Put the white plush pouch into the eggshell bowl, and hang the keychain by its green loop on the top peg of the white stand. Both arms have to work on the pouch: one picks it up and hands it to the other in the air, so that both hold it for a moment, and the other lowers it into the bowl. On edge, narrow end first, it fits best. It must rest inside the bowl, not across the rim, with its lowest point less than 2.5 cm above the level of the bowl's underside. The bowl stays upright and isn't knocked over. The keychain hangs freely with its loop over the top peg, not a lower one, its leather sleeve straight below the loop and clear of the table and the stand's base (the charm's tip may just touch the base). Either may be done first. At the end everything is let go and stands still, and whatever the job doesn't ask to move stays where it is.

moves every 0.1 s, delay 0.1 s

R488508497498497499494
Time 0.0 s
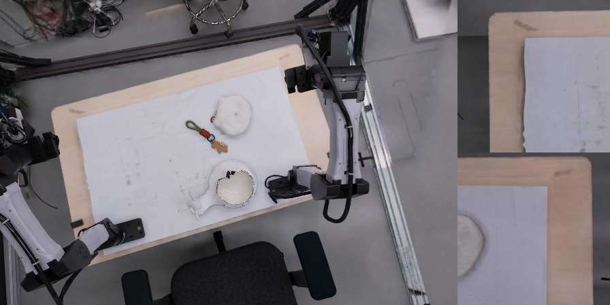C579 R554710337487588545596500527092 L376710288486587547596501527092

R476516494497494498494
R458528489495491496486
R448533485494490494488
R443535482494491494483
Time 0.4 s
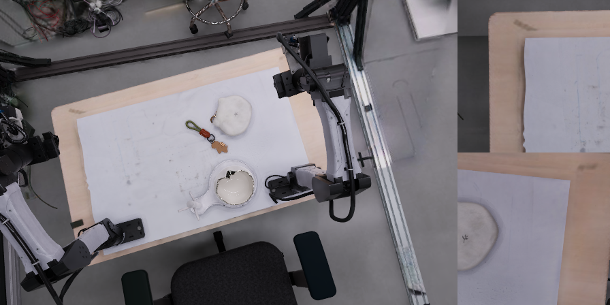C579 R540719334484592536591500541076 L376710288486587547596501527092

R443535484495493494488
R443537486494494493484
R442540487493494492489
R441541487493494492484
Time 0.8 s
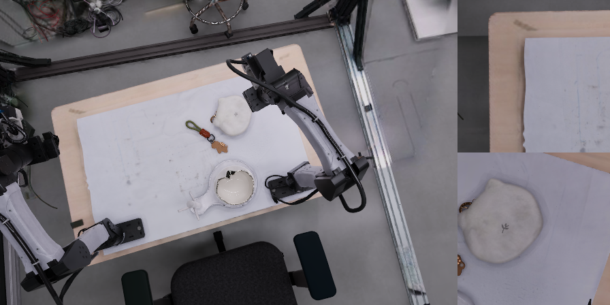C579 R519731327485595527583497555055 L376710288486587547596501527092

R441541487493493493489
R441541486493492493493
R440540487494491493500
R437537489494490495500
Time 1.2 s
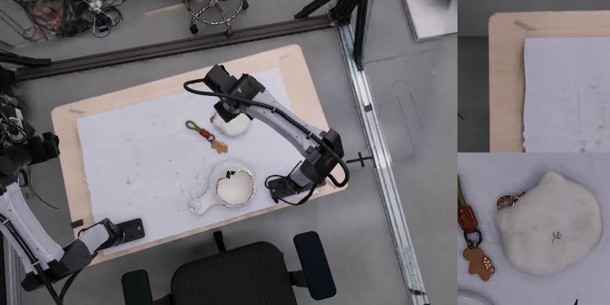C579 R499747320493599514575496566043 L376710288486587547596501527092

R435536490494488496500
R444537491493487496500
R452539491492485496500
R465532494493486497500
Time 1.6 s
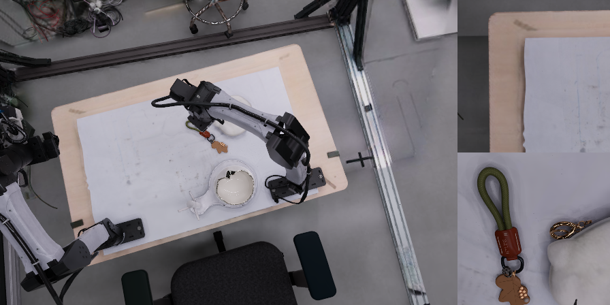C579 R481763316502600503564496577043 L376710288486587547596501527092

R474525497494486499500
R483511499496490501500
R488502500498493502500
R490497501500496503500
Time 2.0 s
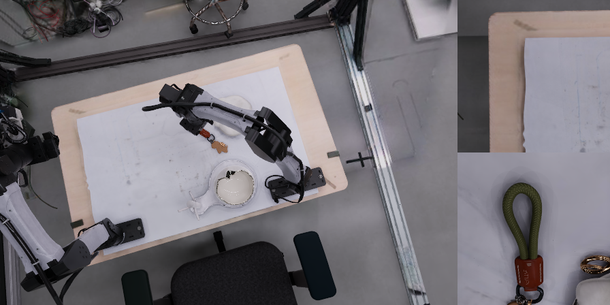C579 R478768316504600499558499582043 L376710288486587547596501527092

R491497501500497502500
R492498500500497502500
R492498501500497502500
R495500499
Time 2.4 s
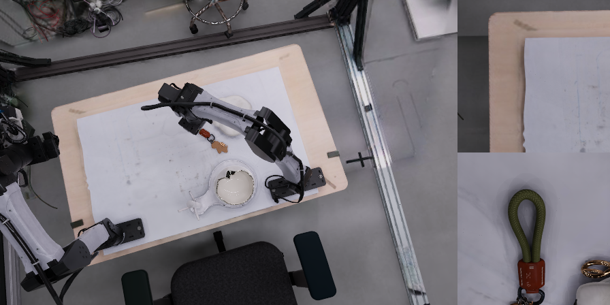C579 R477767316502600499557499582043 L376710288486587547596501527092

R496500499
R498501499
hold
hold
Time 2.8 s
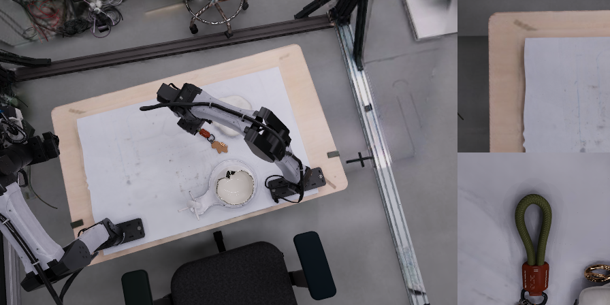C579 R476767316501600499555500583043 L376710288486587547596501527092

hold
R499511502
R499523503500498500500
R501533502500496499500
R507539498498496496500
R510534497498497495500
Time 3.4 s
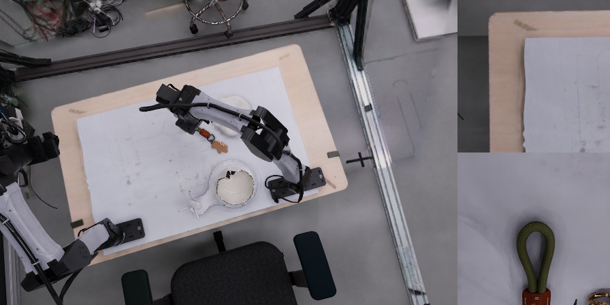C579 R473774317498600501553500585043 L376710288486587547596501527092

R510527497498498496500
R509520498499499497500
R509518498
R509514498499500497500
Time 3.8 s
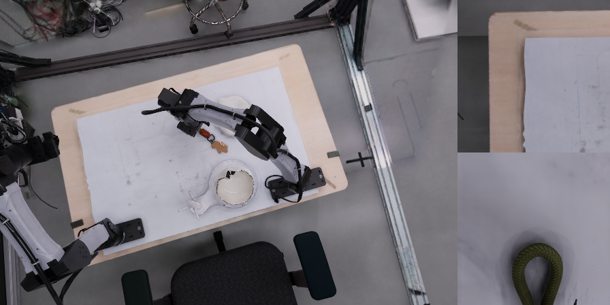C579 R473780318499600501551500586043 L376710288486587547596501527092

R510511497498500497500
R509508498499500497500
R509507498
R509507498499501497500
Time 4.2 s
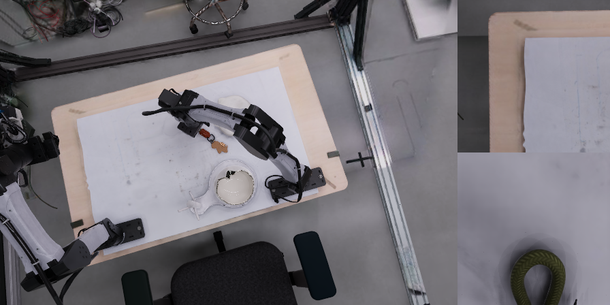C579 R474781317499600500551500586043 L376710288486587547596501527092

R509507498499501497500
R508506499
R505504500
R502502500
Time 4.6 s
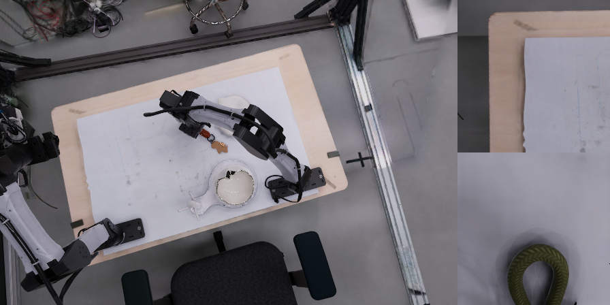C579 R475782316502600499551500586043 L376710288486587547596501527092

hold
R501501500500500500465
R501501500500500500465
R501500498499500500484
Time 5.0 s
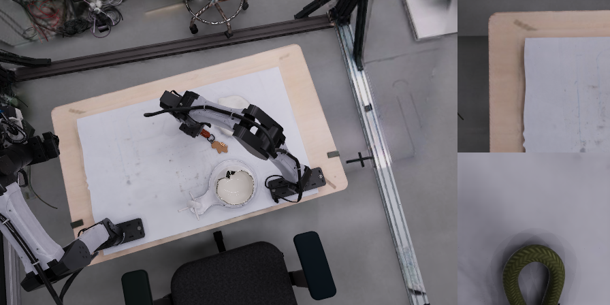C579 R476783317502600500551499586020 L376710288486587547596501527092

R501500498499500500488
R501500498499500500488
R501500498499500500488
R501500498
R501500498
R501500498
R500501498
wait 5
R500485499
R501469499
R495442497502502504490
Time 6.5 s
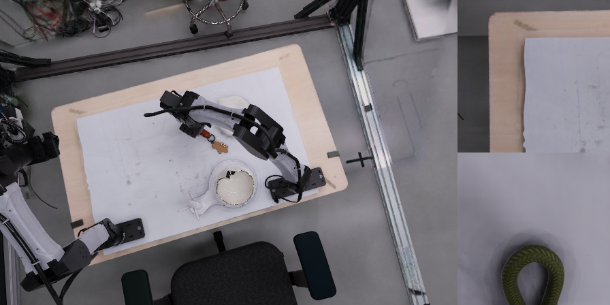C579 R479782314506600496551500586020 L376710288486587547596501527092

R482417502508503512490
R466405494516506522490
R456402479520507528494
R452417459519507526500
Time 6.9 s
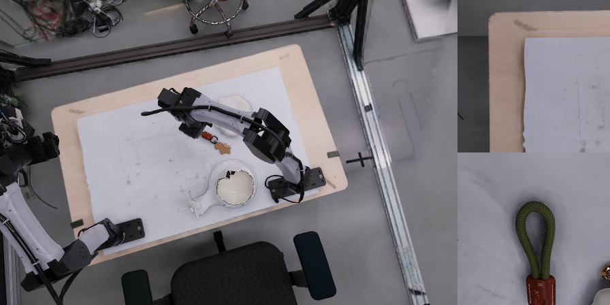C579 R474763309496600500552502585006 L376710288486587547596501527092

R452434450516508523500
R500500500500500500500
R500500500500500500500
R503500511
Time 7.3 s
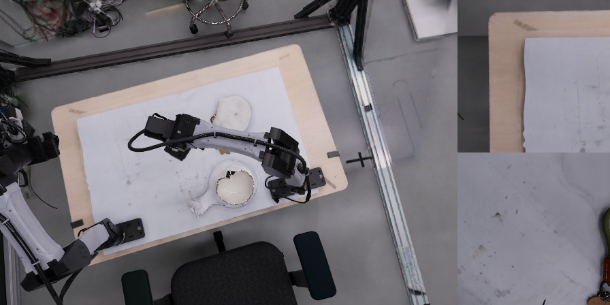C579 R468756299486599503553505585006 L376710288486587547596501527092

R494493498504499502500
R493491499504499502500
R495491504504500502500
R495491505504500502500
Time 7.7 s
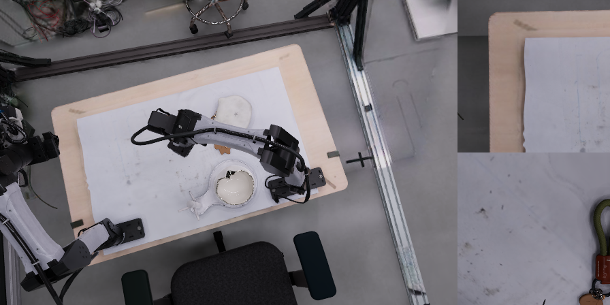C579 R468757297487599502551505586006 L376710288486587547596501527092

R495491505504500502500
R502498518504497499523
R510505532503494496523
R516513542502491493524
R520519549501490491514
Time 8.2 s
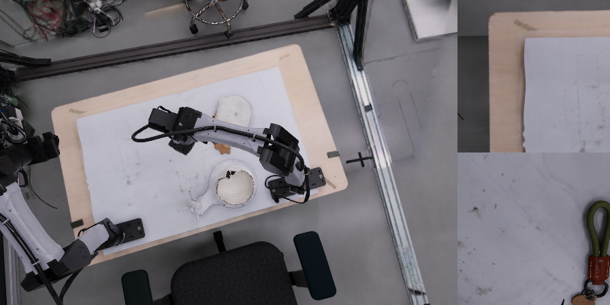C579 R470758302490599502548503587035 L376710288486587547596501527092

R515521538501489492507
R509521527501488493500
R503512516502490496500
R500504511502494498500
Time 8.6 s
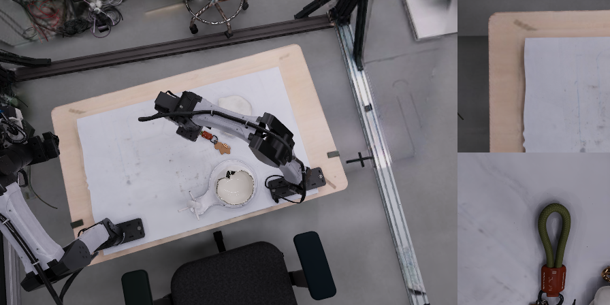C579 R475766310499600500541501591041 L376710288486587547596501527092

R499497510503497500500
R499496510503498501500
R499497510
R499497509
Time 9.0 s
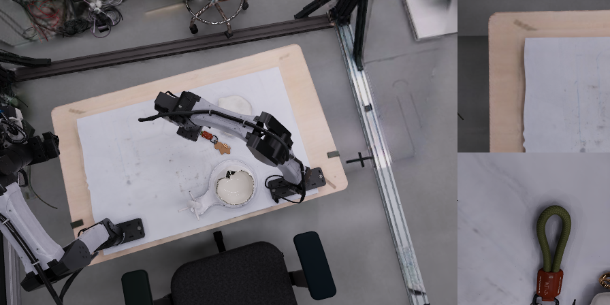C579 R475766311499600501538500593041 L376710288486587547596501527092

R499497508
R499498505
R499499503
hold
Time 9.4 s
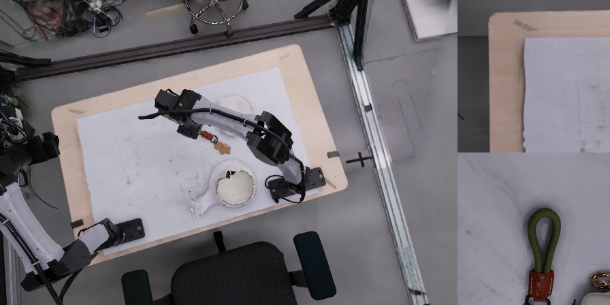C579 R475766313499600502537498593041 L376710288486587547596501527092

hold
hold
hold
R502511501499501499500
R504520502498501498500
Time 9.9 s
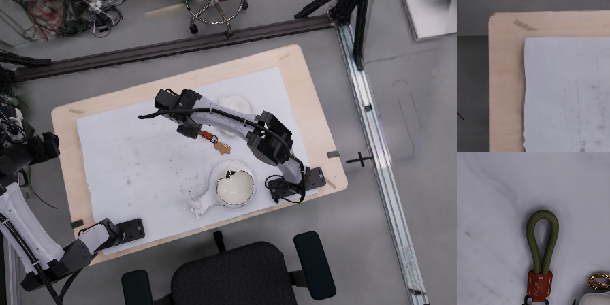C579 R474765313498600503538498593041 L376710288486587547596501527092

R508528501497501497500
R513534498496501495500
R515536496495500495500
R514536495495500495500
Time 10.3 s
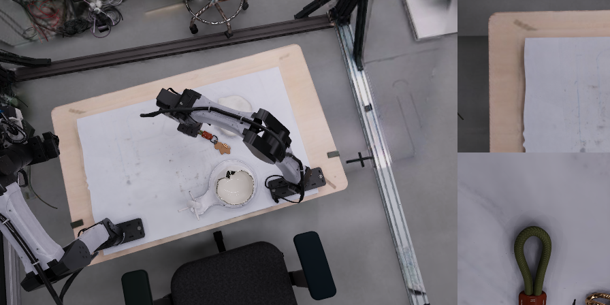C579 R475773316498600503539498592041 L376710288486587547596501527092

R512525494495500496500
R510516493496500496500
R507508493497499498500
R506507493497500498500
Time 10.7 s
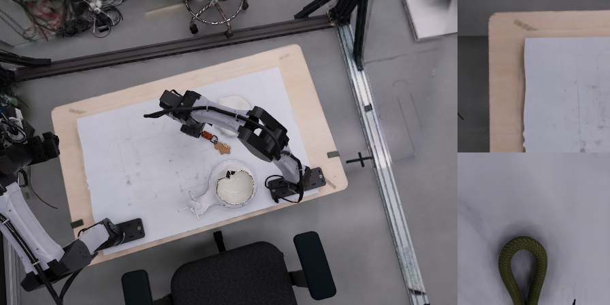C579 R476778316501600501539498592041 L376710288486587547596501527092

R507507493497500498500
R507507493497500498500
R505506494497500499500
R502503496
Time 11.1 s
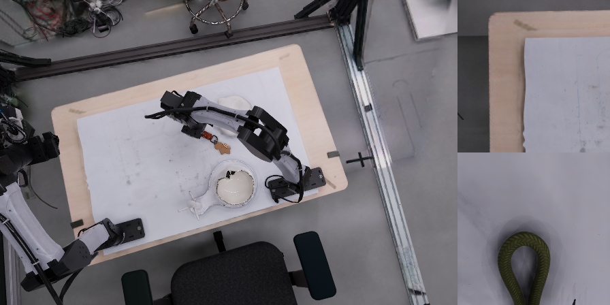C579 R478779315503600500539499592041 L376710288486587547596501527092

R501501498
hold
hold
hold
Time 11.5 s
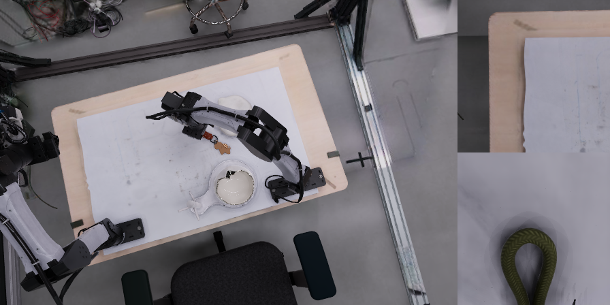C579 R478780314502600498539501592041 L376710288486587547596501527092

hold
R500502500
R500506500
R500508500
R500510500
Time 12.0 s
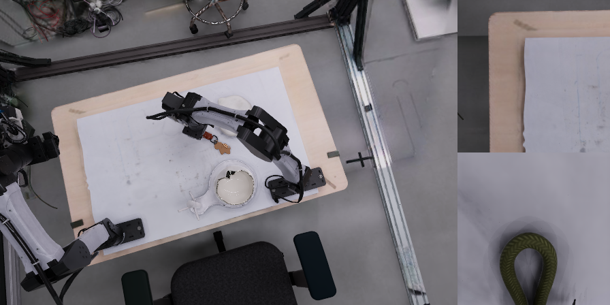C579 R478781314502600499539501592041 L376710288486587547596501527092

R501508499
R502507499
R502504499
R501503499
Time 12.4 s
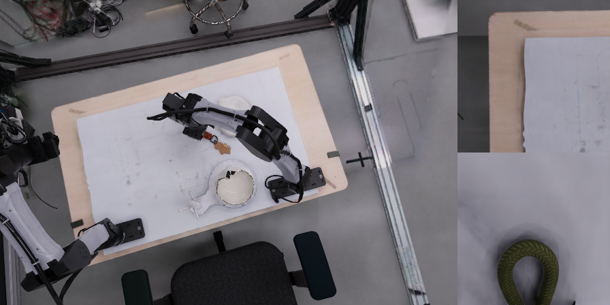C579 R478782314501600499539501592041 L376710288486587547596501527092

R501503499
R501503500
R500503500
R500502500
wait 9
R500502500500500499466
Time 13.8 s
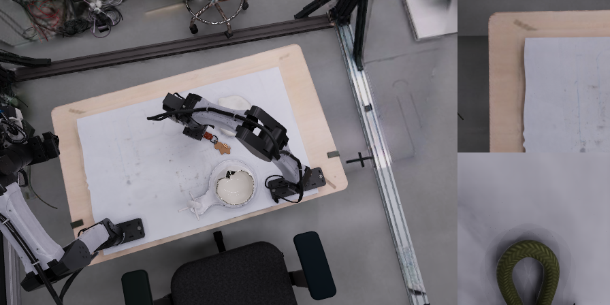C579 R478782314502600499539501592041 L376710288486587547596501527092

R500501500500500499466
R499501498499500500485
R499501497499500500489
R499501497499500500489
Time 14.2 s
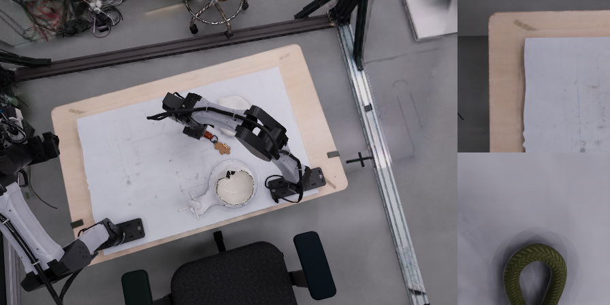C579 R478783315502600499539500592020 L376710288486587547596501527092

R500501498499500500489
hold
R500501498
R499501498
R500501498
R500501498
R500501498
R500501498
R500501498
R500501498
R500501498
R500501498
R499501498
R500501498
R500485498
R500470498
R494443496502501505490
R484420498506503512490
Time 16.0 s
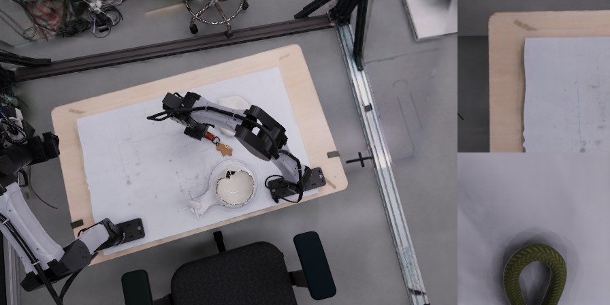C579 R480779313508600495539501592020 L376710288486587547596501527092

R472409486511507521490
R460402473515510528490
R453411454515510529490
R451424447514511527490
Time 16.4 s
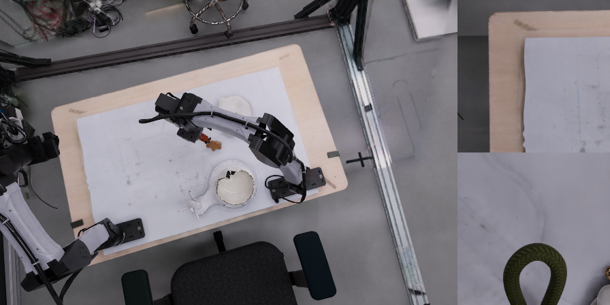C579 R471759304490599503542501591020 L376710288486587547596501527092

R456438444512511523490
R460444446511512521490
R464443449511512521490
R465442450511512522490
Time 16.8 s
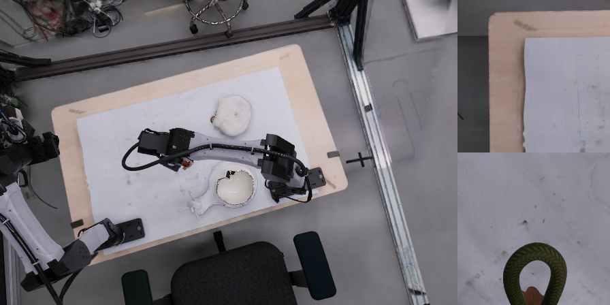C579 R457751282476596511544500590020 L376710288486587547596501527092

R468445450511511521490
R471450450511511520490
R478457449511511518490
R485461449511511517490
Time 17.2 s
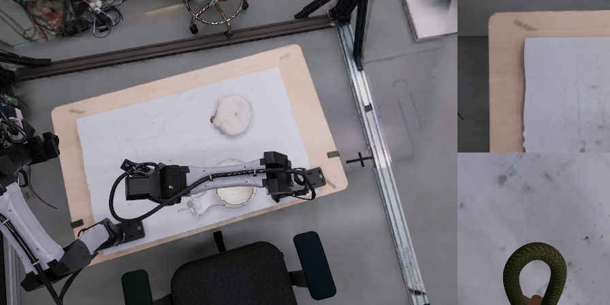C579 R446741260462590520546500589020 L376710288486587547596501527092

R496460448512512518490
R504457448512512520490
R521458454512513522490
R533460460512514523490
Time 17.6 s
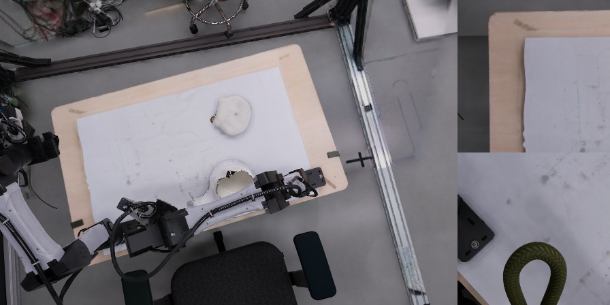C579 R448737237453583530548495588020 L376710288486587547596501527092

R547465474511514522490
R555465486509514523490
R557462498507514524490
R556460504504513524490
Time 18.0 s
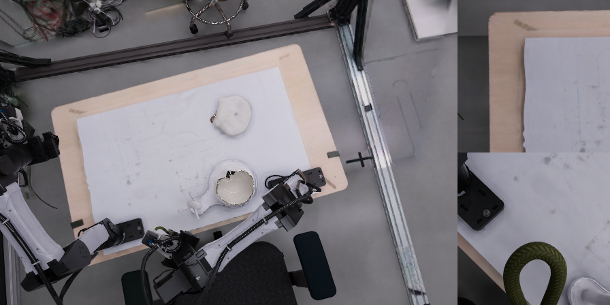C579 R465739225449574544553486584020 L376710288486587547596501527092

R552464508502512524490
R550470508501511522490
R543474512500509521490
R537477514498508521490
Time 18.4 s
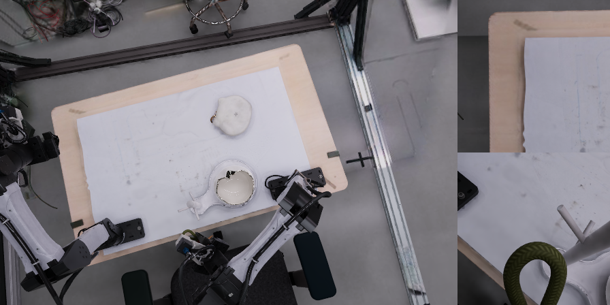C579 R482739225447566553559484579020 L376710288486587547596501527092

R519478521497507519490
R504477526495505517490
R496477525496503515490
R495476525498502512490
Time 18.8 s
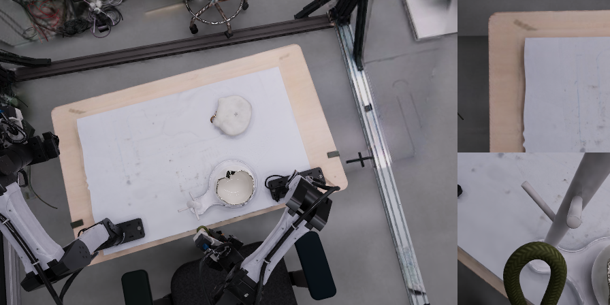C579 R487741229444562555564491576020 L376710288486587547596501527092

R496475519500500510490
R497475514500500509490
R499475511500499509490
R499475511499500509490
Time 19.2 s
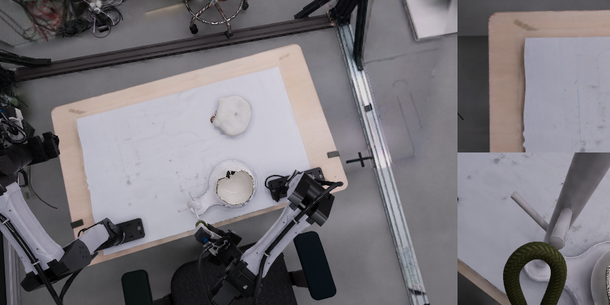C579 R486741231444562555565491576020 L376710288486587547596501527092

R499474511499500509490
R499474511499500509490
R499477509499500508490
R499484506500500506490
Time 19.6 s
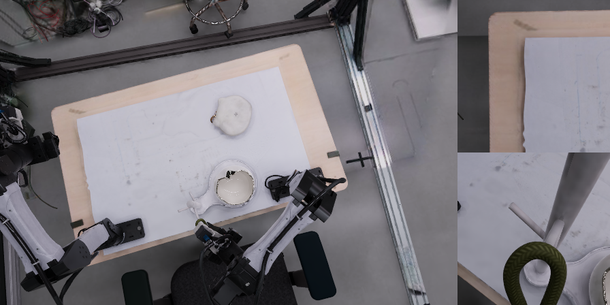C579 R486736232441559554565495576020 L376710288486587547596501527092

R499493503500500503490
hold
hold
hold
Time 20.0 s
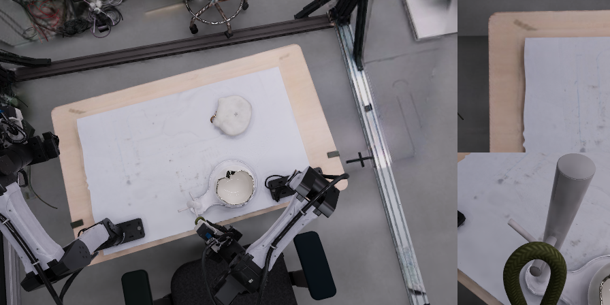C579 R486734233439558555565496576020 L376710288486587547596501527092

hold
R500503501501502499490
R499507502503503498490
R497510502504505497490
R495513502505506496490
R494511498503505498490
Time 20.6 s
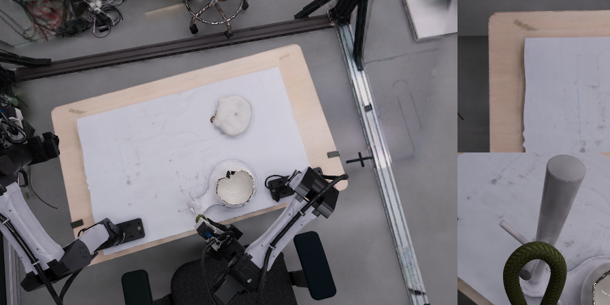C579 R486736235443557559567491574020 L376710288486587547596501527092

R494506496500503500490
R496501495
R496501495
R496501495
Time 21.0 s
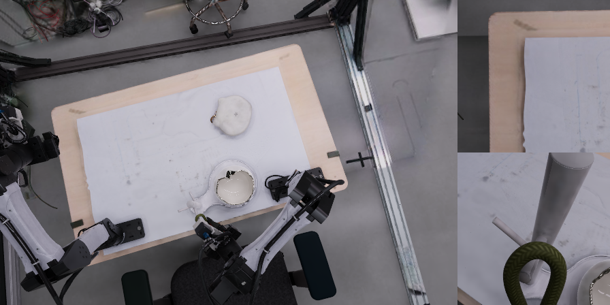C579 R486737236444557560568490573020 L376710288486587547596501527092

R496501495
R497502496
R498503498
R499502499
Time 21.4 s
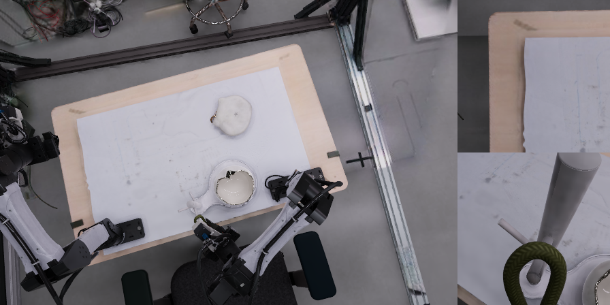C579 R485737235444557560569491572020 L376710288486587547596501527092

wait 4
R500503501
R500505502
R499508505
R499510508
R500512511
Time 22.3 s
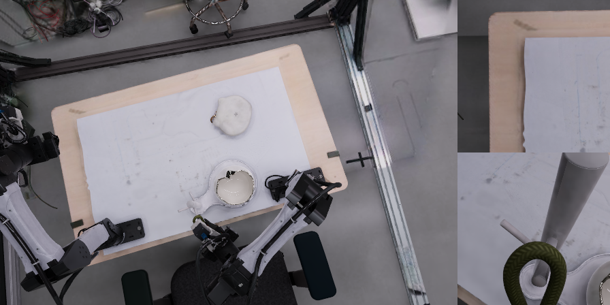C579 R483739235444557560570493571020 L376710288486587547596501527092

R500510512502499498490
R500508511504499502490
R499507511505499506490
R498506510508499512490
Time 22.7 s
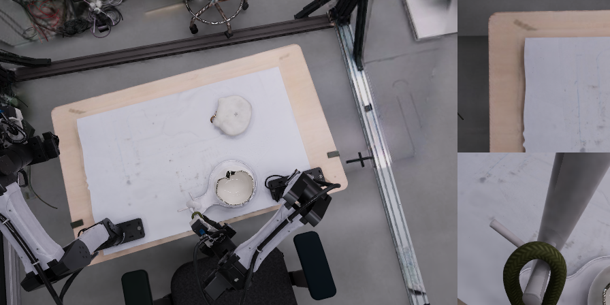C579 R482743238444554563570492571020 L376710288486587547596501527092

R498505510510499517490
R500503507508499513490
R502500505505500508490
R502498502503499505490
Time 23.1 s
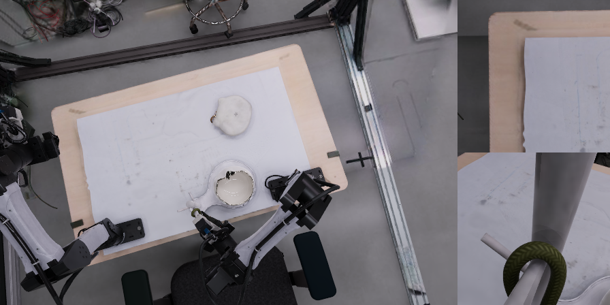C579 R480744240438542566572496570020 L376710288486587547596501527092

R503500501502499503490
R504502500
R504502500
R503502499
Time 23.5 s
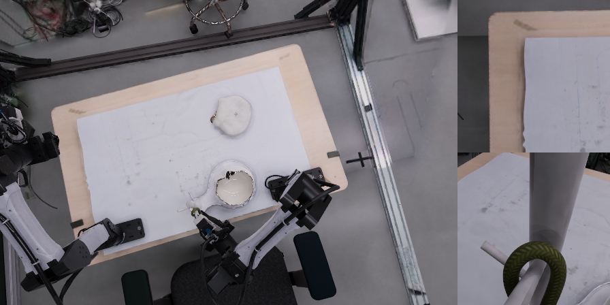C579 R480744241437540567572497570020 L376710288486587547596501527092

R502501500
hold
hold
hold
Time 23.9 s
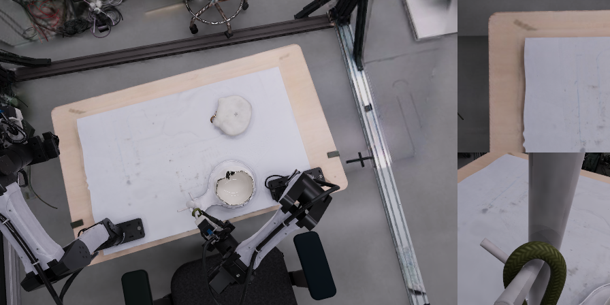C579 R480744241436538567571497570020 L376710288486587547596501527092

hold
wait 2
R501499500499500499533
R501500500499500499533
R500499500499500499521
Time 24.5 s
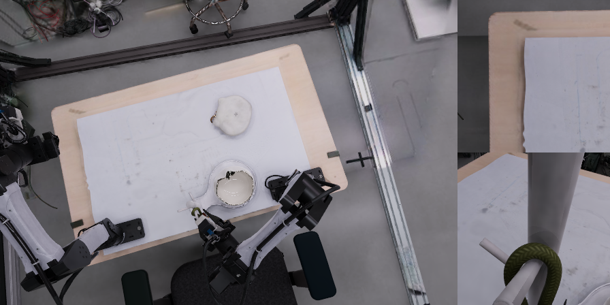C579 R481744241436539567571497570051 L376710288486587547596501527092

hold
hold
hold
hold
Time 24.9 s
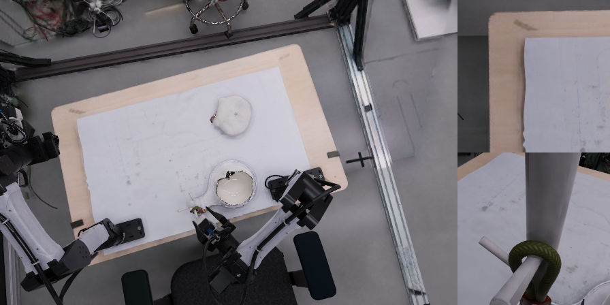C579 R481744241437540566571497570051 L376710288486587547596501527092

hold
hold
hold
R506492494496498502500 L510505504501505499500
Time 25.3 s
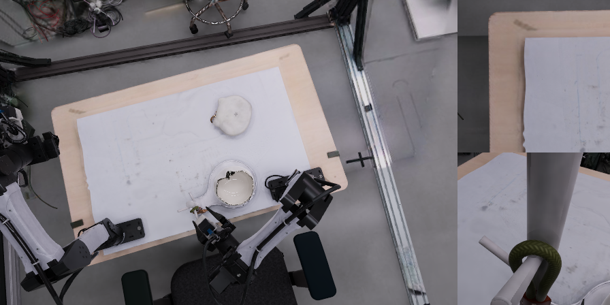C579 R481744241437540566571496570051 L376710288486587547596501527092

R513485488493495503500 L520511508502509498500
R522470486485493505500 L538520515504517497500
R527461489480492505500 L552525518505522495500
R527460507475496506500 L560527519505525494500
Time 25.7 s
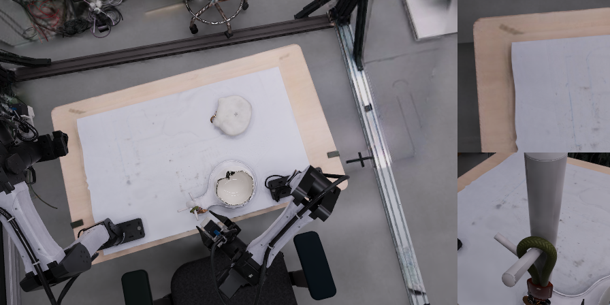C579 R486735237430544556565510575051 L385716293494586551599499514092

R524465521473499506500 L561528519505525494500
R521478539474503505505 L562528519505525494500
R518489549476505504505 L562529518504524494500
R519502558478507502508 L564529518504525494492
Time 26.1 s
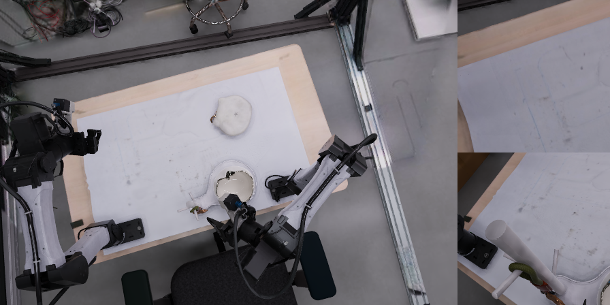C579 R494720248424551541564543564056 L404725301512582556599494487092

R520511560479506501506 L566531518504525493492
R522521560480505500510 L569535520503526493492
R524529557482503499507 L571540520501527494495
R522535547484500497510 L572541519501528494493
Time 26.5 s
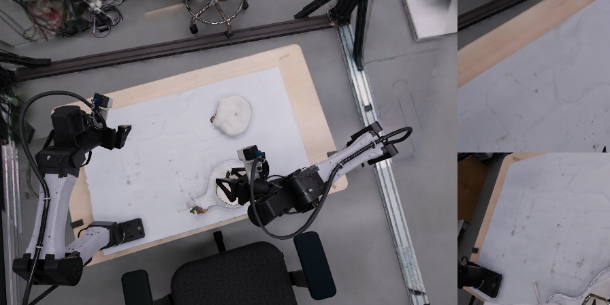C579 R502720274425553540566565539067 L425734311532576557591490461080

R518536538485497497507 L571540518502529495495
R513537527486493497509 L571540517503530495493
R510535521486490499506 L572540517503531495495
R508534517485488501510 L571541515503533494493
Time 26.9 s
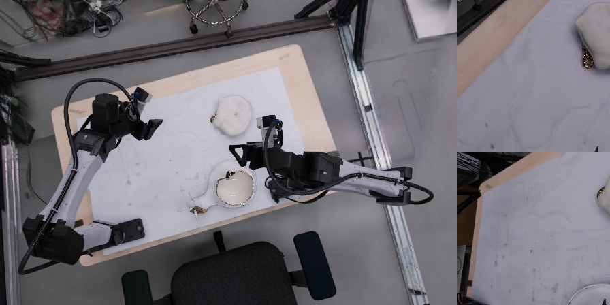C579 R511728293430557543569570520079 L448747320552571548576488436071

R506533517485488503507 L572537517505534494495
R508535521484488507509 L572528521509536492494
R509539526483488509506 L573524521511539491500
R512546530482489511500 L566524517512541490500
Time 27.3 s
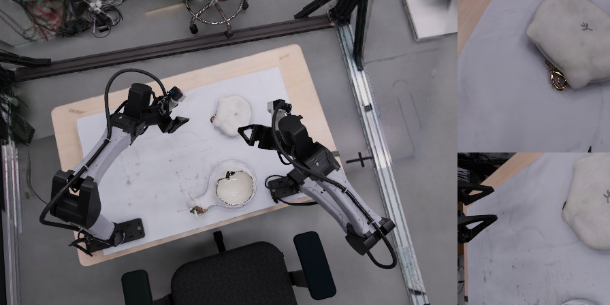C579 R519740308431561539568573505090 L469763328568567529550486415063

R512546531483489515500 L560523514512542489500
R511542527485491518500 L546517507512540489500
R510538523487492520500 L536512503513538489500
R506529514490493519500 L525504499512531489500
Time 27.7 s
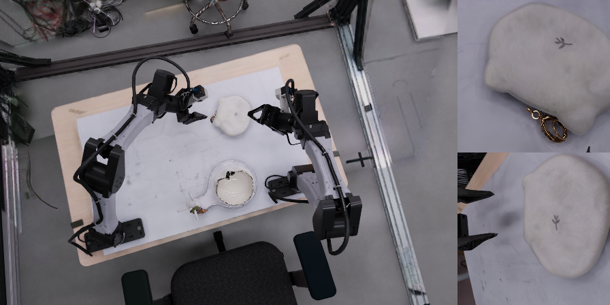C579 R526756321425561526560579489090 L483773333579561505515487402063

R503520509493494517500 L520500499512526489500
R498508502497495513500 L514496498510518491500
R496501500500496509500 L510495498508511493500
R496496499501497507500 L507496497504507495500
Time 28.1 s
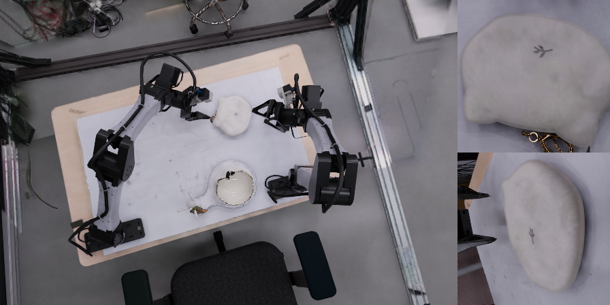C579 R528762324419554520552584486090 L486774334583556495497495400063

R497498499500498506500 L506497497502505496500
R498499499499499505500 L506497498502504496500
R498499499498499505500 L506499498501503496500
R498500499498499504500 L505500498500503497500
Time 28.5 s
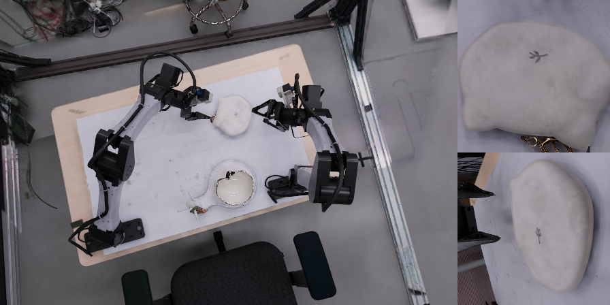C579 R528761324417552520550585487090 L487773334584554494494497400063

R498500499 L504500499
L503500499
L501500499
hold
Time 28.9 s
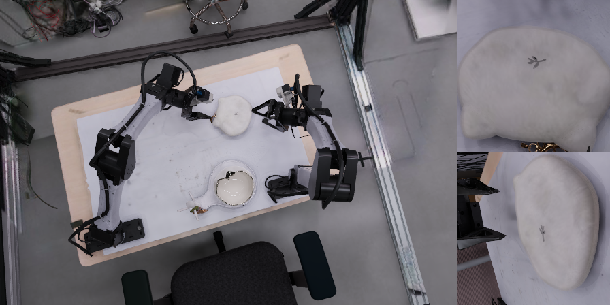C579 R527761324415550518548587486090 L488773334585553492492498400063

hold
hold
hold
R496509501 L503507499
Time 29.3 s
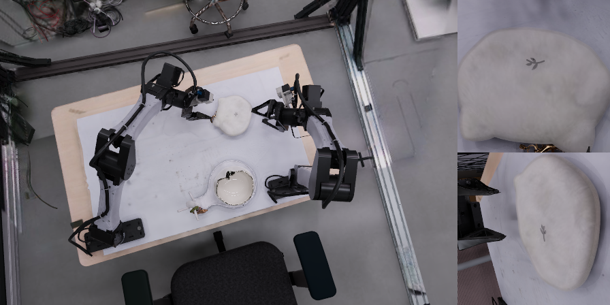C579 R527761324415550518548587486090 L488773334585553492492497400063

R490517502 L507513498
R486524498496501500500 L510519496
R483526494493501500500 L510524493498499502500
R484523496492502499500 L508527491496498502500
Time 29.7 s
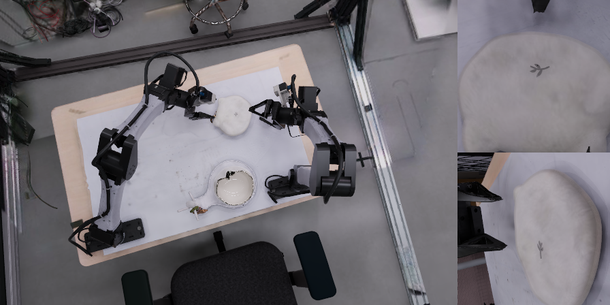C579 R524766326415547521547588494090 L492775334586551493490502401063

R484519497491502499500 L505528492495497503500
R483516498492503498500 L503525493494497504500
R482514499492503498500 L502522494495497504500
R481512499492503498500 L500517496496497503500
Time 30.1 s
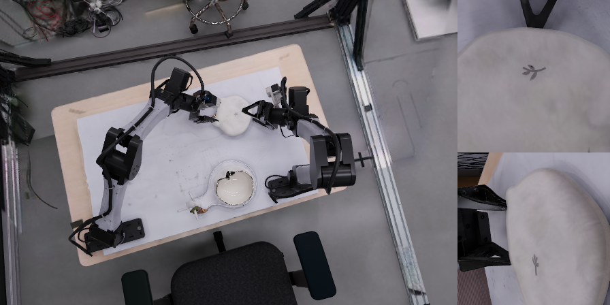C579 R518769327414547520547588494090 L495780333586551492490501400063

R480510501492504498500 L498513496497497503500
R479508501493504498500 L496513496496497503500
R479508502493504498500 L496512496497498503500
R486507500493504498500 L496511497497498503500
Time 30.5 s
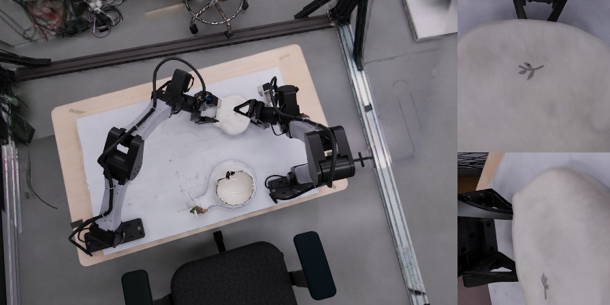C579 R510770328414548520547588492091 L495781333586551492491500400063

R494506499494503498500 L497510497497498503500
R498503501496503498500 L497509497497498503500
R499503501497502498500 L498507498
R499503501498502498460 L499503499
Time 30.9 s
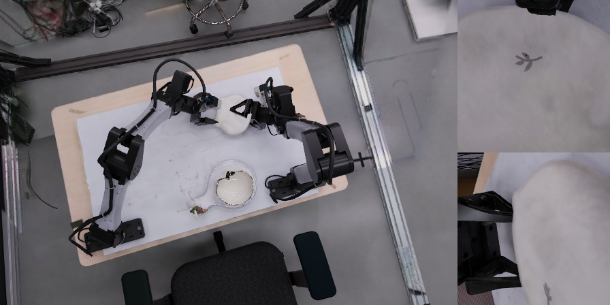C579 R509771328415549519547587488091 L494783332584553492492497400063

R499502501498502498460
R499501501498501499460
R499500501499501499461
R499499502500500500472
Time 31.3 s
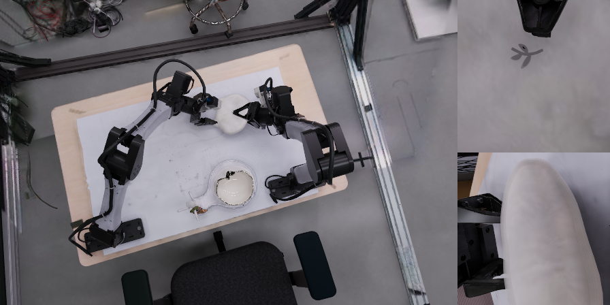C579 R509772328416551519549586485024 L494783332584553492493497400063

R498498502501500500490
R499498502501500501493
R499498502501500501493
R499498502501500501493
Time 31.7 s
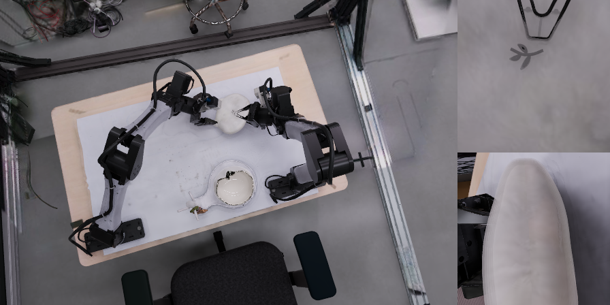C579 R509772328416551519549586485021 L494783332584553492493497400063

R499498501
R499498501
R499498501
hold
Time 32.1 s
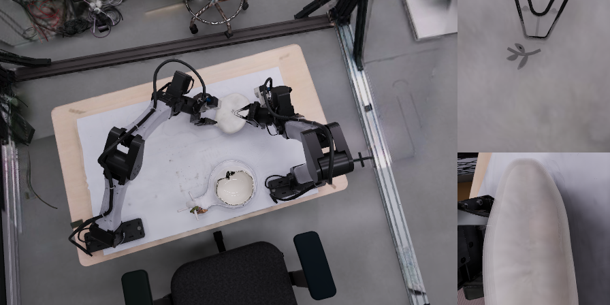C579 R509772328416551520548586485021 L494783332584553492493497400063

hold
R503491499497500500490 L493490499504497502500
R505483497493500500490 L487480497508493504500
R508468494487501502490 L486461485513486507500
R509456492484502503490 L489443478518480509500
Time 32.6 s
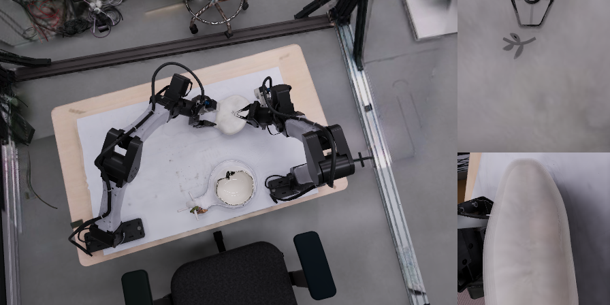C579 R510770326417555512551582474021 L491783328583556499497502400063

R504452491481504505490 L498428470521477508500
R498455488478504506490 L503424468523475506500
R494464482473505506490 L499433466522472505505
R491469479470505505490 L493443467521469505505
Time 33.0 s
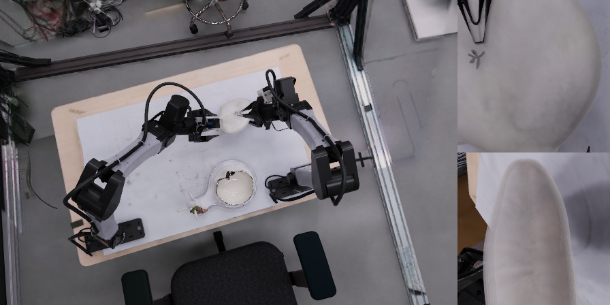C579 R511757322417555500548572450021 L493762313577558526513526404065

R490471480472505505490 L488449474520469503505
R490471481474505505490 L485449481520469502500
R493475485479504504490 L484456491517474500500
R495477488483504504490 L485462496515478500500
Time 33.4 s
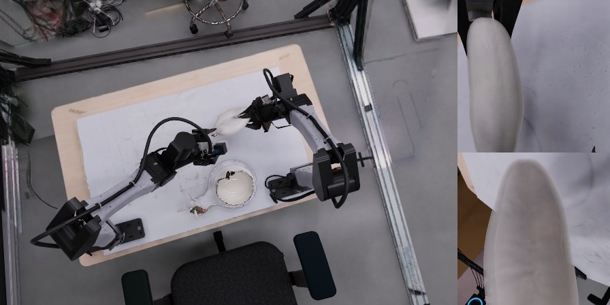C579 R508750317415552489544555429021 L494750300566554552531544415069

R497483492490502504490 L486473505510484499500
R498488494495501503490 L488480508507488499500
R499491496498500502490 L490483509505492498500
R500492496 L492484506504494498500
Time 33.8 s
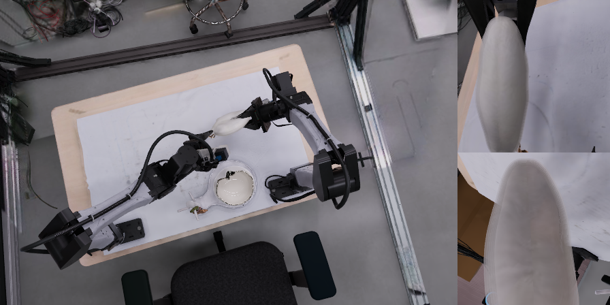C579 R508748316415550486541549424021 L492747300559552562538549422069

R500493496 L494484504504496498500
R500493496 L495484503504497497500
R500494497 L497486502503498497500
R500496499 L498491502
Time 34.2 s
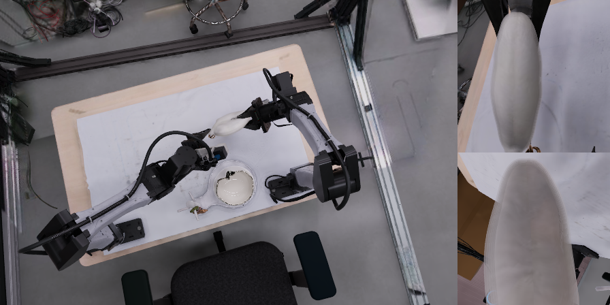C579 R508746315414549486541549423020 L490744300558549565541551424069

R500498500 L499496502
L500498501
L500498501
hold
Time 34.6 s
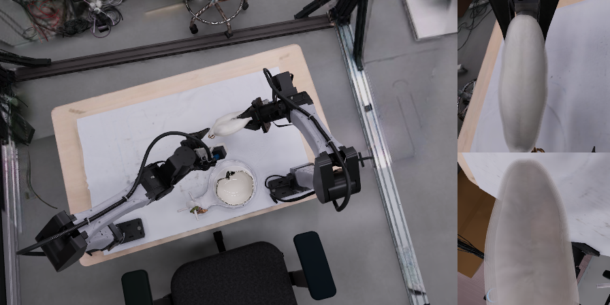C579 R507746315414549486541550423020 L490744301558549565542551425069

hold
L507507510
L514515520
L521526527499501502500
L524530531498501504500
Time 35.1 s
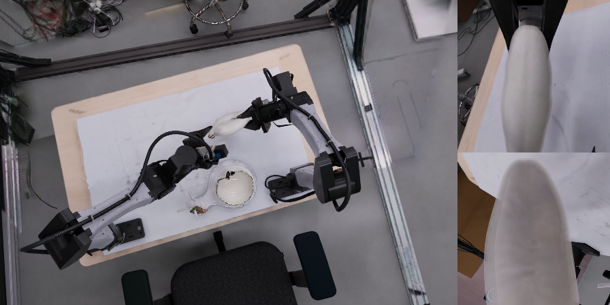C579 R507746315414549486541550423020 L494747304558548566542551425069

L523520529
L522511525
L515505517
L510503512
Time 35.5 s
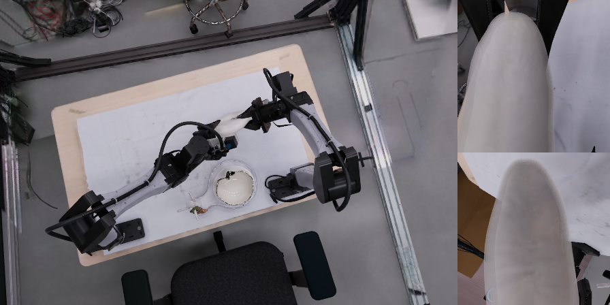C579 R507746315414549486541550423020 L499753310557549565542551425069

L506501509
L506500508
L505501508501502500460
L505501508501502500460
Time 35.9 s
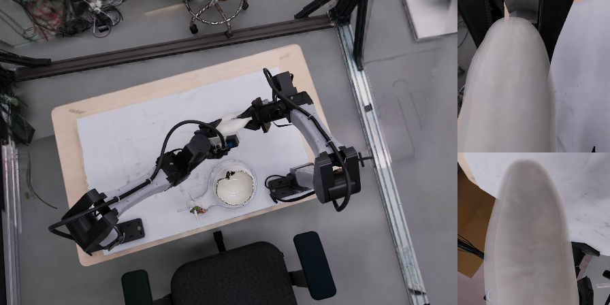C579 R507746315414549486541550423020 L500753311558549565542551425049

L503502505501501501464
L504504499500502501482
L504503499500502501490
L503502498500502500492
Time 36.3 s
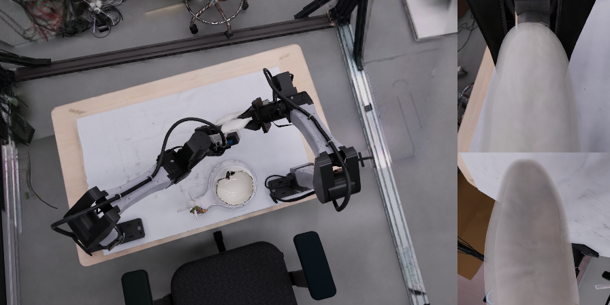C579 R508746315414550486541549423020 L500753313558548566542552425022

R499498500 L503502498499501500492
R498498499 L502502498499501500492
R498498499 L502502499
R498498499 L501501499
R498498499 L501501499
R498498499 L501501498
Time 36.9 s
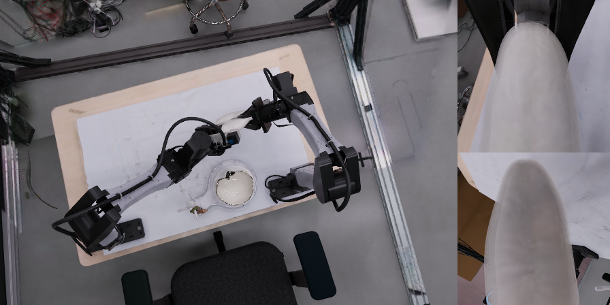C579 R508746315415550486541549423020 L500753314558548566541552425022

R498498498
R498498498
R499498498
R499498498
R499498498
R499498498
R499498498
R499498498
R499498498
R499498499500500502540
R499498499500500502540
R501502500500501499523
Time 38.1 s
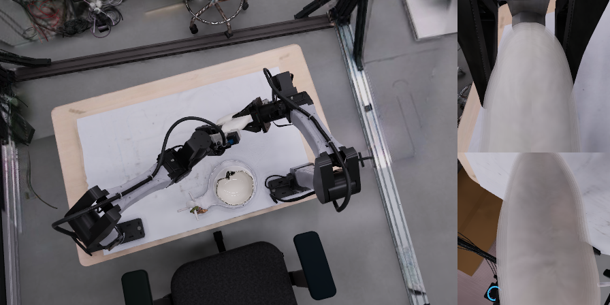C579 R506743314412544485539553425058 L501754312559550563540550423022

R505512503499503494500 L498496503503498500490
R506514504499503493500 L497495504503498500490
R506514504499503493500 L497495503503498501490
R519505505499502494500 L497496503503498501490
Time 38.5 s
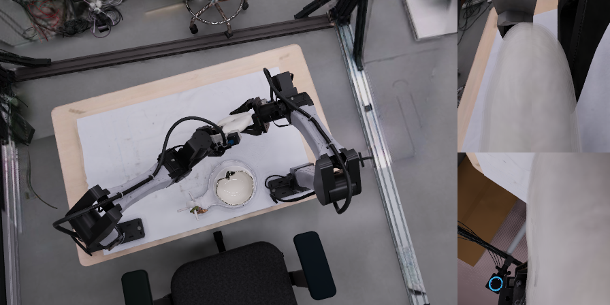C579 R506743314412545485539553425059 L501754312559550563540549423022

R532495506499502495500 L498496503
R539484512504500498500 L498496502
R539476519512497500500 L499497501
R534479521515493499500 L495491489495499501490
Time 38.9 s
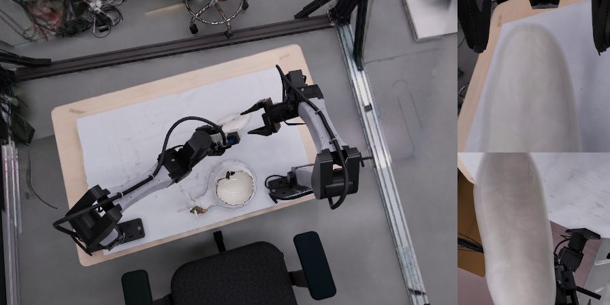C579 R518739314413547483538540416059 L500754313558549565541551424022

R530484523518490498500 L491485478489498501490
R519492517516491498500 L493467461482495500490
R511499511513493498500 L500446452479493496490
R505501505508495499500 L509437450479491494490
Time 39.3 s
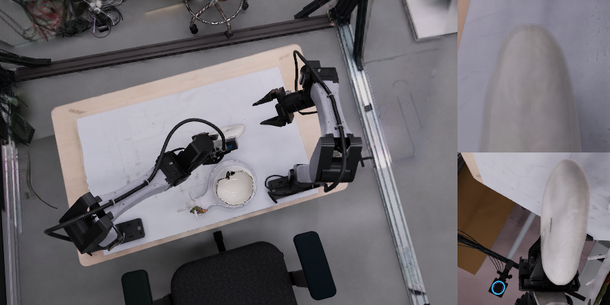C579 R524735319415550484544550425059 L496751297549571551537537415022

R504501504504497499500 L512441453479490493490
R504500504 L511454457479489496490
R504500504 L509462458479490498490
R503500503 L511469458479490500490
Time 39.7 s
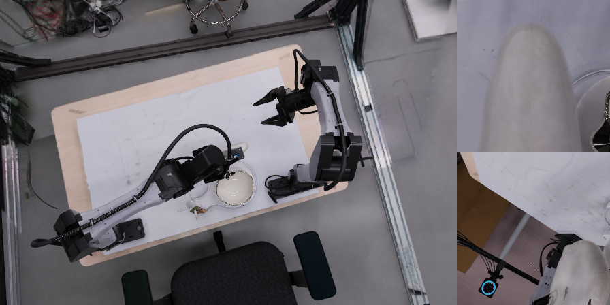C579 R525735319416551483545551427059 L498736282544580540542522412022

R501500502 L513480456478491503490
L514494458478492506490
L514501461480493507490
L513505470484493505490
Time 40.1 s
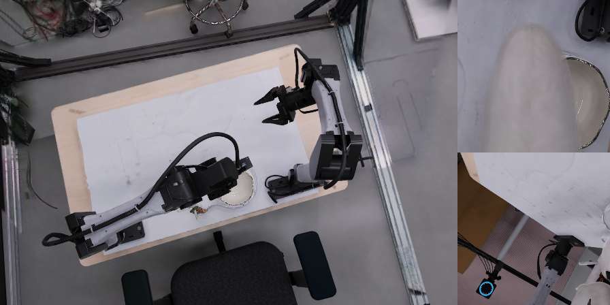C579 R525735320416551484546552427059 L500730268534590526546508411022

L512506476487494504490
L507505486491495502490
L504504493494497501490
L501504497496497501490
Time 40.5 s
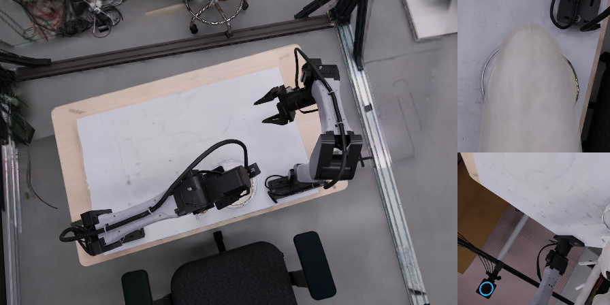C579 R525735320416551483546551427059 L503731262530593520548503413022

L501503497496498501490
L501504497496498501490
L501505497497499501490
L501504498
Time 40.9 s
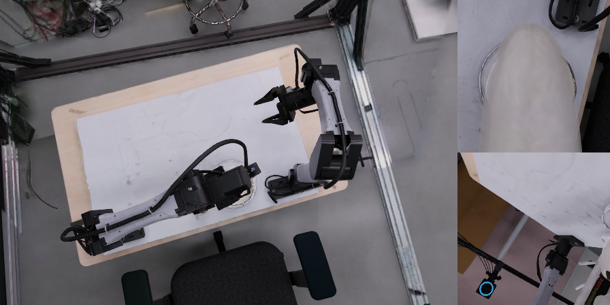C579 R525735320416551483546551427059 L503731262530594519549502413022

L500503499
hold
hold
hold
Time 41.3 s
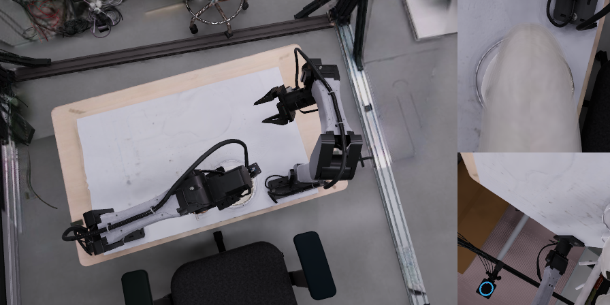C579 R525735320416551483546551427059 L503731262530594518550501413022

hold
L500508500499500502490
L501515499499500503490
L503528498498500505490
L504539498497500507490
L504548498496500509490
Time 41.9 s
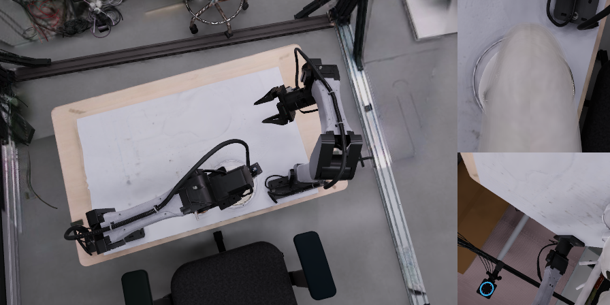C579 R525735320416551483546551427059 L504736262527595517550501413022

L504550498496500510490
L502544498497500508490
L501539498498500506490
L499533498499500504490
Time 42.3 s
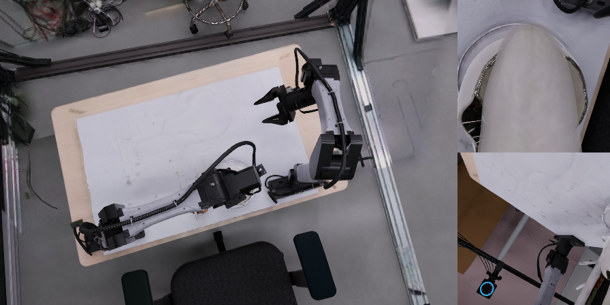C579 R525735320416551483546551427059 L506750262519597513550502413022

L498530498499500503490
L497528499
L496527499
L496523499
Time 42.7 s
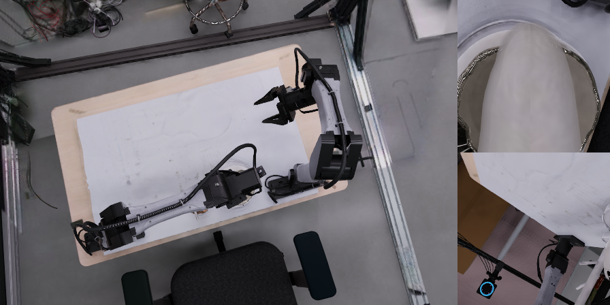C579 R525735320416551483546551427059 L506757262519597513550501413022

L496519499
L496514499
L496511499
L496509499
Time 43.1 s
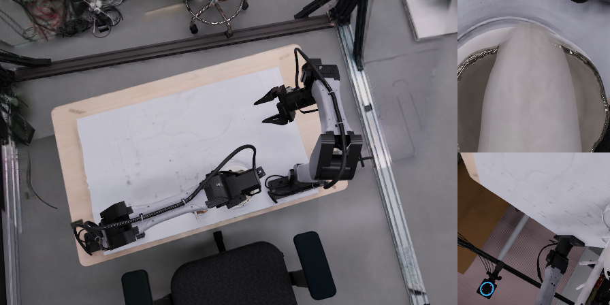C579 R525735320416551483546551427059 L506759262519597512550502413022

L496509499
L496509499
L497506499
L497504499
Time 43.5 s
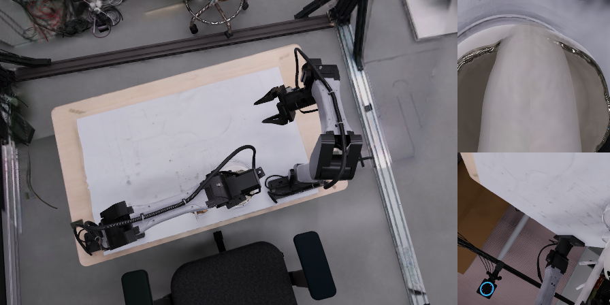C579 R525735320416551483546551427059 L506761261518598512550502413022

L498503499
L498503499
L499502499
L499502499
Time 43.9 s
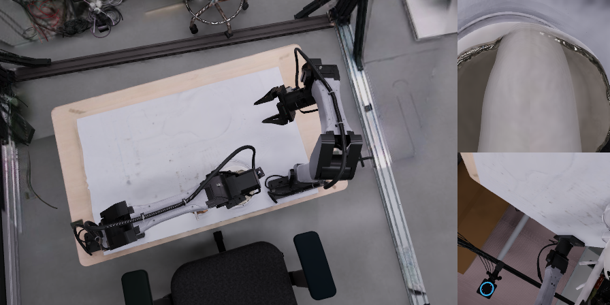C579 R525735320416551483546551427059 L506761261518598512550502413022

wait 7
L499501500500500501531
L499501500500500501531
L500500501500500500518
L502495502
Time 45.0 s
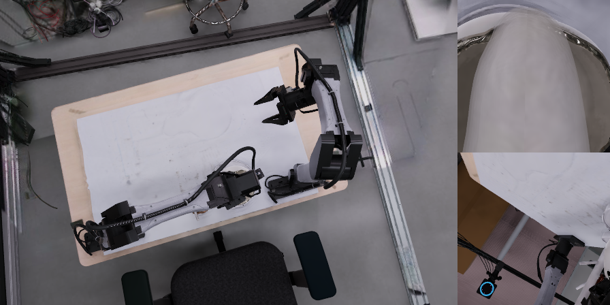C579 R525735320416551483546551427059 L505763261515598512550502413051

L502494502
L502494502
L502494502
L502494502
L501487501
L499480501
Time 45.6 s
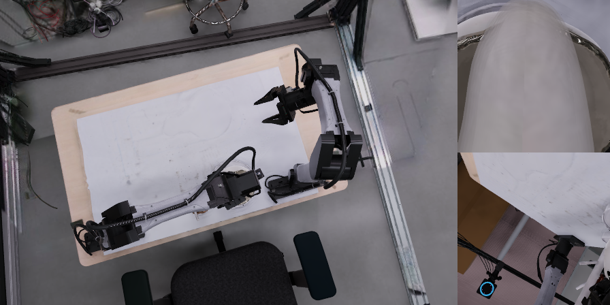C579 R525735320416551483546551427059 L504763260515598511550502413051

L498460500502500496500
L499441499503500493500
L501428501505500488500
L505422502506500483500
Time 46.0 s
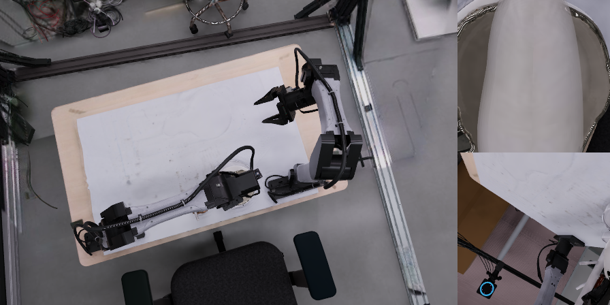C579 R525735320416551483546551427059 L502752260514598511550503413051

L504433502506500484500
L502448501505500487500
L501468501503500492500
L500480501502500495500
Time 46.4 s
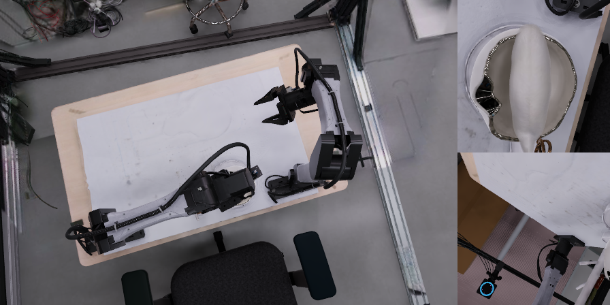C579 R525735320416551483546551427059 L503737260527595516550500413051

L500486501502500496500
L500486501502500496500
L500486501502500496500
L500487501502500497500
L500488501501500497500
L500490501
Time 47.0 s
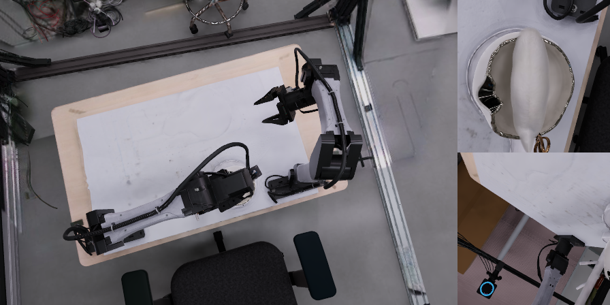C579 R525735320416551483545551427059 L504735260529594516550500413051

L500494500
L500498500
hold
hold
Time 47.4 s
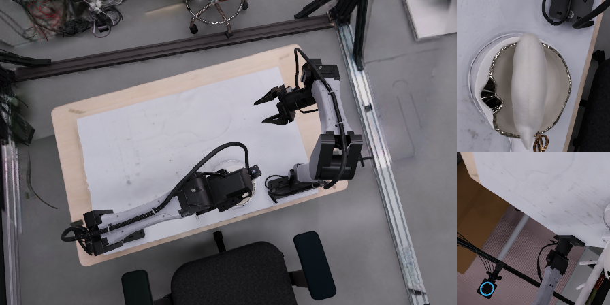C579 R525735320416551483545551427059 L504734260530594517550500413051

hold
hold
hold
hold
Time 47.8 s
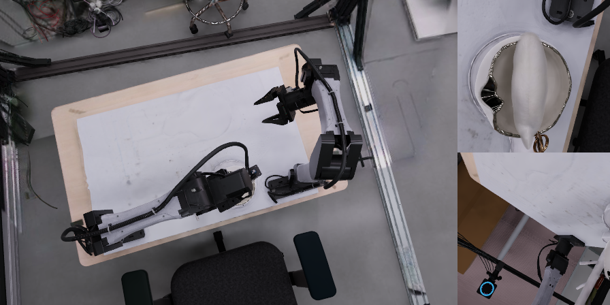C579 R525735320416551483545551427059 L504734260530594517550500413051

hold
hold
hold
hold
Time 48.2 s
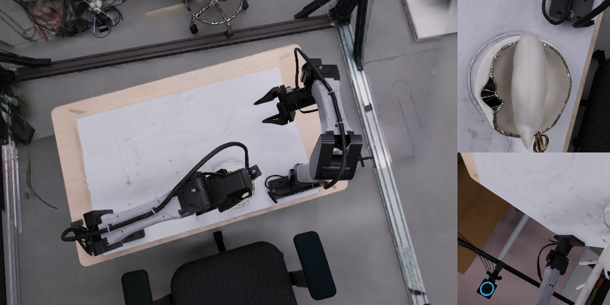C579 R525735320416551483545551427059 L504734260530594517550500413051

hold
hold
hold
hold
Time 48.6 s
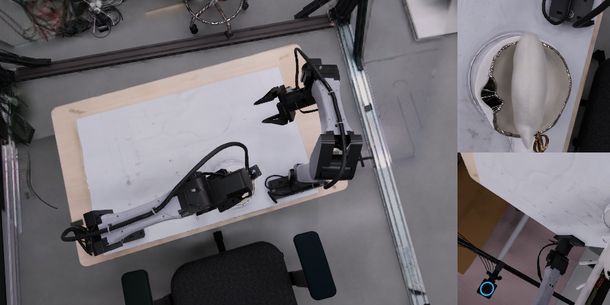C579 R525735320416551483545551427059 L504733260530594517550500413051

done
